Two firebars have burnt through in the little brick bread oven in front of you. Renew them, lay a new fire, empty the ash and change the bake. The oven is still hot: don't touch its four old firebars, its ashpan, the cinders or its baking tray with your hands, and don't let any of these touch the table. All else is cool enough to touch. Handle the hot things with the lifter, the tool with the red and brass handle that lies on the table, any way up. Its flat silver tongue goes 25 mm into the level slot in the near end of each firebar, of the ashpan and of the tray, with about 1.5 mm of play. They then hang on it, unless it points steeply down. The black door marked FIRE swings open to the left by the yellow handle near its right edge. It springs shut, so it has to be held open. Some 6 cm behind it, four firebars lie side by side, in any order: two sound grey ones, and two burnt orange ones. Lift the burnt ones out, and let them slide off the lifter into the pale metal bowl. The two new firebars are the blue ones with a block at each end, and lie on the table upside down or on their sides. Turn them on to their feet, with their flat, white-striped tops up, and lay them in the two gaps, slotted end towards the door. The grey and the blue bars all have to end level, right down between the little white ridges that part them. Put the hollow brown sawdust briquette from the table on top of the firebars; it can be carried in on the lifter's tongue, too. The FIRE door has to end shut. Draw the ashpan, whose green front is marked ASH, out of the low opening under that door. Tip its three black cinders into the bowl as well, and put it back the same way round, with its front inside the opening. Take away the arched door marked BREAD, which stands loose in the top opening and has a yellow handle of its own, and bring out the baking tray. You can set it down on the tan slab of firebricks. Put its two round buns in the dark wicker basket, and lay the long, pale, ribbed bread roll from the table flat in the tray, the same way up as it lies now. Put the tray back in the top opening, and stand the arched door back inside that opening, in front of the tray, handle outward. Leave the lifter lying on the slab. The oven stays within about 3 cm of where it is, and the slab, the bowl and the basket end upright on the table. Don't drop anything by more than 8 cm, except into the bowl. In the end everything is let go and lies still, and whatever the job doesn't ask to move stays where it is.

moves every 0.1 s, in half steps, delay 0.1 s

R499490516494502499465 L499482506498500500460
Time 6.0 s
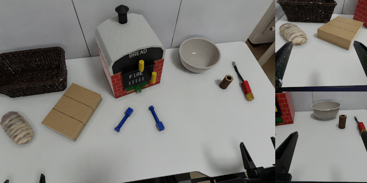C559 R588628284484493598599504516092 L425636260484503599599495516092

R501480533490504500466 L498466510494500499460
R507470570477512502478 L502430525490504498460
R510464597467518503495 L506402536488508498477
R523480628460534508500 L515390555486514498489
R530490649462546510500 L525392569484518497500
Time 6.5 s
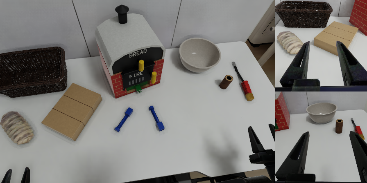C559 R590620295492500600599507508058 L426622266490509599599496510038

R519516667462550508500 L535406585484516497500
R514534683463558506500 L569416595484532499500
R505568689467564503500 L586430604484532501500
R496594696470570497500 L580440606486524502500
R485632688475574492500 L593460599486524502500
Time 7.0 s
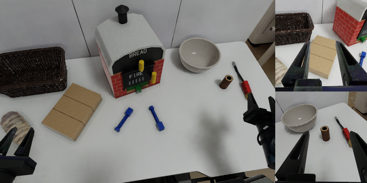C559 R595618318520515597597513478058 L437601286507519598600496494037

R474666680478576486500 L596468595488520502500
R465692660483576481500 L607484589487520504500
R461714639488576476500 L612494583487520506500
R461708613490566474500 L619506575489520506500
R463696587492556474500 L622512569491518505500
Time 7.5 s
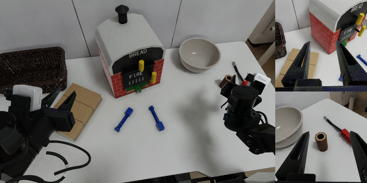C559 R594630339548520585585510449058 L461595307523529593597498477037

R469666562494542477500 L626522559491516505500
R475632538493530481500 L629526554491516507500
R485594520492516487500 L624536557493514505500
R491552507491504492500 L615544564493512505500
R500512500 L589556576495508503500
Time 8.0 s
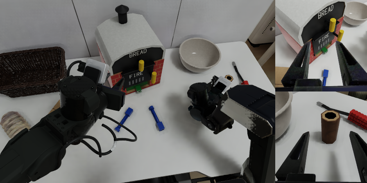C559 R589652348567517572573499432058 L490600321534536587593500464037

L567558582
L540548565
L522534548
L506512525
L500498510
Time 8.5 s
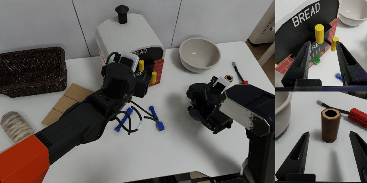C559 R589653348568516572573500432058 L503611335536538585592501461037

L498496502
L498498502
hold
R511506508500498500500 L502502512
R522510516 L506508523
R536518526 L510516538
R543524534496498497500 L513526547
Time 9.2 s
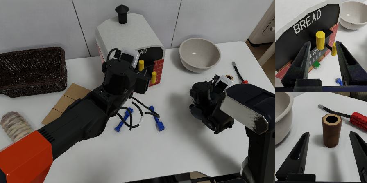C559 R591652351567515573574502432058 L504610338536536586592500461037

R539520531 L509522542
R535520522 L507516532
R518512511 L503508517
R507506505 L501502508
R499502504500500500461 L500502502498500502463
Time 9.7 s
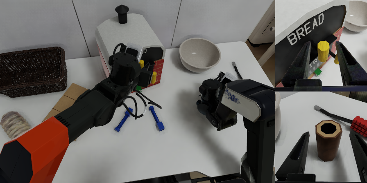C559 R598655356567515573574500432058 L506614345536537586592500462037

R500502502500500500461 L500502500498500502463
R500502502500500500474 L500502500498500500477
R500502502500500500488 L500504502500500500485
R500502502500500500488 L500504500500500500485
R500502500498500500488 L498506500498498502485
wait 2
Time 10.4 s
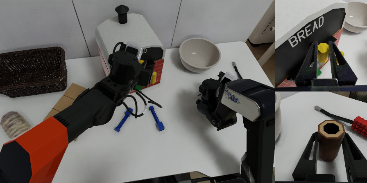C559 R598655356567515573574501432032 L506613346536537586592500461016

hold
hold
R498484498493498505490 L507502485
R499468496486498510490 L513502470
R496466489470494523490 L520496453
R496462485458494534490 L526494441
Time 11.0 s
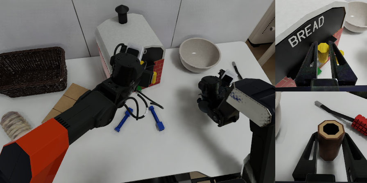C559 R598655356565526572575496434032 L507613344534537587593501463016

R497464481451492540490 L525496421500512498490
R495466479446494544490 L522496406500518498490
R498470477443494547490 L494504392503534496490
R500474478444494545490 L475512384505550497490
R503484482446496542490 L446528386503556496490
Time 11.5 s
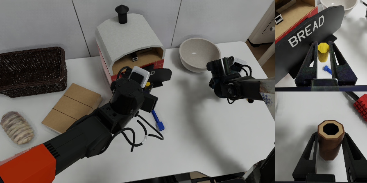C559 R595654350544572553582492443032 L511617323549539578584501446016

R504498488449496538490 L432534395503556496490
R501516492449496536490 L428536399503556496490
R502530490446496534490 L430536399503558496490
R502534490446494534490 L431536401505558495490
R504538490448494534490 L433536404505556495490
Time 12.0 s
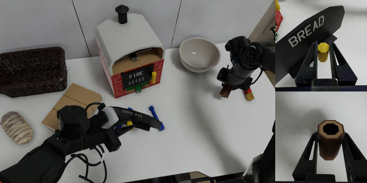C559 R593654345512598515587497451032 L497629295583540539543499410016

R505542495460498524490 L441548415503548496490
R506546499469500515490 L447558426500542498490
R502540498480498511490 L465576452498526500490
R502532500488498508490 L480588476494512499490
R502520498493500503522 L492572488498506500490
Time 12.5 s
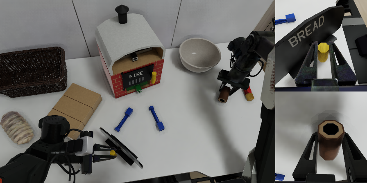C559 R593662343494599487589499455032 L486644277592538507507502400016

R502508500498500500522 L497552493
R500502500500500500517 L500528500
L500518500
L500508500502500498521
L498506498500500500521
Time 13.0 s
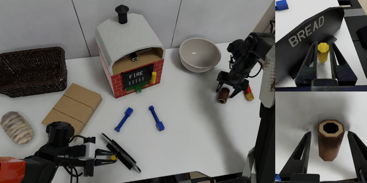C559 R593664343493599485589499455052 L485653276593537505505501400017

L500504498500500500517
hold
hold
hold
hold
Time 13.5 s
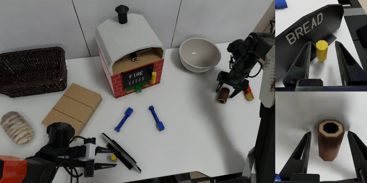C559 R593664343493599485589499455052 L485654276593537505505501400035

hold
hold
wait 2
R499482496509500495500
R497466493518498491500
R484442485526496488500
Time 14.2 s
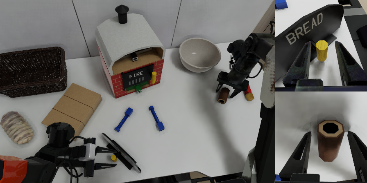C559 R593664342494599488589499455052 L485654276593537505505501400035

R469430481533494487500
R438440473526488492489
R412456467515482496489
R389470463509476497492
R377478461505474497500
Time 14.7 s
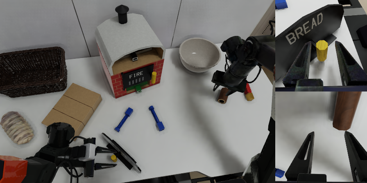C559 R581652337501600505592501461043 L485654276593537505505501400035

R368480462505460497500
R366482462507450497500
R374484465509432495500
R382488466511418494500
R401492475511414494500
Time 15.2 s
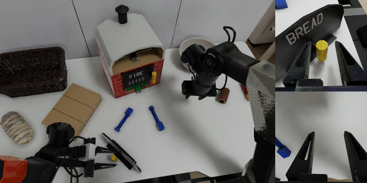C559 R552649329501599510600498501042 L485654276593537505505501400035

R416496480509412493500
R429498486510412491500
R437500488512414492500
R437502488511414494500
R439502488509416493500
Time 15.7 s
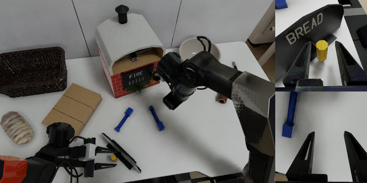C559 R534647325496598519569489571042 L485654276593537505505501400035

R439502486510416491500
R437504488510414491500
R438502486509414493500
R437502488509416493500
R437502488509416493500
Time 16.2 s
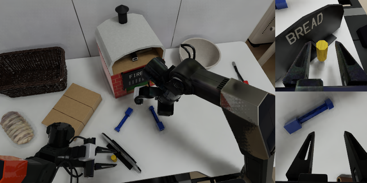C559 R521647322488597521500478598042 L485654276593537505505501400035

R438504486507416493500
R439506486507416493500
R439508486508416491500
R436512495507428493500
R433516503505438495500
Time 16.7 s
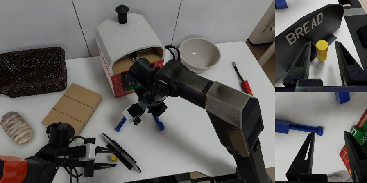C559 R507647319479596517432473568042 L485654276593537505505501400035

R443522513503464496500
R454526519501488496500
R476522512
R487518506
R496512499
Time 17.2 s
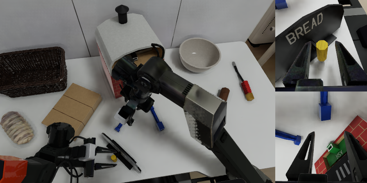C559 R497649322477596514419473551042 L485654276593537505505501400035

R498504500
hold
hold
R494516497500498500495
R491532494500498500495
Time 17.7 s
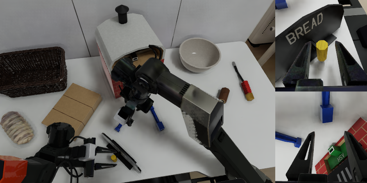C559 R496651322478597514418474551041 L485654276593537505505501400035

R491550492
R491556494
R492548497
R494538499
R498520502
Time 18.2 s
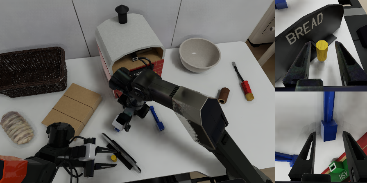C559 R494662321478597513417474550038 L485654276593537505505501400035

R500510500
R500504500498502500462
R500502500498502500462
R500502502500502500475
R500502502500500500479
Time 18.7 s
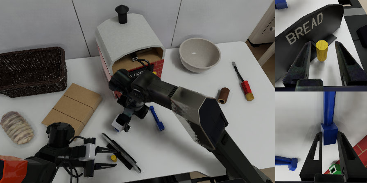C559 R493663322478597513418474550021 L485654276593537505505501400035

R502502500500500500479
R500500500500500500479
R504490499
R509480495
R513464492
R518452489
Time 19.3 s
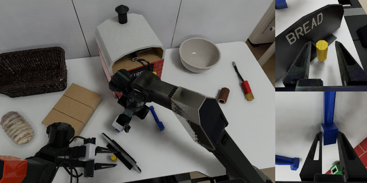C559 R494662321479597512417476551021 L485654276593537505505501400035

R512450492
R509458495
R504476501
R502488502
R500494502
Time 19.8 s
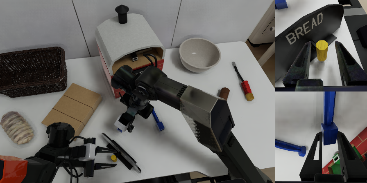C559 R497655319479597513417475551021 L485654276593537505505501400035

hold
hold
R502496502
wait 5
R513496492497510504490 L484488499
R527490486497520506490 L468476499
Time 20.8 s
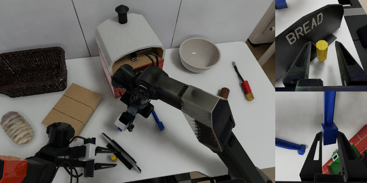C559 R497655319478597513418475551021 L485655276593538505505501400035

R553476474494538509490 L455442505
R566464466495550515490 L452416508
R582456461495554517490 L471402515512502498500
R584450457495556517490 L489396520523506498500
R586450458495556517490 L518422537551516498505
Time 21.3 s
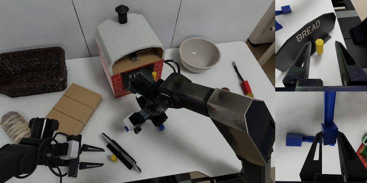C559 R511651312476596516446473580021 L477641275593538504503504400035

R584454457495556519490 L541452547571526498505
R582458461497556518490 L560478555587536498500
R577458462497554518490 L569490560595538500500
R550462470498540514490 L573496563597540500500
R526464478498530512490 L573494561597540500500
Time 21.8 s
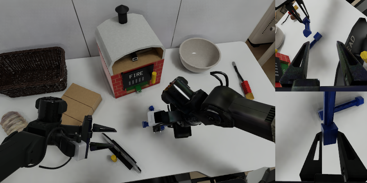C559 R529643303473594522493475597021 L488631288594533505480567429040

R498474488501518508490 L569494560589536501500
R481482493502508502490 L564494555583534500500
R481490495 L548496540559524500500
R488498498 L534498530538516500500
R498504500 L518498515518508499500
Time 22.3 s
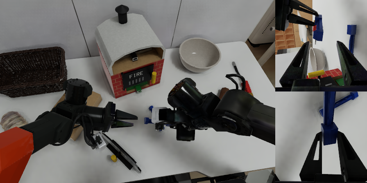C559 R529637301471592526506474596021 L501631300595531500469595494040

L507496507
hold
hold
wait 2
L512504498
L525508498502500500500
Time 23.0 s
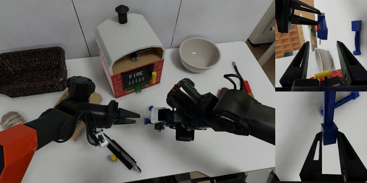C559 R529638301471592526506475597021 L503630301595530500470595500040

L539512496
L548518494502500498500
L541518495
L532518493
L516510499
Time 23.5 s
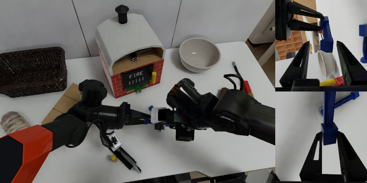C559 R529638301471592526506475597021 L512632301596529502471596503040

L507504497
L500502500500500502460
L500500500500500502460
L500500500498500500474
L500500498500500500483
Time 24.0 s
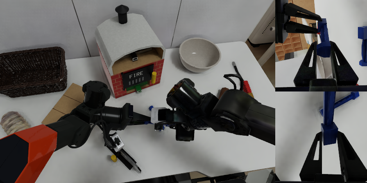C559 R529638301471592526506474596021 L513633301596530501470595502018

L500500500500500500483
L500498500500500500483
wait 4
R500500500500500500525
R500500500500500500525
R500500500500500500521
R500500500500500500505
hold
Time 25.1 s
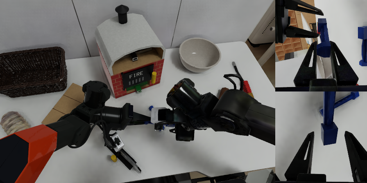C559 R529638301471592526506474596044 L513633301596530501470595502018

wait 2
R505482495 L500500500482494499490
R510464489 L500500500464488500490
R518448487496498513500 L500500500433480499490
R524440488493494527500 L500500500409472499490
R534464502490492551500 L500500500399468499490
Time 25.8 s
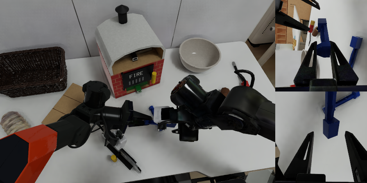C559 R530632298467592522505478597045 L513633301595530501473589463018

R535492512484490570500 L500500500397468499490
R548518518477492575500 L500500500397468497490
R551526521475494575500 L500500502397466499490
R543528523481500554500 L500500502397468499490
R533526520484502534500 L500500500397468499490
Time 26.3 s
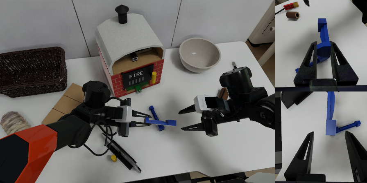C559 R536629299418558502499495600045 L513633301595530501496517402018

R514516511491500515500 L500500500397466499490
R509512508495502503500 L500500500397466499490
R504506503 L500500500397468497490
R502504500 L500500500397468497490
L500500500399468497490
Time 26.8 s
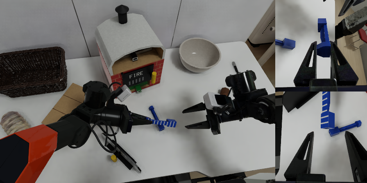C559 R539632301413548499499499600045 L513633301595530501523428434018

L498500500403470500490
L500500500429478500490
L500498502454486498490
L500498502480492499490
hold
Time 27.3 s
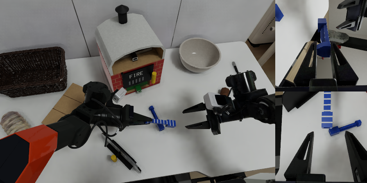C559 R539632301413549499499499600045 L513634300595530501530405498018

hold
hold
hold
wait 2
R486508500
R472516499500502498500
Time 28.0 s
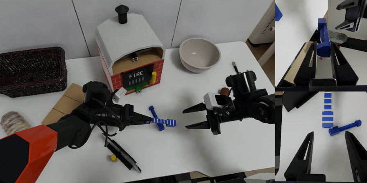C559 R539632302412548500499499600045 L513633301595530501530405498018

R461524493
R455528490
R457526489
R463528490499498496500
R479518492499498496460
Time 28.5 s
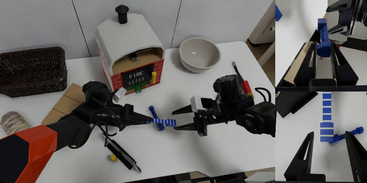C559 R530637302412548501501498600045 L513633301595530501530405498018

R491510494498498498460
R498504498498500500467
R498502500498500500481
R498502500498500500481
R498502500498500500481
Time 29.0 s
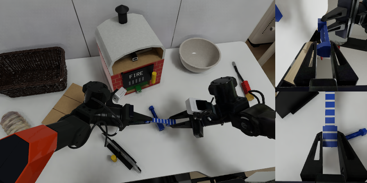C559 R528638301413549500500499600019 L513633301595530502530405498018

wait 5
L500500498500500500523
L500500498500500500523
L500498498500502500519
L500500500
hold
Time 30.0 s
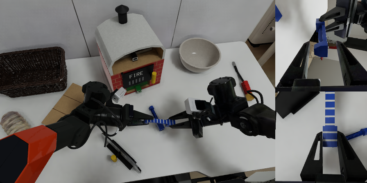C559 R528639301413549500500500600019 L513633301595530501530405498039

hold
hold
R515506505500506498490 L490498500
R531512509498510498490 L478494500
R528514525495530493490 L461488502
R520514540494550489490 L449482504
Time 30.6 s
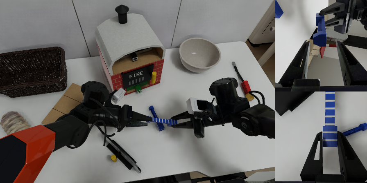C559 R531641303414551504506502600019 L511633300595530500530405498039

R509508542496554489490 L456482507498498500500
R502508537496554489490 L468486509498498502500
R500508538494554489490 L483492505
R498508536494552489490 L493496503
R498508538494552487490
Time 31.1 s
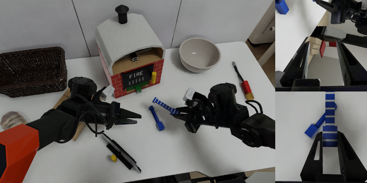C559 R535645314433563540555506583019 L503631301595531500531405499039

R493508541494552487490
R490522547492552487490
R487534555490552486490
R479558563492540488490
R472578568493526491490
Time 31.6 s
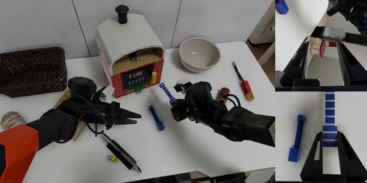C559 R535648327465570562588502547019 L503630301595531500531405499039

R479580553493514493490
R486572536495504495490
R495552517
R501534508
R504520501498502498514
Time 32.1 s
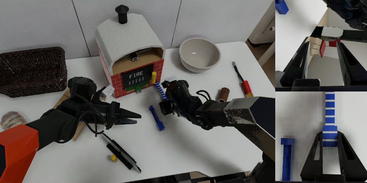C559 R531662336473573562592500540019 L503630301595531500531405499039

R502508500500502500512
R500502500500500500510
hold
hold
hold
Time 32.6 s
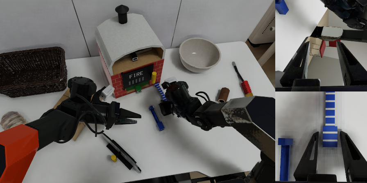C559 R531663336473573563592500540030 L503630301595531500531405499039

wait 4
R503484496
R503466492
R502448476500500500511
R496428463504500503511
R487430431503500505507
R481432408505500505500
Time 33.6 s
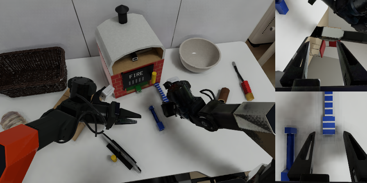C559 R532656330476575561593499538040 L503630301595531500531405499039

R476436389504496503500
R475436382504494503500
R474452400503494505500
R475472417503494505500
R483510446
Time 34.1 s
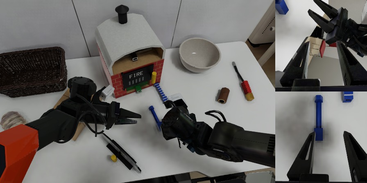C559 R529645307475574563593500536040 L503630301595531500531405499039

R486540463
R495552483
R499552494
R500530500
R502516500
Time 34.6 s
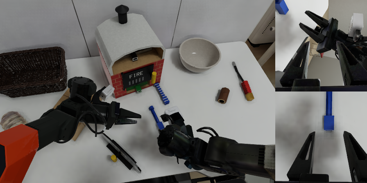C559 R526652301473573563592501538040 L503630301595531500531405499039

hold
hold
hold
R497514508
R496526513
R492544523498502498500
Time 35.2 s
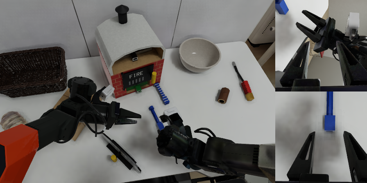C559 R526653302473573563592501538040 L503630301595531500531405499039

R493554531
R495550530
R498542524
R500524512
R501512504
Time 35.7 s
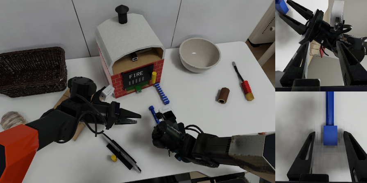C559 R524662308474573564593500537040 L503630301595531500531405499039

R502504500500502500460
R500502502500500502460
R500502500500500500472
R502502500500500500481
R500500500500500500481
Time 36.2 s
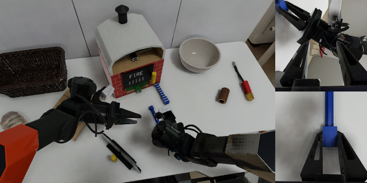C559 R524663308474573564593501537019 L503630301595531500531405499039

R500500500500500500481
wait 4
R500482500
R500464500
R505438497503482505490
R505414497508464513490
R512418498511454522490
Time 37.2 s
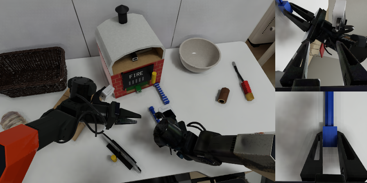C559 R524659307471574560589498546019 L503630301595531500531405499039

R521438495511448522490
R529458495511448520490
R529464497513450518490
R529466499513450518490
R529468499511450518490
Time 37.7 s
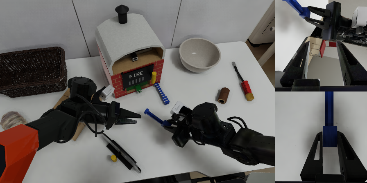C559 R527648304434564539554505584019 L503630301595531500531405499039

R530468503509450518490
R530472503510452516490
R517470507510456514490
R505470507508458513490
R485476508503474509490
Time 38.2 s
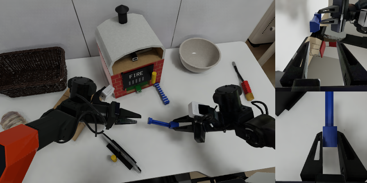C559 R532641300414551507508500600019 L503630301595531500531405499039

R472482512499490504490
R477488504502494502490
R488492500
R496496501
R498496502
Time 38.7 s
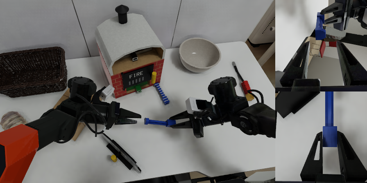C559 R529639301413549499500501600019 L503630301595531500531405499039

R498496502
R498494502
R498494502
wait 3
L510504502
L520510503498498498500
L536518502
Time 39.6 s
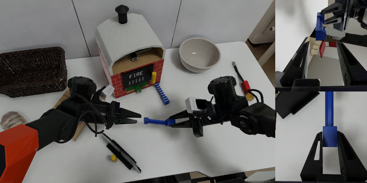C559 R528638301413548499499500600019 L504630301595530501530405499039

L547528498
L541526495
L531520495
L516512499
L509508497
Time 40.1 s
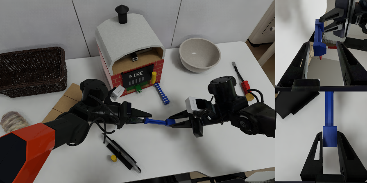C559 R528638301413548499499500600020 L512632302596529501529404499039

L502506498498500502461
L502506498498500502461
L502506498498500500474
L503504496498500500483
L503500496500500500483
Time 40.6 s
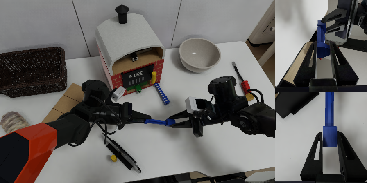C559 R528638301413549499499500600020 L512634302595530501530405500018

L502500498500500500483
L503500496
hold
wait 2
R500500500500500500527
R500500500500500500526
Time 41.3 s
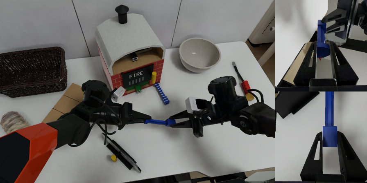C559 R528638301413549499499500600021 L512634302595530502530405501018

R500500500500500500522
R500502498500500498505 L495502505
L495500505
L497500504
hold
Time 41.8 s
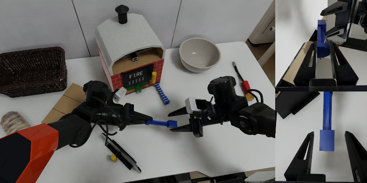C559 R528638301412548499499500600044 L513634301596530501530404500018

L498502502518506501490
L498500502536512500490
L498500502567520501490
L498500500591528501490
L500500500599532502490
L500502500603532503490
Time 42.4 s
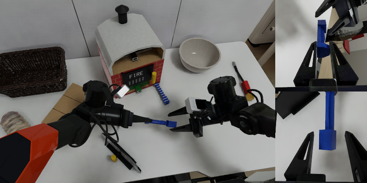C559 R528638301412548499499500600044 L513634301596530501525421444018

L500502500603532501490
L500500500603532501490
L500500502603532501490
L500500500603532501490
L500500500603532501490
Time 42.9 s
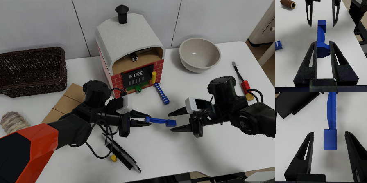C559 R528638301413548499499500600044 L513634301595530501499504400018

L500500502605532501490
L500500502605532501490
L500500502603532501490
L500500500599532502490
L498500500597530502490
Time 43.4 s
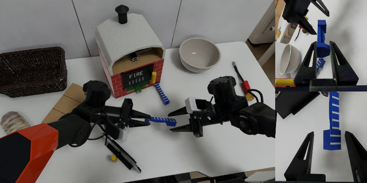C559 R528638301413548499499500600044 L513634301595530501474584452018

L500498502571522500490
L500500502547514500490
L500500502522506500490
hold
hold
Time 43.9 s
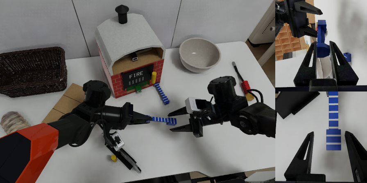C559 R528638301413548499499500600044 L513634302596530501470596500018

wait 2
R503502507498500498500
R506506511499500494500
R504504511501500496460
R503504509500500498460
R501502504500500500467
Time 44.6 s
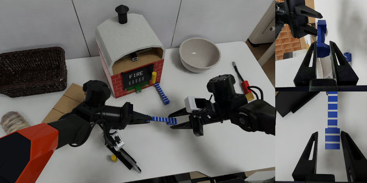C559 R528638302414550498498500600026 L513634302596529501471596500018

R502502502498502500480
R502502502498502500480
R502502502500500500481
hold
hold
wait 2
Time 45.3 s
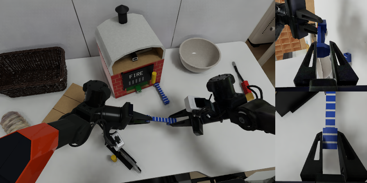C559 R528639302414550498498500600020 L513634302596529501471596499018

L500500498500500500523
L500500498500500500523
L500500500500500500519
hold
hold
hold
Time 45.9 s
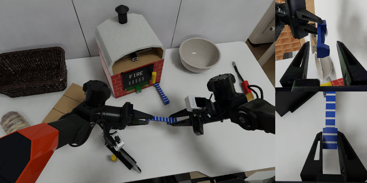C559 R529639303414550499498500600020 L513634302596529501471596499039

hold
R514506502500506498490 L482494499
R527512507498512498490 L464488500
R519514519495532493490 L429486498500500500500
R503512531495548491490 L409488497502502502500
R487506528498552489490 L421494499
R482506523496552489490 L445498503
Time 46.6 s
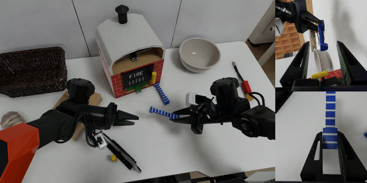C559 R532643309420557519526505596020 L499633301595531500469595501039

R478506523496552489490 L474500500
R476508522496552489490 L492500499
R474508524494550489490
R471508526494550489490
R470522536492552488490
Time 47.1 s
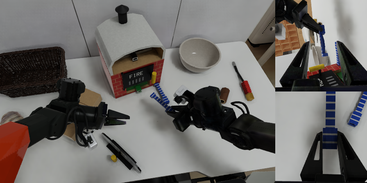C559 R530645317445566551571504570020 L495633301595531501469595500039

R467532539492552487490
R463558553492540488490
R458576560493526491490
R473582550495514491490
R482572536497504495490
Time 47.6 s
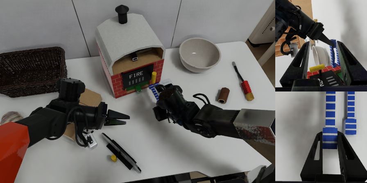C559 R523655328471572563591501541020 L495633301595531500469595500039

R495552517
R501532508
R502518500498502498514
R500506502500500498512
R500502500500500500510
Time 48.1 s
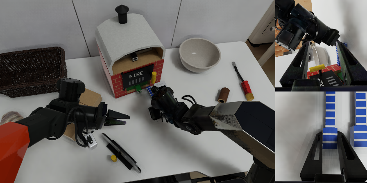C559 R521663332473573563592500539025 L495633301595531500469595500039

hold
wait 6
R501482496
R503466492
R515454492500500500511
R525442498504502503511
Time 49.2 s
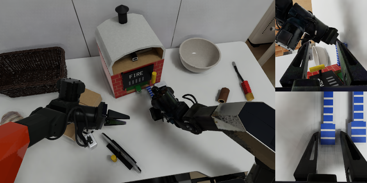C559 R522662331475575561592499539032 L495633301595531500469595500039

R558452506504506503507
R583464514504510503500
R615472517502514502500
R629474519502514502500
R636472521504516503500
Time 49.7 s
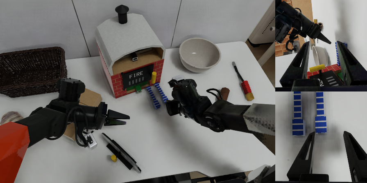C559 R539654333477574563594499535040 L495633301595531500469595500039

R636470521504516503500
R636472521504518503500
R638472523504518503500
R639476519502518502500
R639476519502520500500
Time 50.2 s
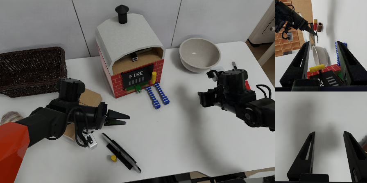C559 R569648338482572567597500526040 L495633301595531500469595500039

R639476519502520500500
R638476521504518503500
R640476521502518502500
R641480519502520500500
R620496520500518500500
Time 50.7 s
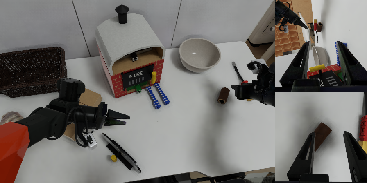C559 R600642342490571570599499515040 L495633301595531500469595500039

R601512515498514502500
R569540513498510502500
R550562514498508502500
R523566508
R506562501493500503500
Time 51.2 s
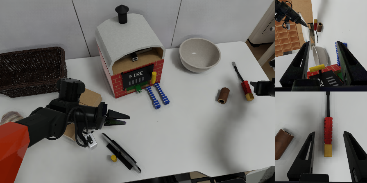C559 R618647346496569572600498507040 L495633301595531500469595500039

R500536500
R498516498
hold
hold
hold
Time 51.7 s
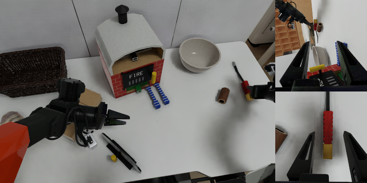C559 R619653347495571570600500507040 L495633301595531500469595500039

R499514508
R498528514
R496548524497502504500
R493562531495502503500
R493556529
R492546521493498503500
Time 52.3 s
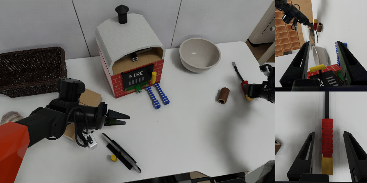C559 R619659352495569572600500506040 L495633301595531500469595500039

R496528512
R497512506
R499502504500502500460
R499498504500502500460
R500500502500500500472
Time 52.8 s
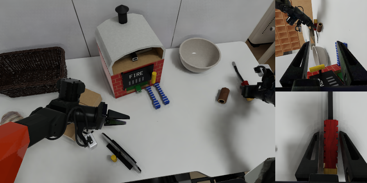C559 R618664354494571570600501507022 L495633301595531500469595500039

R500500502500500500484
R500500502500500498483
R500500502500500500483
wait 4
R500482500 L503496507493492495500
R500466498 L506494511484482487500
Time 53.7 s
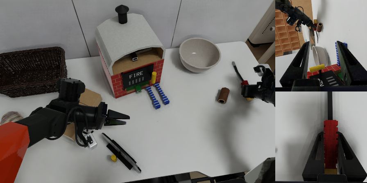C559 R618664354494572569600501507017 L495632301595530501470595499039

R491440490504498499490 L513492518471466477500
R482418485508496499490 L520492524459454469500
R459412465514492498490 L528488529448442459500
R444418448520488499490 L531484534437432449500
R423430426520484501490 L535484534431426442500
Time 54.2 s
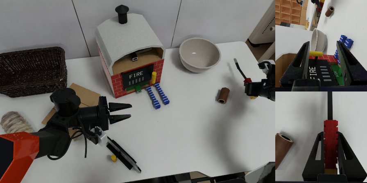C559 R613653349492571570600502510017 L498628309595514527496594465039

R416436419520484503490 L536484530433428442500
R405436423524482502490 L537488520443440452500
R401438427526480502490 L534490526444442456500
R389446437526478502490 L536482526444444456500
R383452446526478502490 L540474527447444455500
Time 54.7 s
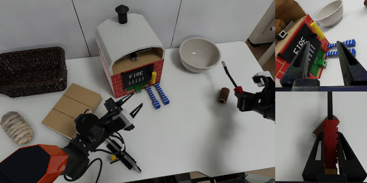C559 R592642332479560577597504523017 L503627319564507576565548441039

R373460457524476502490 L541476535450446457500
R369466460524474502490 L544482542454450462500
R374472465522474504490 L542504562470466475500
R384478467518476503490 L542526576484482489500
R413486473512482502490 L528538565490490496500
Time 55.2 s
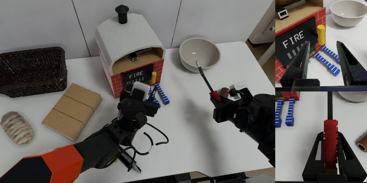C559 R565635323467546582593501537017 L512624330535523591593503463039

R439490480508486501490 L512534549496494501500
R469496491504492501490 L504510523
R487498496 L500498510
L499496504
L499498504
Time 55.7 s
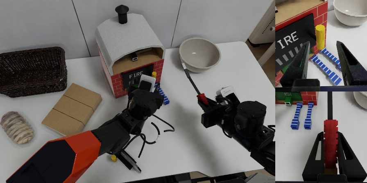C559 R555633320460542582590500544017 L515630337532527591594501466039

L499498504
hold
hold
hold
hold
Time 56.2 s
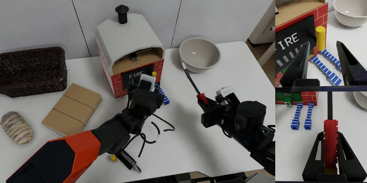C559 R555633320460541582590500544017 L515629337532526591594501466039

L502504511
L504506523
L508512538
L511516544
L510516538
L507512530
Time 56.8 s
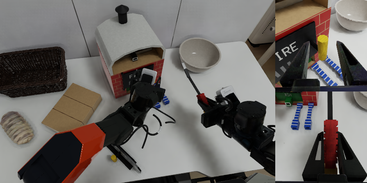C559 R555633320460541582590500544017 L517631344532526591594501467039

L506506515
L503502507
L502502500500500500461
L500502500500500500461
L500502500500500500474
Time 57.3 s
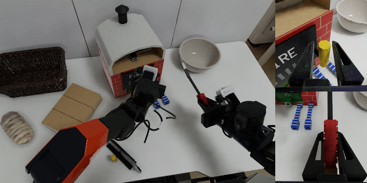C559 R555633320460541582590500544017 L518631347532526591594500467021

L500504500500500500484
L500504500500500500484
L498504500500500500484
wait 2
L501498482500508500490
L500498464500516500490
L493500434500528502490
L486500415500534502490
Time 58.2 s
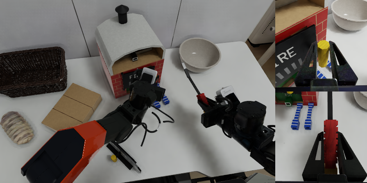C559 R555633320460541582590500544017 L518631343539525589591500460017

L468500410498538502490
L458500412498538502490
R486498498504504501490 L442500421500538500490
R472496495506506503490 L431502430500536500490
R441496488510506504490 L420502444500536502490
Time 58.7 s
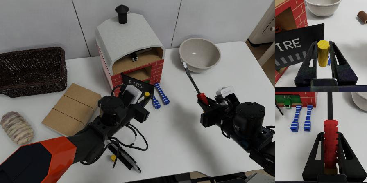C559 R554632320462539584591500541017 L510631323567525570573500431017

R421496485512510504490 L412502455500536502490
R404500480510508504490 L405500472500536502490
R398498481510508502490 L401500486500534502490
R400498481512508502490 L402500504500532500490
R402500482512508502490 L406500517500532500490
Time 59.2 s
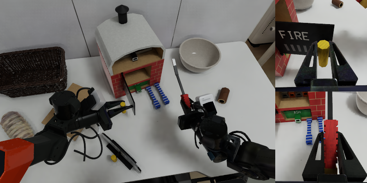C559 R538629318473528592596501528017 L490631315587525543544502410017

R425504486508506499490 L428502520498524500490
R445504491506502499490 L448500522498514500490
R472506495 L474500512498506500490
R488500498 L489502506
hold
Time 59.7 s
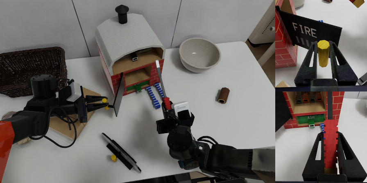C559 R525630316476523594597499525017 L478631317593525528528502404017

hold
hold
hold
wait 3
R493512491487498496490
R487524480473492491490
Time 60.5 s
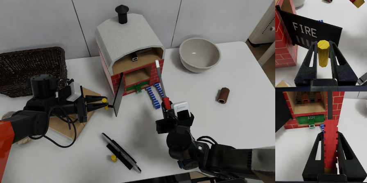C559 R525630316477524594597499524017 L477631317593525528528502404017

R473536465454484486490
R466542458442482484490
R461536477446484483490
R459532501454488486490
R460530546463496488490
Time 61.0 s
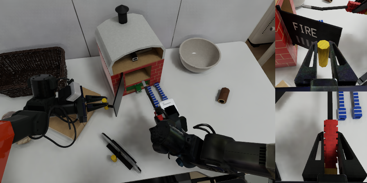C559 R518639307471562572593500537017 L477631317593525528528502404017

R461528577474500488490
R467522588485502491490
R475520579491504494490
R482520560495502495490
R486514548
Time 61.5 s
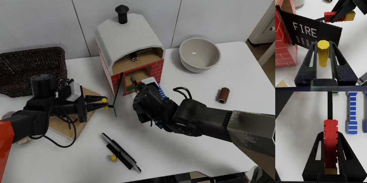C559 R510644322474575560592501538017 L477631317593525528528502404017

R494510525
R498506512
R500504502
hold
hold
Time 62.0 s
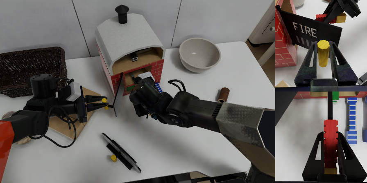C559 R508645327475576560593500538017 L477631317593525528528502404017

hold
R501500506
R498496512
R498496512
R498498510
R499502508
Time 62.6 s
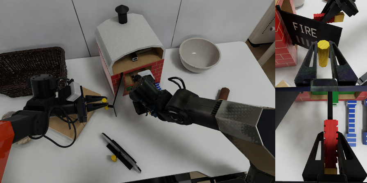C559 R508644328475576560592500538017 L477631317593525528528502404017

R496502510
R496502510
R496500512
R496500513
R493500515
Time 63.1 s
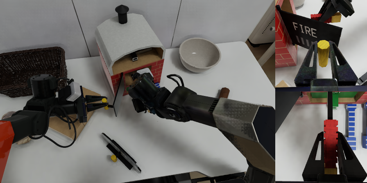C559 R507645330475576560592500538017 L477631317593525528528502404017

R493502515
R496502512
R498502512
R496502512
R496500512
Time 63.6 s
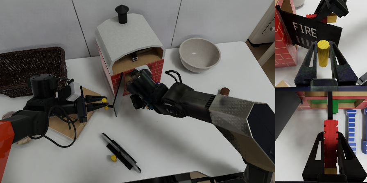C559 R506645333475576560592500538017 L477631317593525528528502404017

R496502510
R496500510
R499500508
R499500504
hold
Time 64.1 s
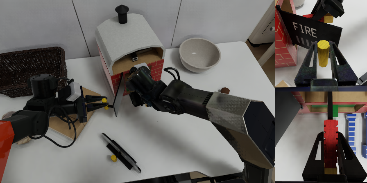C559 R505645335475576560592500538017 L477631317593525528528502404017

hold
R500494498510500504490
R501486496519500507490
R509480473517498509490
R518478452511498506490
R525480433506498503490
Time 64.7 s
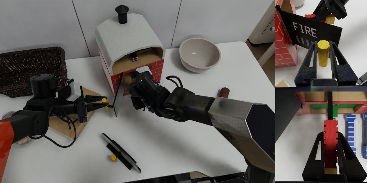C559 R507645333473571565592499539017 L477631317593525528528502404017

R524480427
R525482425
R527482425
R529484424
R530484420
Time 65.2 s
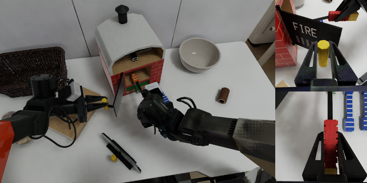C559 R513643317473571566592499539017 L477631317593525528528502404017

R532486416
R532486416
R535488421
R539488425
R556488455
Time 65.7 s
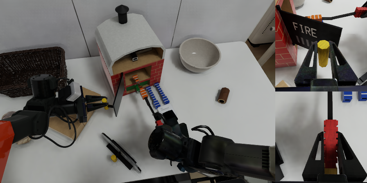C559 R521642299474570566592499538017 L477631317593525528528502404017

R570486479
R600484510
R619482530499502504490
R632478548500504502490
R632474558502504500490
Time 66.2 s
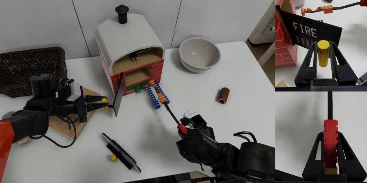C559 R541642297472573563590497543017 L477631317593525528528502404017

R621470579505504497490
R614472594506502489490
R606474607505500483490
R605476615504498478490
R602482616502498476490
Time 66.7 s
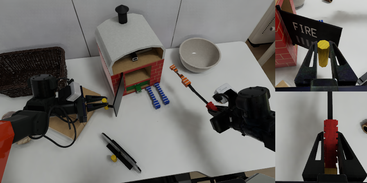C559 R566635316474573563584485552017 L477631317593525528528502404017

R599486614500496476490
R595488611500494476490
R593488611498492475490
R584492603498492477490
R577494596499492480490
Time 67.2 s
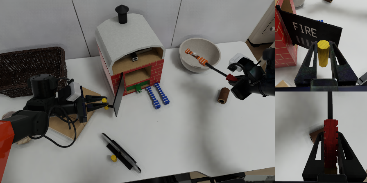C559 R587631341486577562573465559017 L477631317593525528528502404017

R557498570498494488490
R540500549499498492490
R518502525
R506500511
hold
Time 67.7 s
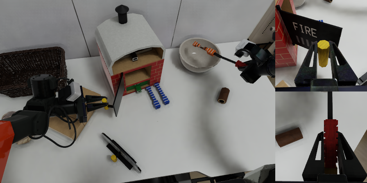C559 R597630354490578562567459563017 L477631317593525528528502404017

R500496502
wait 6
R495490507500494486490
R491480515503488470490
R479468527504480452490
R472464532502476439490
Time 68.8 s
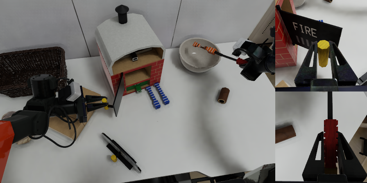C559 R598627356499578563556449565017 L477631317593525528528502404017

R467460537503472436490
R465460539503472434490
R465462539503472434490
R463464540501472435490
R458468546494466438490
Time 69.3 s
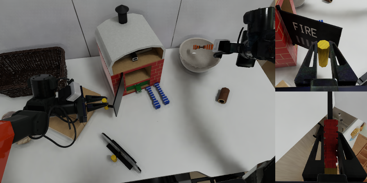C559 R593616364528568568502429570017 L477631317593525528528502404017

R453472551487462441490
R453478553483464444490
R453482553481464446490
R465486539486474463490
R480488525489484478490
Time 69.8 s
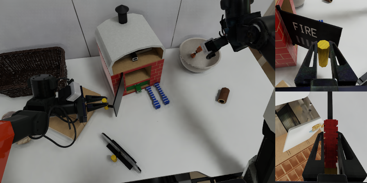C559 R584607374537558573448448568017 L477631317593525528528502404017

R497482506494494489490
R507474497
R507486495
hold
R502508500
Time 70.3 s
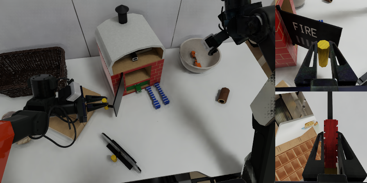C559 R583601375537557573441453566017 L477631317593525528528502404017

R502508500
R502506500
R502506500
hold
hold
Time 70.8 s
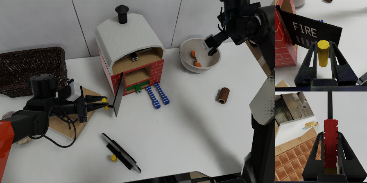C559 R583602375537558573441454567017 L477631317593525528528502404017

hold
hold
R495506481501506508490
R487516465499512518490
R475530429498524534490
R461538404500530549490
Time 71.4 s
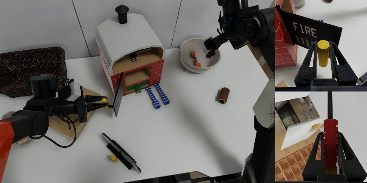C559 R583606371538562569452449572017 L477631317593525528528502404017

R453546381497534556490
R452544374498536559490
R454544373498536559490
R455546371500536559490
R455546371500538559490
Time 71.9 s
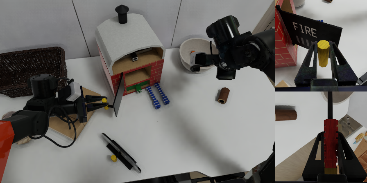C559 R573619345525578557509440579017 L477631317593525528528501404017

R455548371500536561490
R454548373500534561490
R458550371498536561490
R457550371500536561490
R456552373500534559490
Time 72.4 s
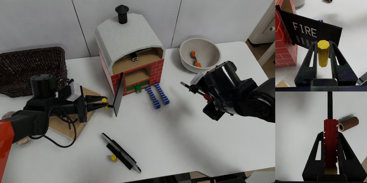C559 R562632316501586551567461563017 L477631317593525528528501404017

R457554379501530557490
R458556386501526553490
R465568419503516541490
R470580448505506529490
R480584487506502515490
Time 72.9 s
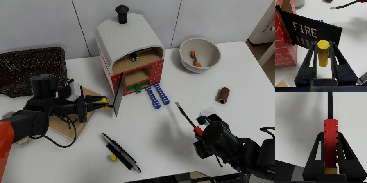C559 R552646294477579557592498540017 L477631317593525528528501404017

R487586508506498503490
R489564527
R493544529499500494490
R497522520
R501512506
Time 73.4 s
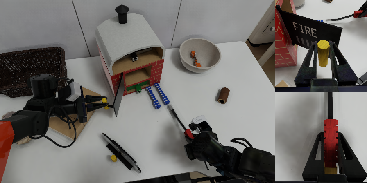C559 R548659297474575561592500540017 L477631317593525528528501404017

R502508498
R500506498
R500504498
hold
R493502503
R489502506
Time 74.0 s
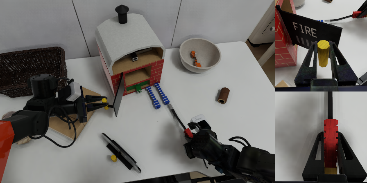C559 R548660298474575560592500539017 L477631317593525528528501404017

R491502505
R493500507
R495500507
R494498509
R492498511
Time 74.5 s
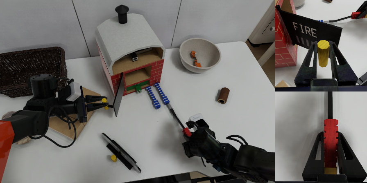C559 R547661299474576560592500539017 L477631317593525528528501404017

R492498513
R491498515
R494498511
R494498513
R491498515
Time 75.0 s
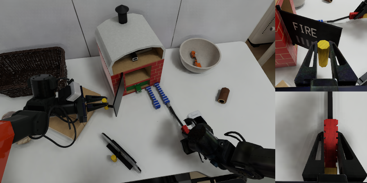C559 R546660301474576560592500539017 L477631317593525528528501404017

R492498513
R492498513
R491498515
R491498515
R494498513
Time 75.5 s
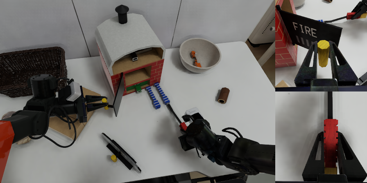C559 R545660304474576560592500539017 L477631317593525528528501404017

R494498513
R494498509
R495498505
R495498503
R495498503
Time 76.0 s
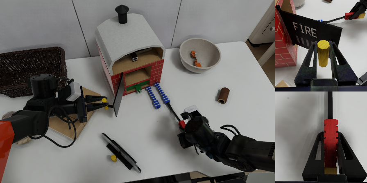C559 R544661306474576560592500539017 L477631317593525528528501404017

R498498502
R498496502
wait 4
R501486496502500500490
R503472494506500503490
R499452480507500505490
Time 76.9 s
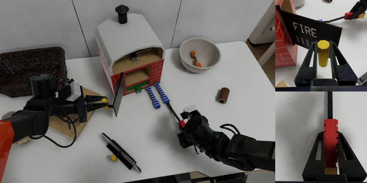C559 R544660306475576560592500539017 L477631317593525528528501404017

R497436467507500505490
R465434456509498508490
R437440453509496508490
R410456444507494505490
R400464441506494503490
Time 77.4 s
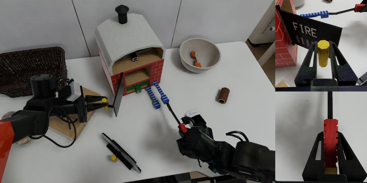C559 R539648298474572564593501537017 L477631317593525528528501404017

R411478461504494501490
R430484484502494498490
R459492515
R473492530
R488496524
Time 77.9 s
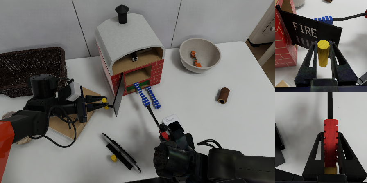C559 R523643293472571564592500540017 L477631317593525528528501404017

R496498512
hold
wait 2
R491496519
R484496536502502502490
R467496574502506502490
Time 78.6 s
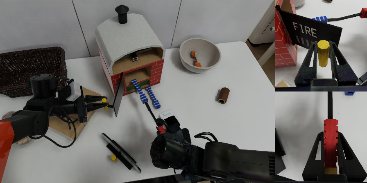C559 R521642297472571565592500540017 L477631317593525528528501404017

R457498598502508500490
R450500617502510502490
R452506620500510500490
R460508609500508498490
R466512596
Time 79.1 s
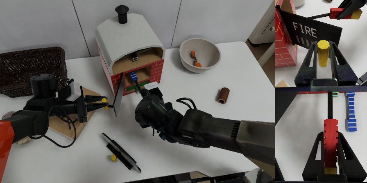C559 R510640320473569567593501536017 L477631317593525528528501404017

R476512569492502497490
R484510550487502496490
R489510533488502496490
R490510525492502497490
R494516513494500497490
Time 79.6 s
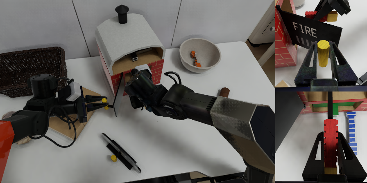C559 R505642333476574563594501535017 L477631317593525528528501404017

R497516508
R500510502
R500506500
hold
hold
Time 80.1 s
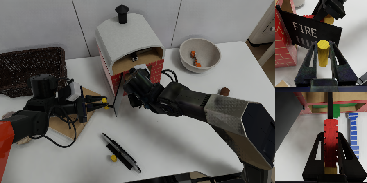C559 R504645334477575561594501535017 L477631317593525528528501404017

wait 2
R504500490
R505500483
R509496469
R512496462
R515494458
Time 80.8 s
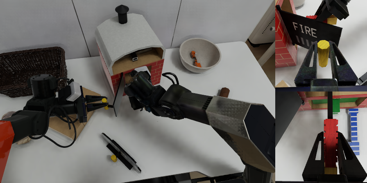C559 R505645331477576561594501535017 L477631317593525528528501404017

R515494460
R524494480502498500490
R532496501502496500490
R548498518500496500490
R559498526500498500490
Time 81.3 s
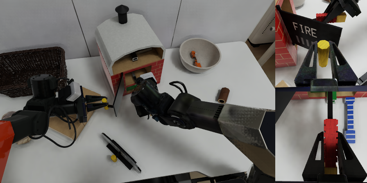C559 R510645327476575561593500537017 L477631317593525528528501404017

R555496525500498500490
R545496520
R527496511
R512496504
hold
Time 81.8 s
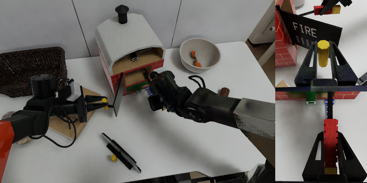C559 R520645332475575561593500538017 L477631317593525528528501404017

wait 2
R498498502498498498490
R495498505498496498490
R494500509
R496502512
R498504512
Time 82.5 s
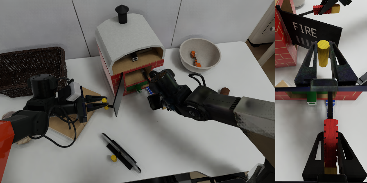C559 R519645332475576560592499540017 L477631317593525528528501404017

R498502512
R496502512
R493502515
R493504515
R495504517
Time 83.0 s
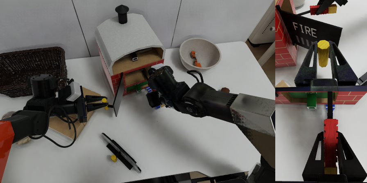C559 R519644335475576560592499540017 L477631317593525528528501404017

R496502513
R496502513
R494502513
R496504512
R496504512
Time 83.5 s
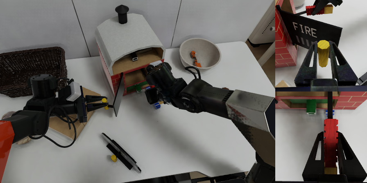C559 R517645338475576560592499540017 L477631317593525528528501404017

R496502512
R496502510
R499502504
hold
hold
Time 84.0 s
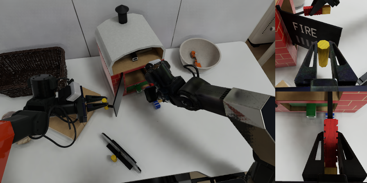C559 R517645339475576560592499540017 L477631317593525528528501404017

hold
R500492502508502503490
R502484500517502507490
R508482477517500507490
R515484456511500506490
R521484437505500505490
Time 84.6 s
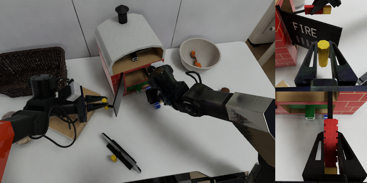C559 R518644338473571565592499539017 L477631317593525528528501404017

R526482429
R526482427
R526482427
R527484423
R530486420
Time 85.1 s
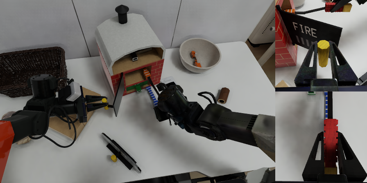C559 R525643322473570566592499538017 L477631317593525528528501404017

R532488416
R532488416
R535486421
R539486425
R557486451
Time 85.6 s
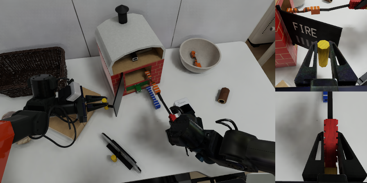C559 R533642303474570566592499538017 L477631317593525528528501404017

R571486475502496502490
R597480512500498500490
R617476540501500496490
R622472571503502492490
R617472588504500487490
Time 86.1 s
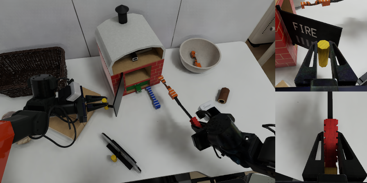C559 R552640303472573563589495546017 L477631317593525528528501404017

R608474605505500483490
R606474617504500478490
R604482619502500476490
R599488614498496475490
R597490611498494475490
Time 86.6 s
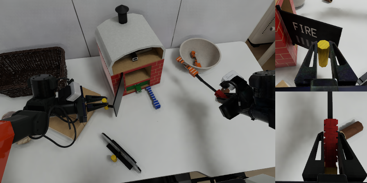C559 R575633326479574564580476555017 L477631317593525528528501404017

R595490613498492475490
R588492606500492478490
R579494598499492480490
R559498573498496486490
R540500551497498491490
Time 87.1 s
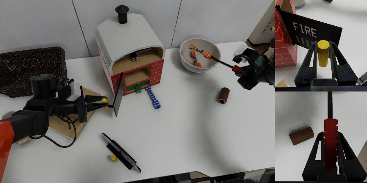C559 R594629349488577563568460562017 L477631317593525528528501404017

R518504523
R506502511
hold
hold
hold
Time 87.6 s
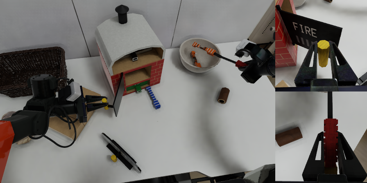C559 R598630353490578562566459563017 L477631317593525528528501404017

R493488507502494486490
R488480512503490470490
R474466520504482450490
R462460524504474438490
R453456527505470434490
R453456529505472434490
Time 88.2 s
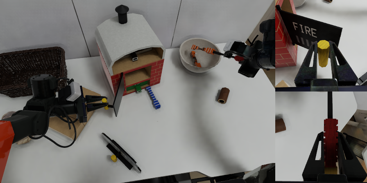C559 R595623357511576564537437568017 L477631317593525528528501404017

R455458529503472434490
R452458531501470433490
R449464538494466438490
R448468546489464441490
R451474551485464445490
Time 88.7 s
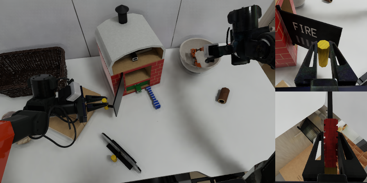C559 R586612364534563570477433571017 L477631317593525528528501404017

R453480551483464446490
R465480539486474461490
R480482523491484478490
R497478506496494489490
R505472495
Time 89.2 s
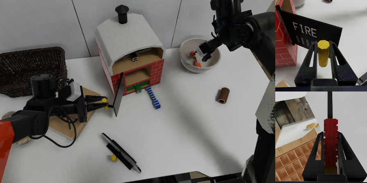C559 R579605372537558572441454567017 L477631317593525528528501404017

R505480495
R502492498
hold
hold
hold
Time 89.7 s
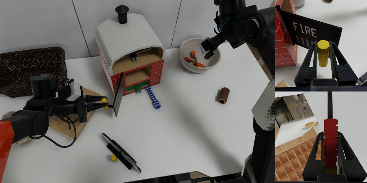C559 R579602371537558573441454566017 L477631317593525528528501404017

hold
hold
hold
hold
R494508485499506508490
R489516470499510516490
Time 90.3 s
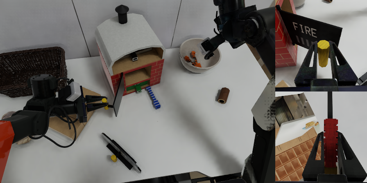C559 R580602371538558572442454567017 L477631317593525528528501404017

R474528439499520530490
R461534415501528543490
R453536395500530549490
R450540384499532553490
R451540380499534555490
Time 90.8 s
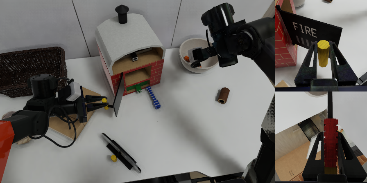C559 R573612355534570563479441578017 L477631317593525528528501404017

R451540380499534555490
R453542381499532555490
R453542383501532555490
R453542383501534555490
R453544383501532555490
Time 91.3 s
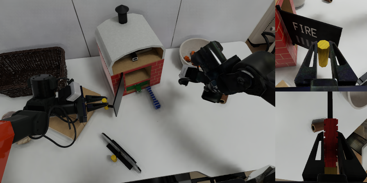C559 R561624328516583554536445575017 L477631317593525528528501404017

R453546381501530555490
R453546381501532555490
R453544381501530555490
R451546380499528555490
R455552393500524551490
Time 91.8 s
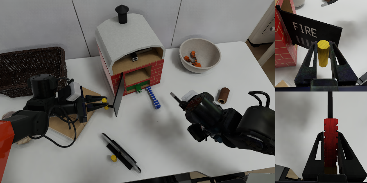C559 R549637302493585553581474553017 L477631317593525528528501404017

R459554406503520545490
R469570440505512531490
R473582465507504519490
R486582498507504509490
R489580514504498501490
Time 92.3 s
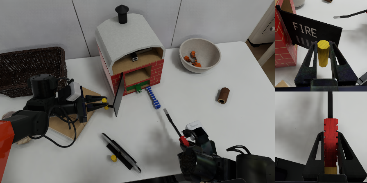C559 R540651287474576559593502538017 L477631317593525528528501404017

R493554529
R497534532
R498516522
R501508508
R502504500
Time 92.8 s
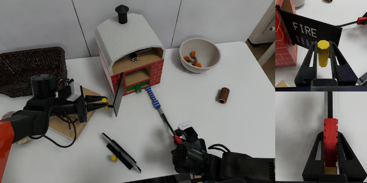C559 R538660293475575561592500538017 L477631317593525528528501404017

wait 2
R495502503
R493502507
R492500509
R494500509
R494498509
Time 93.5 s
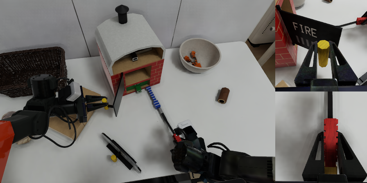C559 R537660294475576560592500538017 L477631317593525528528501404017

R494500509
R492498511
R492498513
R491498517
R491498517
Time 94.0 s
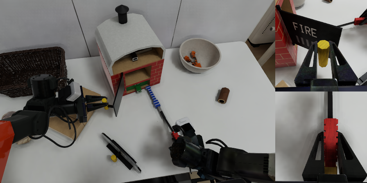C559 R536660296475576560592500538017 L477631317593525528528501404017

R494498513
R494498513
R494498513
R494498511
R494498513
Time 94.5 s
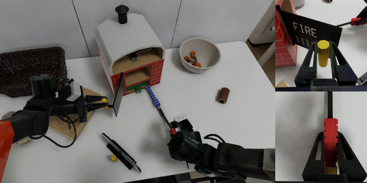C559 R535660299475576560592500538017 L477631317593525528528501404017

R491498515
R492498511
R492498511
R494498511
R495498507
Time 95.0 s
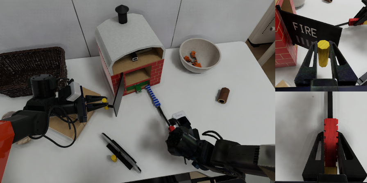C559 R534660301475576560592500538017 L477631317593525528528501404017

R497498504
R498498502
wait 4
R498486500504500503490
R498474498508500503490
R505454483508498503490
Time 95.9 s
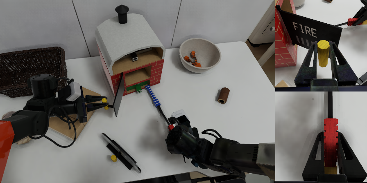C559 R534660302476576561593500538017 L477631317593525528528501404017

R509438469507498505490
R506426466509498508490
R501422468509498508490
R492438488507498507490
R485454508507498507490
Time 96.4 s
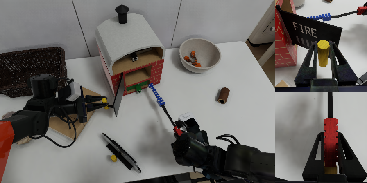C559 R536647296475573564592498538017 L477631317593525528528501404017

R486474524503500505490
R489486531
R494494523
R496496512
R500500502
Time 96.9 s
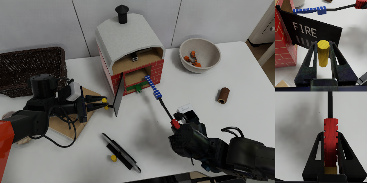C559 R533642300472571565592500539017 L477631317593525528528501404017

hold
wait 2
R491496517
R484496536
R467496574502506502490
R457498600502508500490
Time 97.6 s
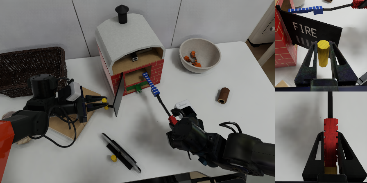C559 R531641304471570565592501540017 L477631317593525528528501404017

R450504617500508498490
R450508619498508498490
R458512609498508500490
R464516595498506498490
R476514571492502497490
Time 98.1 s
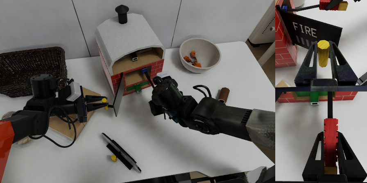C559 R520640329474569567593501535017 L477631317593525528528501404017

R481512552487502494490
R490512535489502494490
R489512527490500496490
R496518513494500497490
R497518508
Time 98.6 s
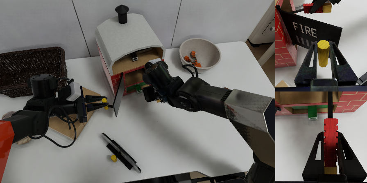C559 R516643339477575562594500535017 L477631317593525528528501404017

R498514502
R498506500
hold
hold
hold
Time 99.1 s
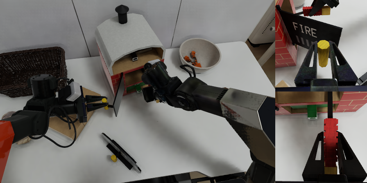C559 R516645339477576561594500535017 L477631317593525528528501404017

R501502494
R502502486
R509500471
R515498460
R518496454
R517494456
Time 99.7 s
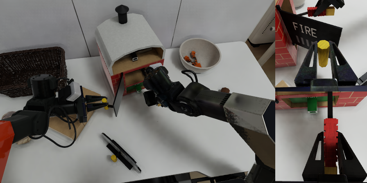C559 R517645335477575562594500535017 L477631317593525528528501404017

R526490443500496500490
R534486431
R552480407
R563476389498500502490
R585480390496522501490
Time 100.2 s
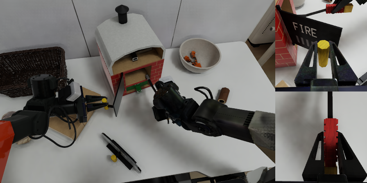C559 R525644320477576561594500535017 L477631317593525528528501404017

R602482401498544502490
R613494415496562499490
R618500424494570499490
R611510439494568497490
R602516448495562495490
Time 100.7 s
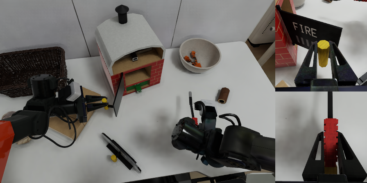C559 R552643299508579561599503484017 L477631317593525528528501404017

R580538471499546494490
R567558487502532490490
R547572508504516490490
R537574520504506488490
R534554526502504490490
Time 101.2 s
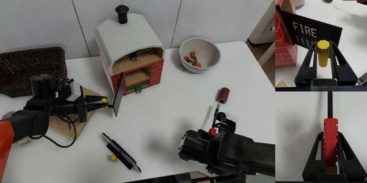C559 R566653296525577558589504455017 L477631317593525528528501404017

R534532526497504491490
R524512516499504496490
R515504505
R511502498
R509502497
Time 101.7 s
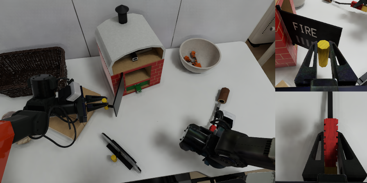C559 R569659301529576558589502454017 L477631317593525528528501404017

R507500497
R507500497
R504500499
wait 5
R507502507
R512504514498502500490
R518502527
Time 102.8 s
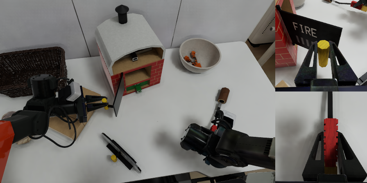C559 R571659301530576558589499454017 L477631317593525528528501404017

R520500536
R524500540
R524500540
R520500536
R519502532
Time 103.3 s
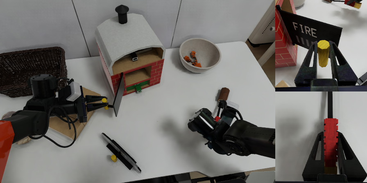C559 R576659310531576558589499454017 L477631317593525528528501404017

R511484518506502499490
R505464507509502495490
R489442494511498496490
R475426490512494500490
R444432485512476502490
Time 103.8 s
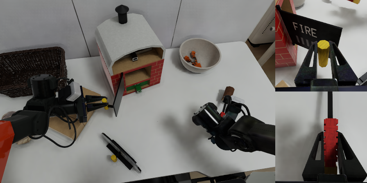C559 R578653311535573559588496453017 L477631317593525528528501404017

R420442479510462504490
R393462472506446503490
R377472471506436503490
R369480468503432505490
R370480466503432505490
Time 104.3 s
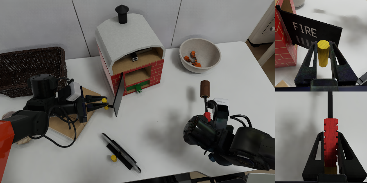C559 R558643306509570571599497489017 L477631317593525528528501404017

R369480472503436505490
R367482480503440507490
R382488505501458504490
R396494527500474502490
R423500536500488500490
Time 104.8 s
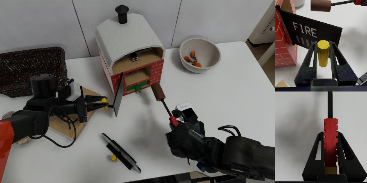C559 R529638302473568569593500537017 L477631317593525528528501404017

R447504536
R474506520
R484500510
R491498503
R492496501
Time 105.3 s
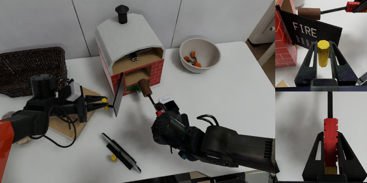C559 R521640307472568567592498539017 L477631317593525528528501404017

R492496501
R492496501
R496498501
hold
hold
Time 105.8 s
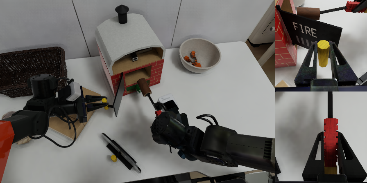C559 R520639307472568568592499539017 L477631317593525528528501404017

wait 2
R491500517
R484500534
R475500563
R470504580
R467506590
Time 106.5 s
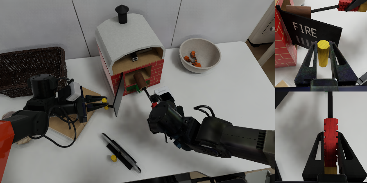C559 R517637315470567568591500541017 L477631317593525528528501404017

R467508592500504500490
R467510592
R467512592
R473512575
R480516558
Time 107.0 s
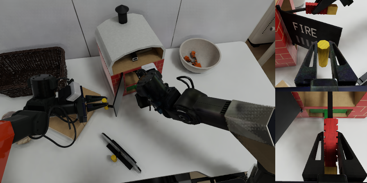C559 R508638335470567568592500540017 L477631317593525528528501404017

R489524531
R495526515496502497490
R499520504
R500508500
hold
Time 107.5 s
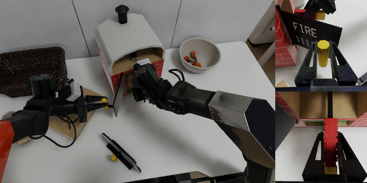C559 R506642341472568568592499539017 L477631317593525528528501404017

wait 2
R507502485
R511500471
R517498456
R515494448
R521490437498498502490
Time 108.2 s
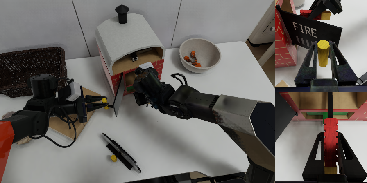C559 R508643336472569567592500539017 L477631317593525528528501404017

R526486429496498499490
R531486422496498499490
R532488418496498499490
R537498411496498497490
R540504403496498497490
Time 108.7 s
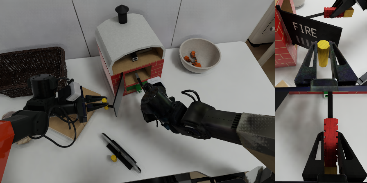C559 R515642320473572564592500539017 L477631317593525528528501404017

R534524414494498497490
R528540432
R517560458496498497490
R513572472494498497490
R502560500494500497490
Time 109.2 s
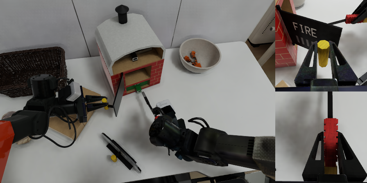C559 R521650305473574562592501539017 L477631317593525528528501404017

R495546519497500495490
R490530533
R492520535
R494510523
R496502510
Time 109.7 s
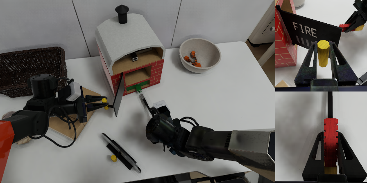C559 R520658309475576560592500539017 L477631317593525528528501404017

hold
hold
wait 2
R497502504
R494502509
R496502510
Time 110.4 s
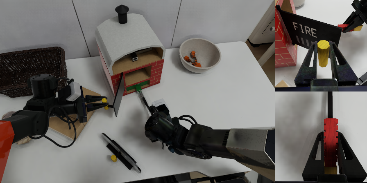C559 R519658310475576560592500539017 L477631317593525528528501404017

R498502510
R496502510
R496500512
R496500510
R496500512
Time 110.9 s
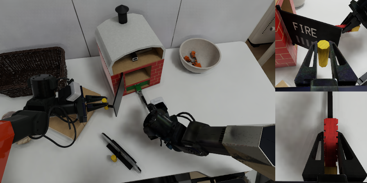C559 R518659312475576560592499539017 L477631317593525528528501404017

R493500515
R496500512
R496500512
R494500513
R496500513
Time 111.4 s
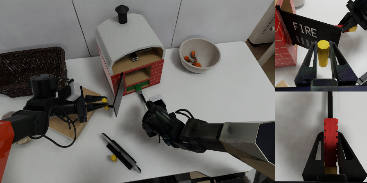C559 R517658315475576560592500539017 L477631317593525528528501404017

R496502513
R496502513
R496500513
R496500513
R495500515
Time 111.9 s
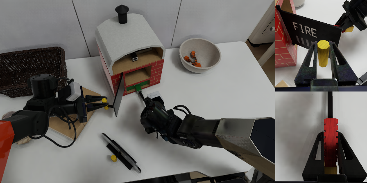C559 R516658318475576560592500539017 L477631317593525528528501404017

R498502512
R498502514
R496500513
R496500513
R496500513
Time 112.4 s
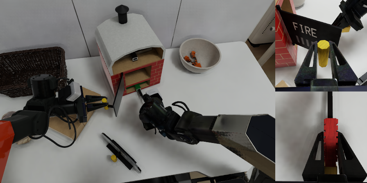C559 R514658320475576560592500539017 L477631317593525528528501404017

R496502513
R496500512
R498502512
R498500514
R498500510
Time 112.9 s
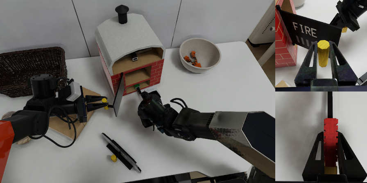C559 R513658323475576560592500539017 L477631317593525528528501404017

R499500504
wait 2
R505500493
R509500483
R510498475
R509498471
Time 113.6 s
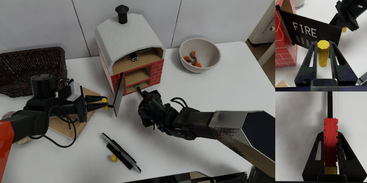C559 R514659322475576560592500539017 L477631317593525528528501404017

R511498469
R511498469
R511498471
R510496475
R507496485
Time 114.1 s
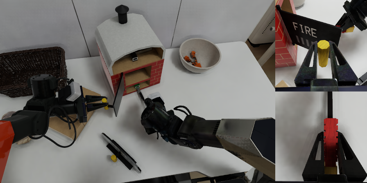C559 R516659316475576559592500539017 L477631317593525528528501404017

R503494492
R500496498
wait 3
R499498504
R496498510
R496500513
R496502513
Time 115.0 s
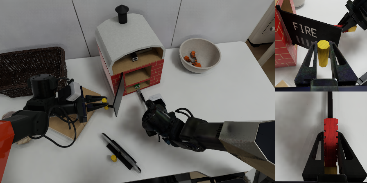C559 R517658315474576560592500539017 L477631317593525528528501404017

R496502513
R496502513
R496502512
R496502513
R493502517
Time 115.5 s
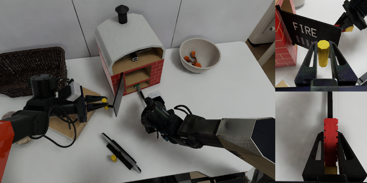C559 R516658318475576560592500539017 L477631317593525528528501404017

R493502519
R493502519
R496500513
R496500513
R493500515
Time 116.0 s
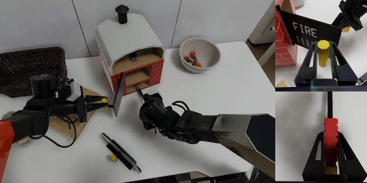C559 R515658321475576560592500539017 L477631317593525528528501404017

R493502515
R496502513
R496500513
R496500510
R497500508
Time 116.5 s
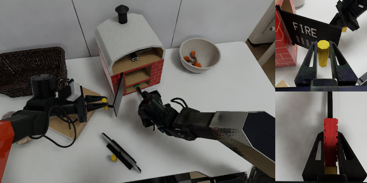C559 R514658323475576560592500539017 L477631317593525528528501404017

R499500504
hold
hold
hold
hold
hold
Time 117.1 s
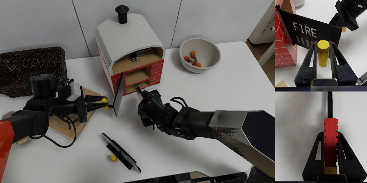C559 R514658323475576560592500539017 L477631317593525528528501404017

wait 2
R500506502506500503490
R500512502511500506490
R498512500515500509490
R498512500517500507490
R504506487512500504490
R509500473
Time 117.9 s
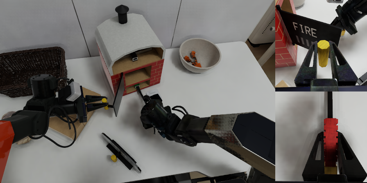C559 R514661324472569566592501539017 L477631317593525528528501404017

R512494462
R513490458
R513490456
R513490456
R513490456
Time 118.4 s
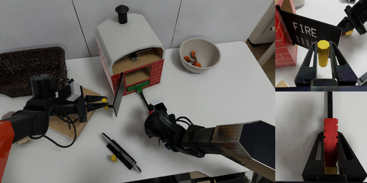C559 R517662316472569567592500539017 L477631317593525528528501404017

R515490456
R515490456
R515490456
R515490460
R514490464
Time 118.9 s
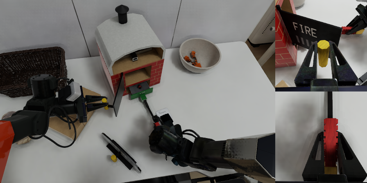C559 R521661306472569567592500539017 L477631317593525528528501404017

R511490467500500502490
R511490469
R509490471
R511490473
R511490471500498500490
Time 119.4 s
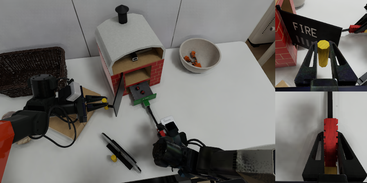C559 R524660299472569567592500538017 L477631317593525528528501404017

R511490471
R511490473
R511490473
R513492472
R511492471
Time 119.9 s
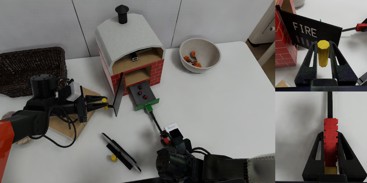C559 R527659293473570566592500538017 L477631317593525528528501404017

R511492471500498500490
R511492473
R511490473
R509490473
R509492473
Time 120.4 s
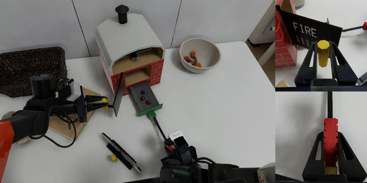C559 R529659287473571565592500539017 L477631317593525528528501404017

R509492473500498502490
R510492475
R508490479
R516478490
R528468501
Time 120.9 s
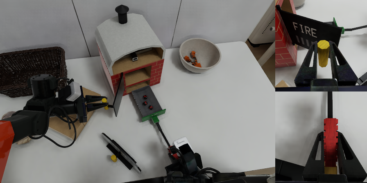C559 R532658282473571565592500539017 L477631317593525528528501404017

R557446513502500502490
R578430521
R599426537501504506490
R608430546502504511490
R620440558504506513490
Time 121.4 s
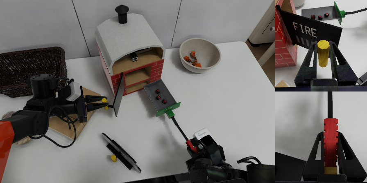C559 R548647286473573563590496542017 L477631317593525528528501404017

R627448564504510511490
R627454578507510507490
R632458595510506502490
R640464619511500496490
R653464641516496490490
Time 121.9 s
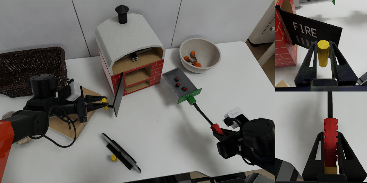C559 R567640296471574561589498545017 L477631317593525528528501404017

R665466663516492487490
R679472678517488483490
R688478685515488482490
R692486686513488482490
R675500665509492485490
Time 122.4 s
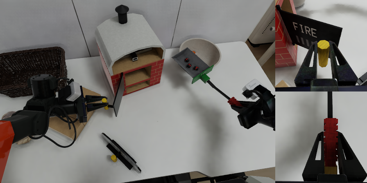C559 R586633320470570565581483556017 L477631317593525528528501404017

R642514633500492488490
R587520585495496495490
R544514550496496499490
R514504523
R504500511
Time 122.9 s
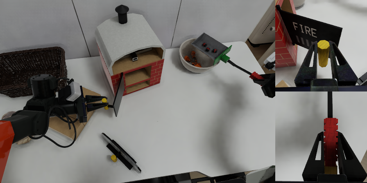C559 R610635344472572564576475561017 L477631317593525528528501404017

hold
R498496502
R498496502
R498496502
hold
hold
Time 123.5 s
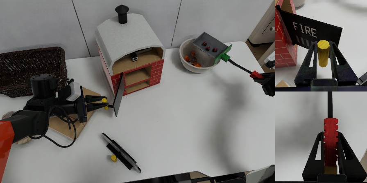C559 R611635344472572564575476561017 L477631317593525528528501404017

hold
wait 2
R498490500507498485490 L515500494500492500490
R496480501511498469490 L530502489500484502490
R488464500520494453490 L555502487502476502490
R482454499526490441490 L574504484502470502490
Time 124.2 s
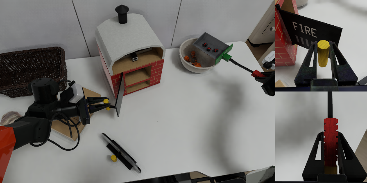C559 R612633345482572567571463560017 L480631316591525534535500406017

R480450497527490436490 L578506495502466502490
R478448496527490436490 L575506502502464502490
R478452496529488438490 L571506514502466502490
R480456497531488438490 L569504522502466502490
R482470497534486441490 L565504533500468502490
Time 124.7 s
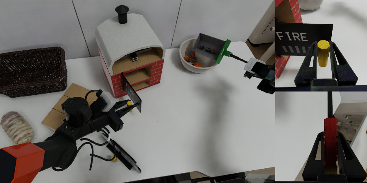C559 R609623346512557581532420551017 L500631316577525559560500420017

R482478497535482445490 L564504541500468502490
R487488494535482447490 L557504550500468502490
R493492493537484447490 L551504557500468502490
R495498493529488458490 L542500564500468500490
R497508495517492470490 L535498569500468500490
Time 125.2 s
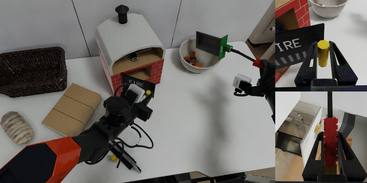C559 R607616346517520597482404523017 L514631328557525579581500441016

R500512500507496485490 L522498573500468500490
R504508501 L516498574500470500490
R504506499 L508498560500476500490
L505498543500484500490
L503498519498494500490
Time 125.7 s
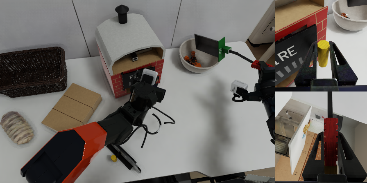C559 R606617346515513598472406517017 L518631345534524591594500465016

L503498505
L505498497
L505498495
L505498495
L505498495
L505498497
L503498496
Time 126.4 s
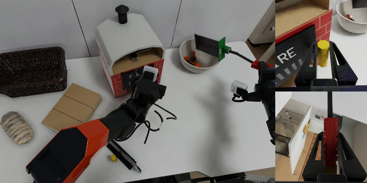C559 R606617346515513598472406517017 L518631347532525592594501467016

L503498496
L503498496
hold
R502504500494504513490 L502498498502500500522
R504508499485508528490 L500498500502500500522
R507508497476512545490 L500498500500500500519
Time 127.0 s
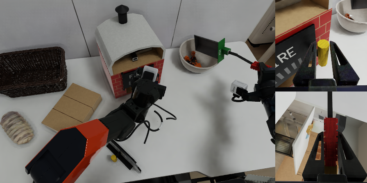C559 R606620346516519597478405522017 L518632347532526591594501467027

R509500497474514557490 L500496502
R511500498471516562490 L496486485
R511502498471516562490 L489480468
R511506496469516562490 L471468441
R509514493467516563490 L461460418500500500500
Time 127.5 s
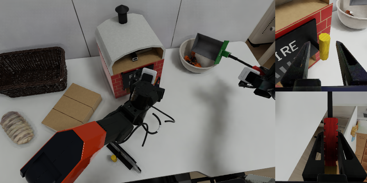C559 R608624344510551585531417546017 L516632343532527591594502466038

R485522467472518558490 L432464420491502503540
R461528439477520553490 L410472430485504506540
R434532410482516548490 L386482443478502509537
R418526397489514543490 L372486450476500508518
R411526390491512541490 L368486452474500508507
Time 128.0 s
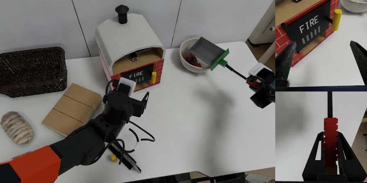C559 R601632332494570572573454550017 L498626326534540585593502463084

R411524388491510541490 L368486452476500510500
R411526388491510541490 L368488452476500510500
R411526388491510539490 L370488452476500508500
R406532393494506534490 L368486454476498508500
R401536400497502528490 L368484454476498510500
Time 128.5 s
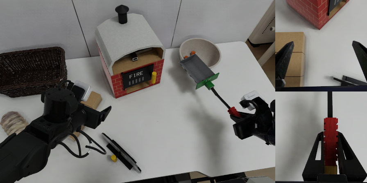C559 R581640307480572567592490538017 L467627313532562572591502458088

R387544412499494518490 L369480456478498509500
R372556416500492512490 L369482456478496509500
R352568415499490508490 L377484459478496509500
R335578410499488504490 L387484463481496507500
R332578411502486498490 L417488476485496506500
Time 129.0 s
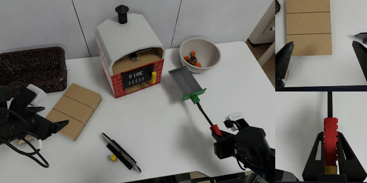C559 R564646295475570567594502533017 L438624301527578556589501455088

R336574414503486496490 L442494484489494502500
R349566420503486492490 L473496493
R369556434504484488490 L486496500
R412542457502488486490 L498496502
R451528480502496490490
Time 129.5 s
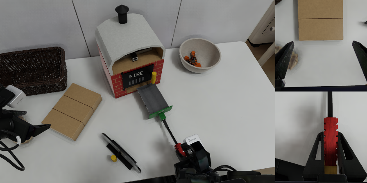C559 R536657283471570565592504538017 L429623298525582552590500457088

R479512492503500494490
R494506497
hold
hold
hold
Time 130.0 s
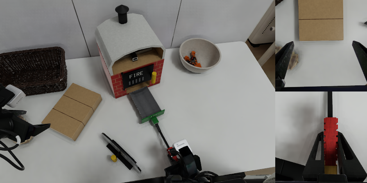C559 R531659281472570565592501538017 L429623298525582552590500457088

hold
hold
hold
hold
R493500507500502500490
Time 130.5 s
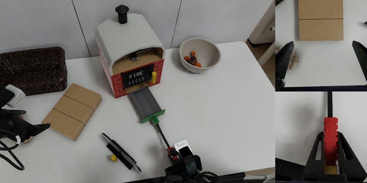C559 R532659281473570566592500538017 L429623298525582552590500457088

R484502512500506500490
R479504519500508500490
R480506523502510498490
R483506532500506498490
R484504536
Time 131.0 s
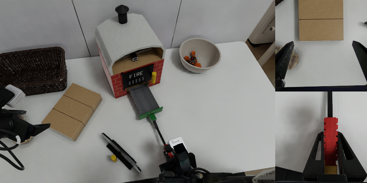C559 R527659284475569567594500534017 L429623298525582552590500457088

R487502540
R485500542
R485502542
R485502542
R487502542
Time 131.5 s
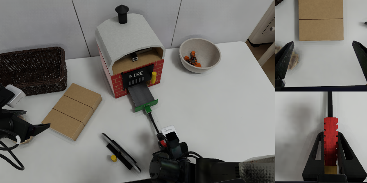C559 R523660293476570567594500534017 L429623298525582552590500457088

R485502542
R485502540
R485500540
R485500542
R485500542
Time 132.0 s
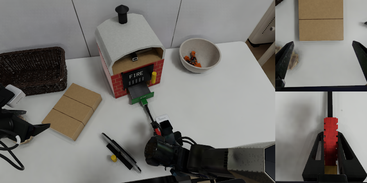C559 R520660302476570567594500534017 L429623298525582552590500457088

R485502542
R483502542
R486500538
R489500533
R489500529
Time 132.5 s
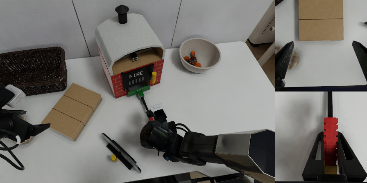C559 R516660310476570567594500534017 L429623298525582552590500457088

R487500528
R487500528
R489500529
R490498525496502501490
R490494525492502499490
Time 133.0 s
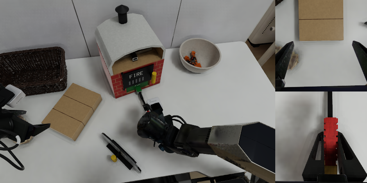C559 R514660316476570567594500533017 L429623298525582552590500457088

R490490521488500498490
R495490517486500498490
R498494512492500499490
R499498506
hold
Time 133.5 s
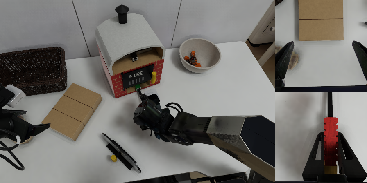C559 R513658320478575562595501532017 L429623298525582552590500457088

hold
hold
R509502497498492500490
R517502497498486500490
R523498484500492500490
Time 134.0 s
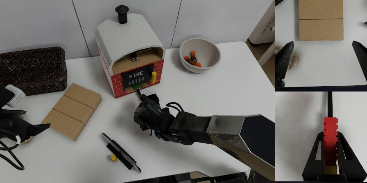C559 R513658320476575561593500536017 L429623298525582552590500457088

R523498471500496500490
R518498463
R517496458
R512474465
R510450475
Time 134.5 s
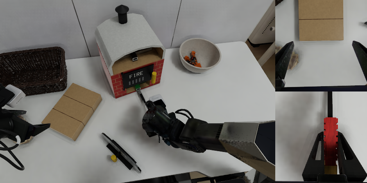C559 R518659313475576560592500539017 L429623298525582552590500457088

R505408483
R503378482503500507490
R498358489505500509490
R494352499505500509490
R492374511503500507490
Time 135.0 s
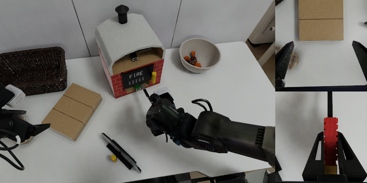C559 R520637309476577559592499539017 L429623298525582552590500457088

R489400516503500507490
R484442534
R478474549
R479502551
R482510546
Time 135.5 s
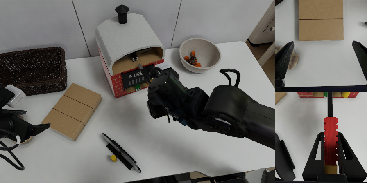C559 R517618316473574562592501539017 L429623298525582552590500457088

R489510527
R496508512
hold
hold
hold
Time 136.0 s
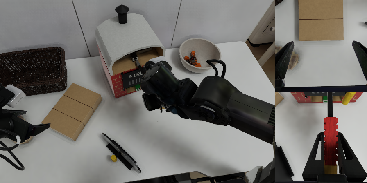C559 R515620320475575561592500538017 L429623298525582552590500457088

R497500506498500500490
R496498512
R496500512
R496504510
R497504508
R496502510
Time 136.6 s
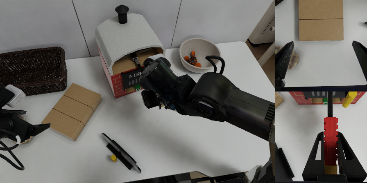C559 R514620322475575561592500538017 L429623298525582552590500457088

R496500510
R494502511
R494502513
R496502512
R496502512
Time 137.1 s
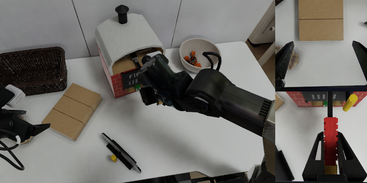C559 R513620324475576560592500538017 L429623298525582552590500457088

R496500513
R496500512
R496500513
R494502513
R494502513
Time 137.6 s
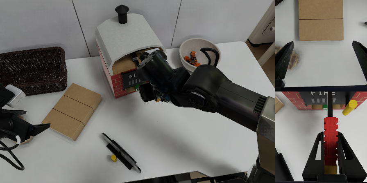C559 R512620327475576560592500538017 L429623298525582552590500457088

R494502513
R496500513
R496500513
R496502513
R494502513
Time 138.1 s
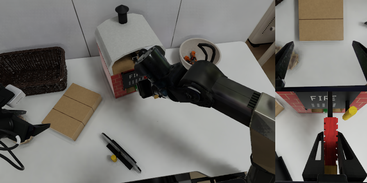C559 R511620330475576560592500538017 L429623298525582552590500457088

R496502510
R499502504
hold
hold
R500502502506498503490
R499502504512498504490
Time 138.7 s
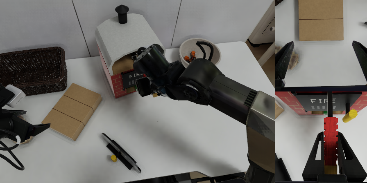C559 R510620331474575560592500539017 L429623298525582552590500457088

R499498504517500507490
R498496502517500509490
R502494490511500506490
R508488477507500505490
R514486466
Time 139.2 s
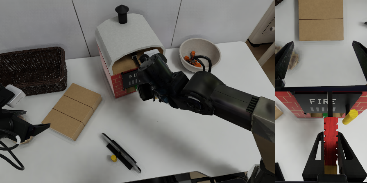C559 R511622330472570566592500539017 L429623298525582552590500457088

R513484458
R513484456
R515484456
R515484456
R515484458
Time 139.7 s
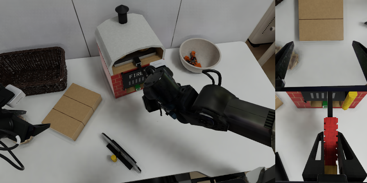C559 R515622321472570566592499539017 L429623298525582552590500457088

R515486458
R515488456
R515488456
R515488456
R517488456
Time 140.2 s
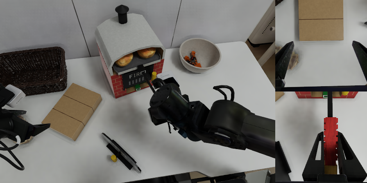C559 R519622312472569566592500539017 L429623298525582552590500457088

R517490456
R517490456
R515490456
R517488456
R517488456
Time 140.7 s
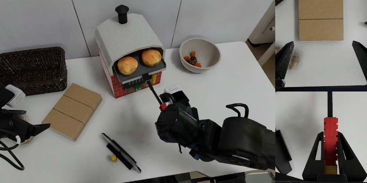C559 R523621302472569567592500539017 L429623298525582552590500457088

R517490458
R515492458500498502490
R515492458
R517490458
R514490462
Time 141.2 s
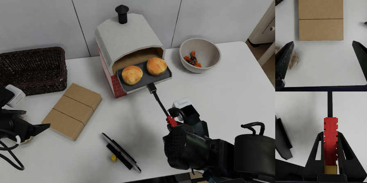C559 R527621293472570566592500539017 L429623298525582552590500457088

R514492466
R508494479
R504494490
R502494498
R502496500
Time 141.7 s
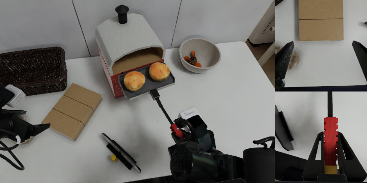C559 R529620287472570566592500540017 L429623298525582552590500457088

R500496500
R500494500
R500496500
hold
hold
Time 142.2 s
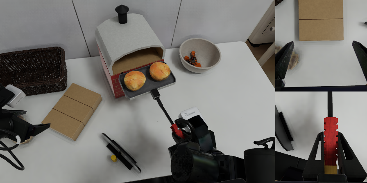C559 R529620287472569566592500540017 L429623298525582552590500457088

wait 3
R489504490500496498490
R479508480500490498490
R456516460500478498490
R440524447500470500490
R427534439498464498490
R423540441499460496490
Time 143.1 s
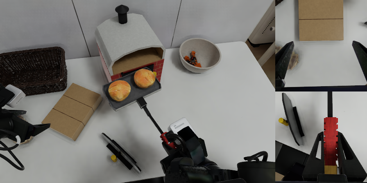C559 R520621280461568562585502552017 L429623298525582552590500457088

R427544466501462496490
R435544491501466496490
R442546531499470496490
R446546558499472496490
R453550586501476496490
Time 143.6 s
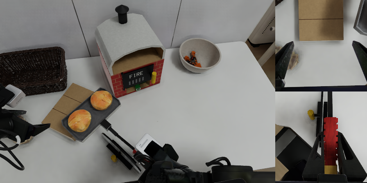C559 R502630275442568545562501578017 L429623298525582552590500457088

R456550596499478496490
R457554600498480498490
R455556600498482498490
R454562582497488495490
R453566563497494495490
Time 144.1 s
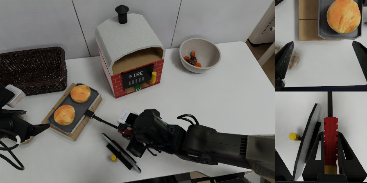C559 R491639295435568533545500589017 L429623298525582552590500457088

R462554536496496497490
R473542518
R487522508
R491506505
R496498501
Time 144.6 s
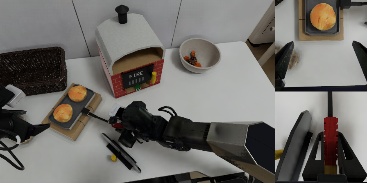C559 R485649301436571531543500590017 L429623298525582552590500457088

R496496501
R496496501
R496496501
R498498502
hold
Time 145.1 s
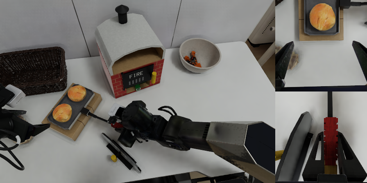C559 R484649302435570530543500590017 L429623298525582552590500457088

hold
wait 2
R498506500500498498490 L504516513
R498510500499498496490 L508530524
R498514500 L516560537
R500514500497500495490 L523584546
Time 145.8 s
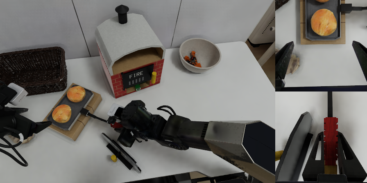C559 R484650302436571529542500591017 L429625302524581554590501457088

R500510500 L521578534
R500504500 L515560521
R502504500 L507530507
R502506498 L504512501
R502506498 L502504498
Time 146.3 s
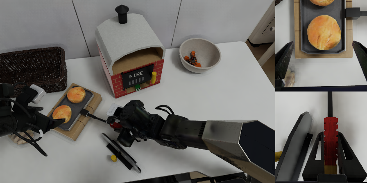C559 R483651302436571529542501591017 L432638308525581552590500457088

R502504498
R502504498
hold
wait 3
L505512507500500502500
L512522516
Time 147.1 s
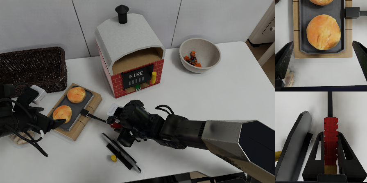C559 R484651302437572529542501591017 L432639308525581553590501457088

L516538523
L516550527
L513546522
L510538516
L505520509
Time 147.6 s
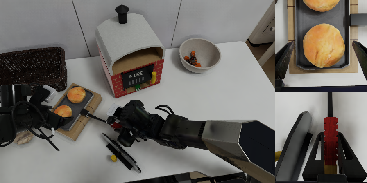C559 R484651302437572529542501591017 L435647314524582553590501457088

L502508502
L500500500498500500460
L500500500498500500460
L500500502500500500472
L500500500500500500491
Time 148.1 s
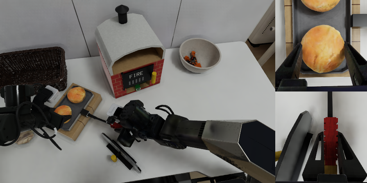C559 R484651302437572529542501591017 L436649314524582552590501457056

L500500500500500500492
L500498500500500500492
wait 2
L498482500
L498464502
L482442513504494501490
L464428520506490499490
L434426534508482499490
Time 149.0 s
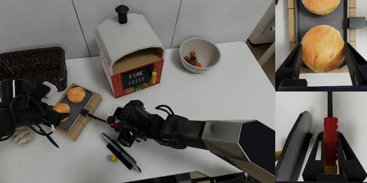C559 R484651302437572529542501591017 L435643315524583551591500458056

L409430546510476500490
L393442557510472500490
L388450565511472498490
L387466572511470498490
L386480578511470498490
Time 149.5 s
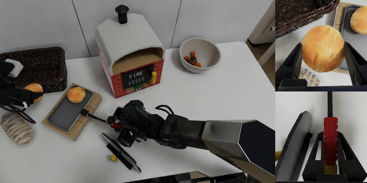C559 R484651302437572529542501591017 L413628327513578561597502478056

L391496583508470499490
L390504587508468499490
L399508583508472499490
L406508576508474499490
L430504553506482499490
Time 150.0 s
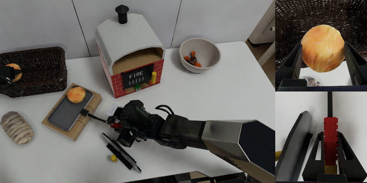C559 R484651302437572529542501591017 L389627347498574568600501503056

L451500537504488501490
L475498516502494500490
L488494508
L496496499
L496496499
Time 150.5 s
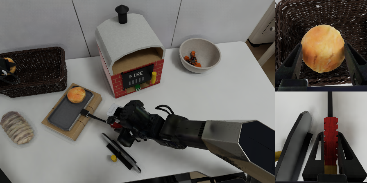C559 R484651302437572529542501591017 L381629353493572569600501510056

L496496499
L496496499
L496496499
hold
hold
hold
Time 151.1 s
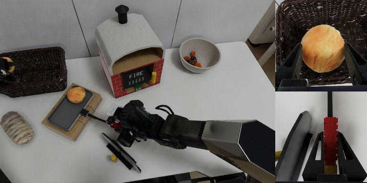C559 R484651302437572529542501591017 L380628353493572569600501510056

hold
L499514506498500500490
L496526510496500499490
L494558521490500498490
L491578529486498500490
L493598531480500499490
L497608528476500496490
L502590523478502496490
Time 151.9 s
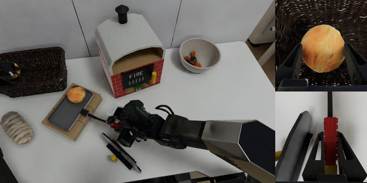C559 R484651302437572529542501591017 L377643357492579561599501512056

L504574515482502497490
L502548511490500500490
L503532505494500501490
L506514503498502500524
L504504503498502500524
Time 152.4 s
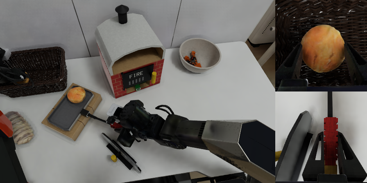C559 R484651302437572529542501591017 L377657359494586551599500512059

L504500503500502500517
L504500503
L504504503
L504504501
L504504501
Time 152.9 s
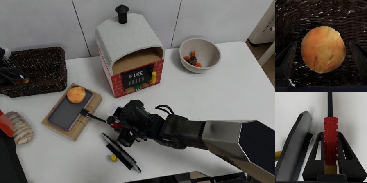C559 R484651302437572529542501591017 L377657360494585552599500512079

hold
hold
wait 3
L501482494
L500464488504500501500
L503428472510500502500
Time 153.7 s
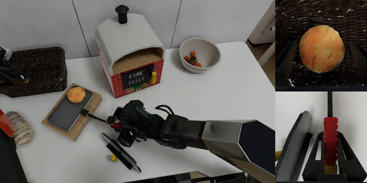C559 R484651302437572529542501591017 L378657359494586551599500511079

L503392460518498503500
L511380443522500504500
L517386434524502504500
L543420436514510500512
L566442444506516501512
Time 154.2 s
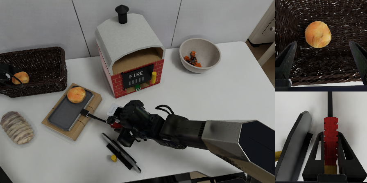C559 R484651302437572529542501591017 L382633349494577563600501509081

L597468453496524499507
L624478462492530499500
L636482462488534500500
L634480459488536500500
L633488457492534501500
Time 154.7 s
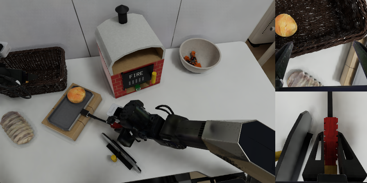C559 R484651302437572529542501591017 L406626339507580560599501486090

L629496455494534501500
L620516449496530499500
L608528447498528498500
L582548461498520500500
L562558480500514500500
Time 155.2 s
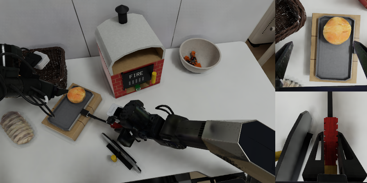C559 R484651302437572529542501591017 L435629329522582553592501461090

L535556498500506500500
L517550505
L505526507
L502514502
hold
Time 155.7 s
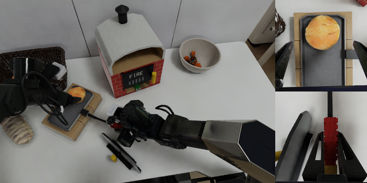C559 R484651302437572529542501591017 L442638328524582552590501457090

hold
hold
L503512507
L506524515
L511540522
L512552526496500499500
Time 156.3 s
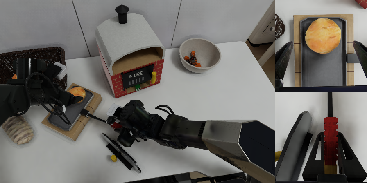C559 R484651302437572529542501591017 L442641331524581553590501457090

L511546522
L509536518
L505520509
L502508502
L500502500500500500460
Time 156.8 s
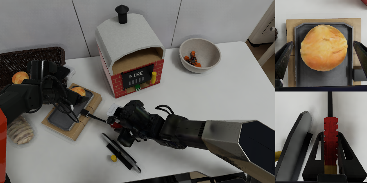C559 R484651302437572529542501591017 L444649335524582552590500457090

L500500500500500500460
L500500500500500500469
L500500500500500500489
L500500500500500500491
L500500500500500500491
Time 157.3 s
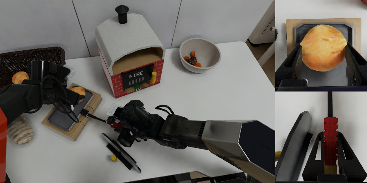C559 R484651302437572529542501591017 L444649335524582552590500457056

L500500500500500500491
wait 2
L498482500
L498464500
L488440502502496500490
L478420509506492499490
L453410513508484499490
L428408516510476500490
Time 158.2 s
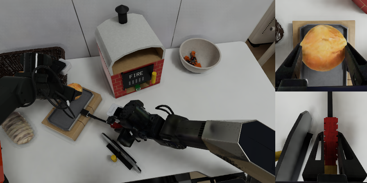C559 R484651302437572529542501591017 L443639334523583551591500459056

L406424529512468500490
L396438540514464498490
L390470553514460498490
L386498562512458498490
L394514564510462500490
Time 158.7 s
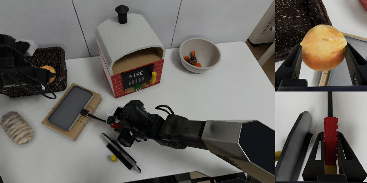C559 R484651302437572529542501591017 L421625343507576564599501487056

L403516561510464500490
L430510545508474499490
L452504531506484499490
L477500516502492498490
L488494508
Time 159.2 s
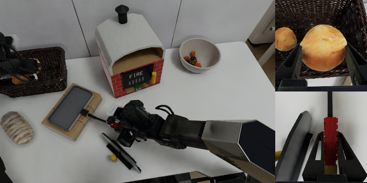C559 R484651302437572529542501591017 L404629354493573568600500509056

L495494503
L496496499
L496496499
L496498499
L496498499
L496498499
hold
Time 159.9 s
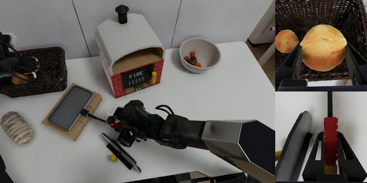C559 R484651302437572529542501591017 L403628354493572568599500510056

hold
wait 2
L501512508498500502490
L502524514496500501490
L505554529488502498490
L505578541484502497490
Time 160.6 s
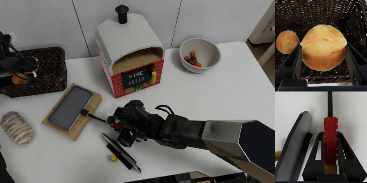C559 R484651302437572529542501591017 L402630356492573568599501511056

L505598543478502496490
L508608538474502498490
L506592525478500498490
L506576515482502497490
L505550507488502498490
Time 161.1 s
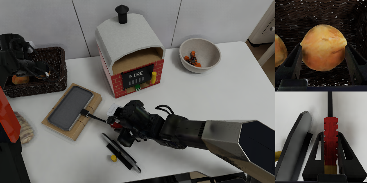C559 R484651302437572529542501591017 L402652363494584553599500511056

L503532505492500499490
L504516501496500499524
L504506501500502500524
L504504501500502500516
L504502501
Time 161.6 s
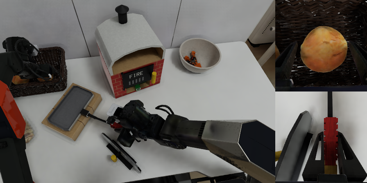C559 R484651302437572529542501591017 L402657364494586550599500511078

hold
L504502501
L504502501
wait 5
L501482494502500500500
L502464488506500501500
L503426472512500502500
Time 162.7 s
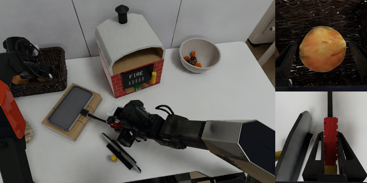C559 R484651302437572529542501591017 L402656364495586550599500511078

L504394462520500503500
L501386443524496504500
L502392429524492502500
L491430405508478499512
L481458393497466495512
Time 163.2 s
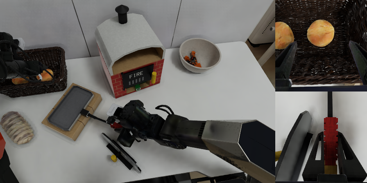C559 R484651302437572529542501591017 L404634352491578562599500514081

L472488378483454493508
L467508367475446490500
L466522365475446490500
L467528367479446490500
L474542376485454493500
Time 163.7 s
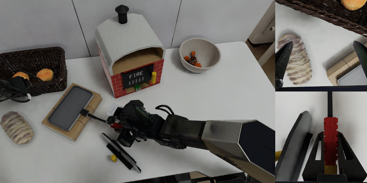C559 R484651302437572529542501591017 L397633324474587543584498554091

L478552387490462496500
L481566420494474499500
L480574448496482499500
L484564477496490499500
L486552489496496499500
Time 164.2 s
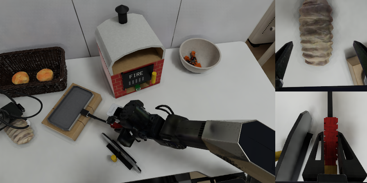C559 R484651302437572529542501591017 L393647305468590531568500573091

L490528498
L495514495
L497504495
hold
hold
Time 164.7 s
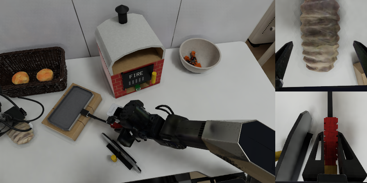C559 R484651302437572529542501591017 L391652304467590529567500574091

hold
hold
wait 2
L496512501
L489524504
L485542508
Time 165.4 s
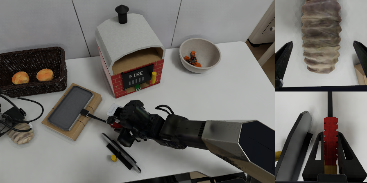C559 R484651302437572529542501591017 L390653304467589530567500574091

L482554511
L486552510
L490540509
L495522505
L500510502
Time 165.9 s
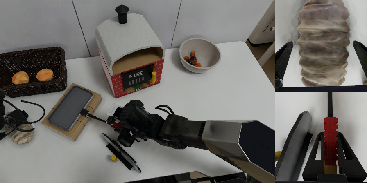C559 R484651302437572529542501591017 L387662307467590529567501574091

L500502500498498498464
L502502500498498498464
L502500500500500500476
L502502500500500500489
L500500500500500500489
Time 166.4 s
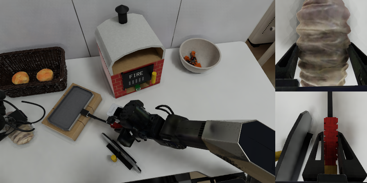C559 R484651302437572529542501591017 L387663306467590529567501574067

L500500502500500500488
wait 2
L500482500
L500462498
L500434498
L498412500
L508410499506506503490
L520418499506514501490
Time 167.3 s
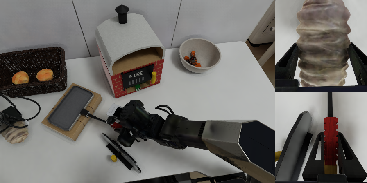C559 R484651302437572529542501591017 L387652305468591527567502574067

L551442509504534501490
L574456520504550501490
L591476523502560500490
L593484526502562500490
L595490528502562500490
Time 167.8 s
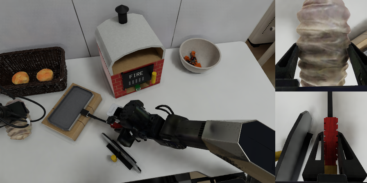C559 R484651302437572529542501591017 L402642308480590538589501545067

L594492532502562500490
L593492538502562500490
L592490542502562498490
L592492546500562498490
L591494550500562500490
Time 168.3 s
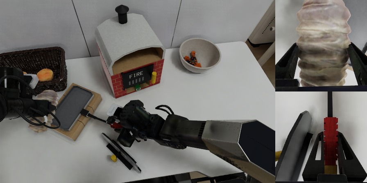C559 R484651302437572529542501591017 L424640316503590543600500492067

L578500545502552500490
L564508539502542500490
L537520522500524500490
L520528511500512498490
L508520503
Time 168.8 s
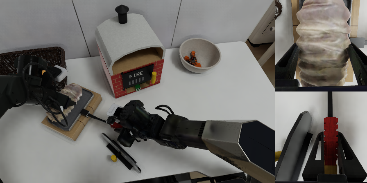C559 R484651302437572529542501591017 L439642324518590540591501458067

L502510498
hold
hold
hold
L502504500
L504510501
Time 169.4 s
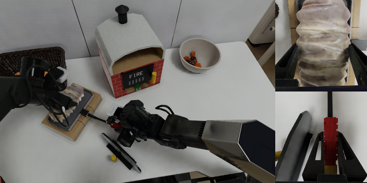C559 R484651302437572529542501591017 L439645325519590539590500457067

L504514499
L504516499
L504510499500502500520
L502504498500502500520
L502500500500502500514
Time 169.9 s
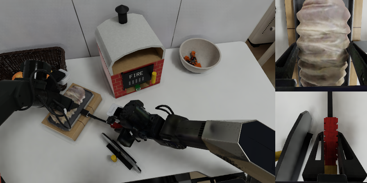C559 R484651302437572529542501591017 L440647325519590539590500457078

hold
hold
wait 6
L499482496
L497464491
L491440482504500499500
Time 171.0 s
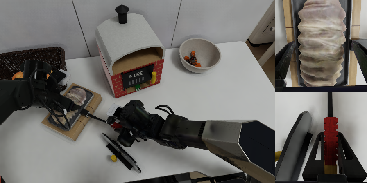C559 R484651302437572529542501591017 L440647324519591538590499456086

L484422475508498499500
L470426450515498494460
L459436430522498491460
L445442404526494488463
L444444395529494487482
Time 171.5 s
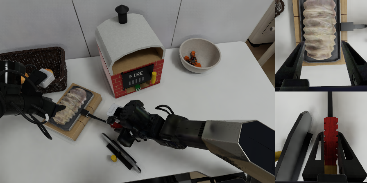C559 R484651302437572529542501591017 L435631313524585547589500454048

R498488502503502505490 L444446399526492488493
R496474501505502509490 L448450408524492490500
R503450492505502509490 L461466433515494492500
R512432488505502509490 L469480454509494495500
R520420467504500511490 L483494479503496496500
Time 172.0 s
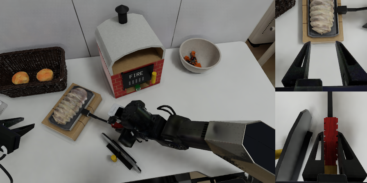C559 R485649301437572529543500590017 L425619293530571564589502455036

R522416453506502511490 L491500492
R533426426505502509490 L496500497
R539434409503502509490
R543438400503500509490
R541436397503500509490
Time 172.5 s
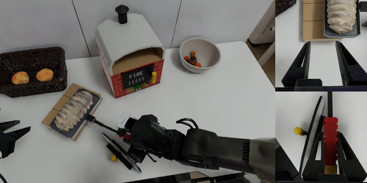C559 R494638287438571533547500588017 L424619291531570564590501456036

R541440410503504509490
R541444422503506509490
R544450455503514509490
R546452477503522509490
R553454513503534509490
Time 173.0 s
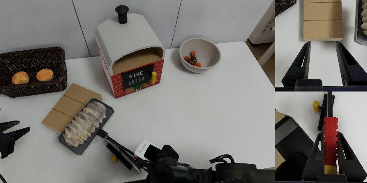C559 R506630271442571540556499583017 L423619291530570564590501457036

R558456532501540508490
R558460544501542506490
R559462550503544507490
R556464552503546507490
R557466550503544507490
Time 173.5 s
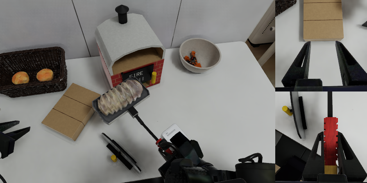C559 R521624279460571558581499558017 L423619291530570564590501457036

R542470539503534505490
R530476529501524504490
R512484516501512504490
R502490511501504504490
R497492506
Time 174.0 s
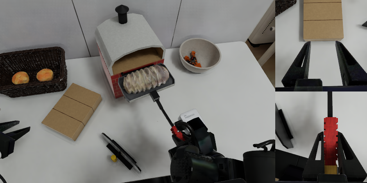C559 R529620286472570565592499540017 L423619291530570564590501457036

R497492504
R498492502
R498492502
R498492502
R500494502
R500496502
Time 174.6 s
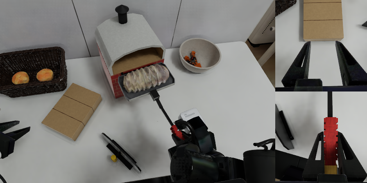C559 R529620286472570566592500540017 L423619291530570564590501457036

hold
hold
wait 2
R496500510500502498490 L517506495503510496500
R491500519 L534512489505522493500
R488500526 L566524479508542487500
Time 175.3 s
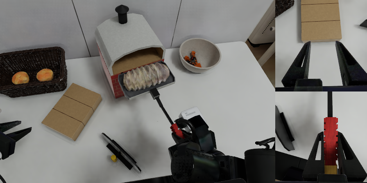C559 R529619288472569566592500539017 L426619291535569564588500452036

R485504530 L592532473511556482500
R484504536 L609542465512568478500
R483504540 L618546461512574476500
R481504541 L618550459509576473500
R481504543 L620550459508578475500
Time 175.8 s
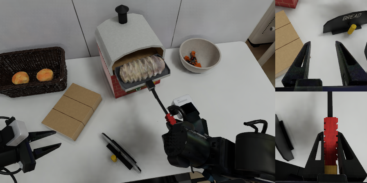C559 R525619295472569567592500539017 L450626283575552542550499413036

R481504543 L607562465505566481500
R483504544 L598574470505556485500
R481504541 L573588478502534490500
R481504541 L553598485499518496500
R479504543 L532578489498508498500
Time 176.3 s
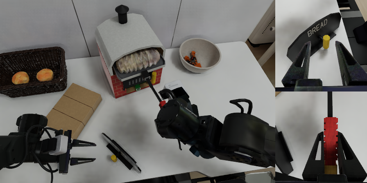C559 R521619305472569567592500539017 L472642278592538508508502400036

R481506543 L522554489
R481506543 L511528494
R481506543 L505512495
R479504543 L500504498
R479504543
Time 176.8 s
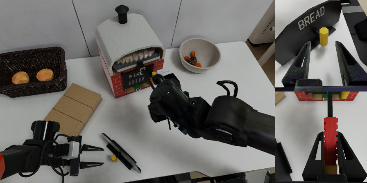C559 R518619315472569567592500539017 L475650277593537506506502400036

R479504543
R479506543
R479506539
R482506536
R483506532496502499490
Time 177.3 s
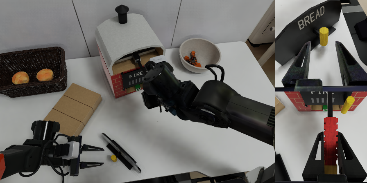C559 R514619324472569567592500538017 L475651277593537506505502400036

R485506532494502499490
R486506524488500498490
R489504518485498495490
R492504511488498496490
R492504509
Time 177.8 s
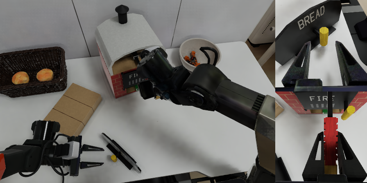C559 R512619329474574562593501538017 L475651277593537506505502400036

R496510501
R496506499
R496506497
R496506497
R498506498
R498504498
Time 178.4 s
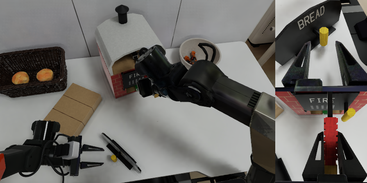C559 R511619330475575561593500538017 L475651277593537506505502400036

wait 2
R506502489
R512502478500498500490
R516496462
R518494450
R522494439
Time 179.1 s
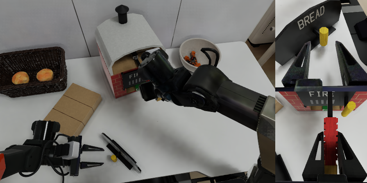C559 R513620326474575561592500539017 L475651277593537506505502400036

R526496431
R521496424500494500490
R513496423502490500490
R484506428504472503490
R456518434504458503490
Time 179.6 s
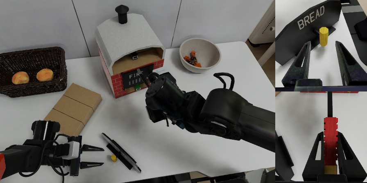C559 R516621311472575559590500543017 L475651277593537506505502400036

R424532445503448505490
R404542454505442505490
R387546483505450505490
R381552507503462505490
R375556532503472505490
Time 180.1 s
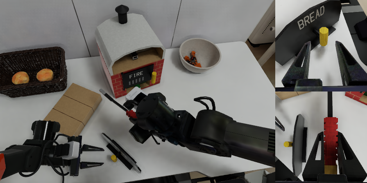C559 R495626301443569545563501577017 L475651277593537506505502400036

R375556544505476505490
R376554550505480505490
R378558553503480505490
R386562550502484502490
R396568550502490500490
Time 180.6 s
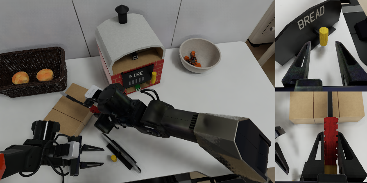C559 R466635310431563535545500589017 L475651277593537506505502400036

R414570540
R427570535
R447564526
R460556520
R476546510
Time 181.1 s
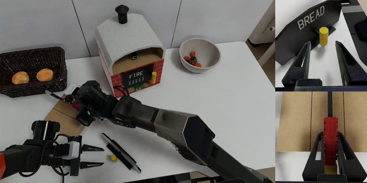C559 R448647319429562533542500591017 L475651277593537506505502400036

R485534506
R494518501498500500525
R496504501500500502525
R498498500500500502521
R500502498498500500505
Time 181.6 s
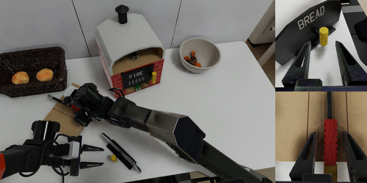C559 R446651320429562533542500591038 L475651277593537506505502400036

R502504498
R502506498
R502504498
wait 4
R507486497 L512504498
R513470492 L525508498498502500500
R522450489 L537514494
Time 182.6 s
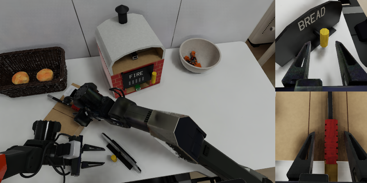C559 R446650319429563533542500591041 L477651277593537505505501400036

R524438488 L545520497
R533434483 L539518494
R539434482 L530516493
R563430476502502500500 L515508496
R582422469502506502500 L507506497
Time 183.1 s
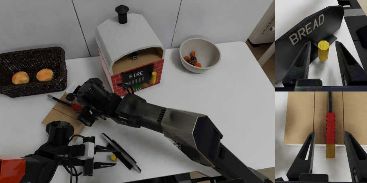C559 R454640315430563532542500591041 L485654277593536504504501400036

R609430465502514502528 L500502500500500502464
R623438466502522502528 L500502500500500502464
R631454465500528500517 L500500500500500500478
R631462465500528500500 L500500500500500500485
R630468463500528500500 L500500500500500500485
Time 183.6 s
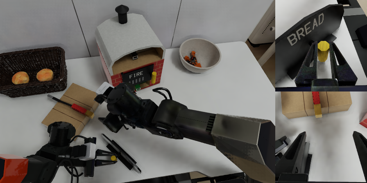C559 R480631309438566542557501582068 L485655276593537504504500400016

R630470463502528500500 L500498500500500500485
R629470467502526500500 L500480500
R630472473502524500500 L500460500
R631474495502522502500 L506422511504492499490
R632478514503520505500 L512390526507486497490
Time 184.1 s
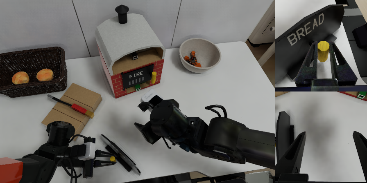C559 R510627302450567555574500567068 L485652276592539504506496400016

R631484542505516505500 L528384551511472498490
R626488557507512505500 L539394573511456498490
R624488571509514508500 L549410583512448498490
R623492577509514508500 L555420586511446498490
R623494579507514507500 L558424589511444498490
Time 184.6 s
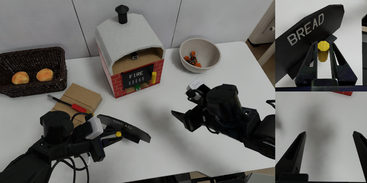C559 R538625313453564561579500561068 L492631292583541538542498409016

R624496581507516505500 L560426589509444497490
R617498576506516503500 L561428587507444497490
R610500571504514503500 L563428587507444497490
R580502554504512503500 L557434597507448497490
R560506542502512502500 L553440606505454497490
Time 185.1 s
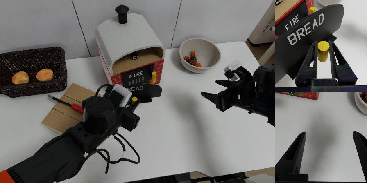C559 R563624328454558567582500557068 L503617315550540577583502445016

R527504521 L532462601505470497490
R514504511 L519478590505484497490
R503500505 L503490569502492498490
L492490560
L493488531
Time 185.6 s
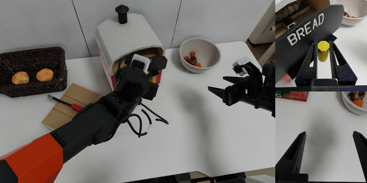C559 R568624331456557569584500554068 L509613335535539585592502462016

L496486513
L497484504
L500484502
L500486502
L500484502
L498486502
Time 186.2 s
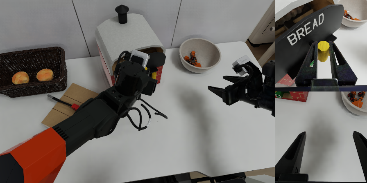C559 R568624332456557569584500554068 L509613338534539586593502462016

L498490502
L498494502
hold
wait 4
L497502508
L493504515498502498490
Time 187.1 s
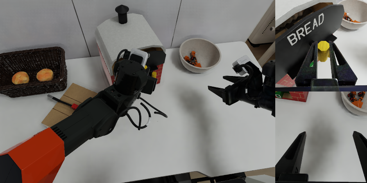C559 R568624332456557569584500554068 L508612338535537586593501462016

L490510521
L490516523
L495520515
L499520508
L500516502
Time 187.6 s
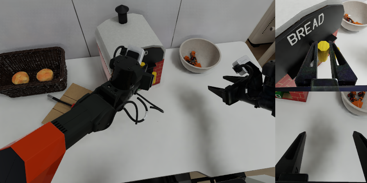C559 R568624332456557569584500554068 L507612342536537586592500462016

L500514500
L497512508498494500490
L495510515498488500490
L498510514498490502490
L502508511
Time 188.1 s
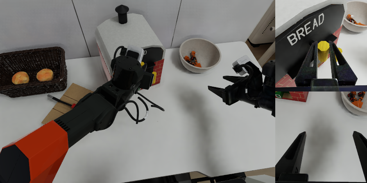C559 R568624332456557569584500554068 L507614343533537587593500464016

L500506514500500500490
L498506514
L493506515498506500490
L493506515498510502490
L492504511
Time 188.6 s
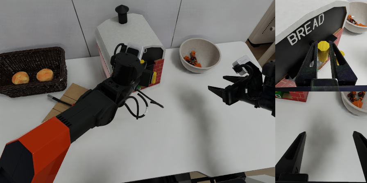C559 R568624332456557569584500554068 L506614346535537586593500462016

L497506506
L502506500
L502506498
L502506498
L502506498
L502506498
L500506500
hold
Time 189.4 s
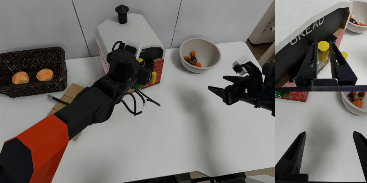C559 R568624332456557569584500554068 L505614347536538585592500461016

hold
hold
L500502500500500500521
L500502500500500500521
L500502500500500500517
L500504500
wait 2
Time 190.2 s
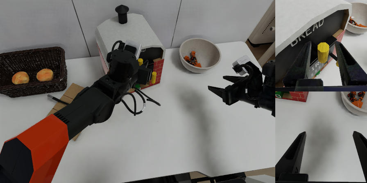C559 R568624332456557569584500554068 L505613347536537586592500461035

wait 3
L493494483
L486486465
L471464432
L464444409
L462430398502500498535
L461428402502500498535
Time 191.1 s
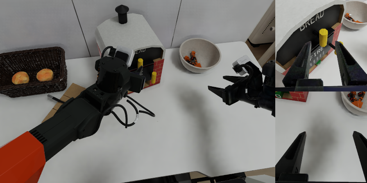C559 R568624332456557569584500554068 L500606335536537586592500461041

L471448428500500500522
L482466452
L493488479
L499498492
hold
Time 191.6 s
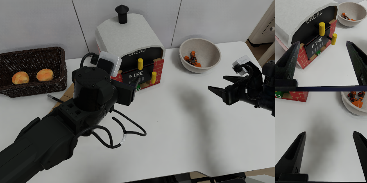C559 R568624332456557569584500554068 L494597322536537586592500461069

hold
hold
hold
hold
hold
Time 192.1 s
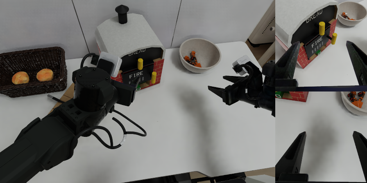C559 R568624332456557569584500554068 L494598322536537586592500461069

hold
hold
hold
hold
hold
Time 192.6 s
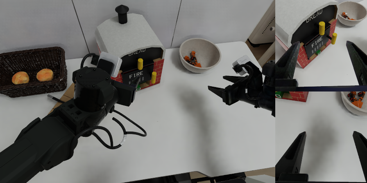C559 R568624332456557569584500554068 L494598322536537586592500461069

hold
hold
hold
hold
hold
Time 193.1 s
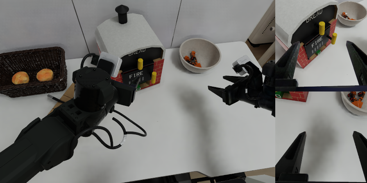C559 R568624332456557569584500554068 L494598322536537586592500461069

done
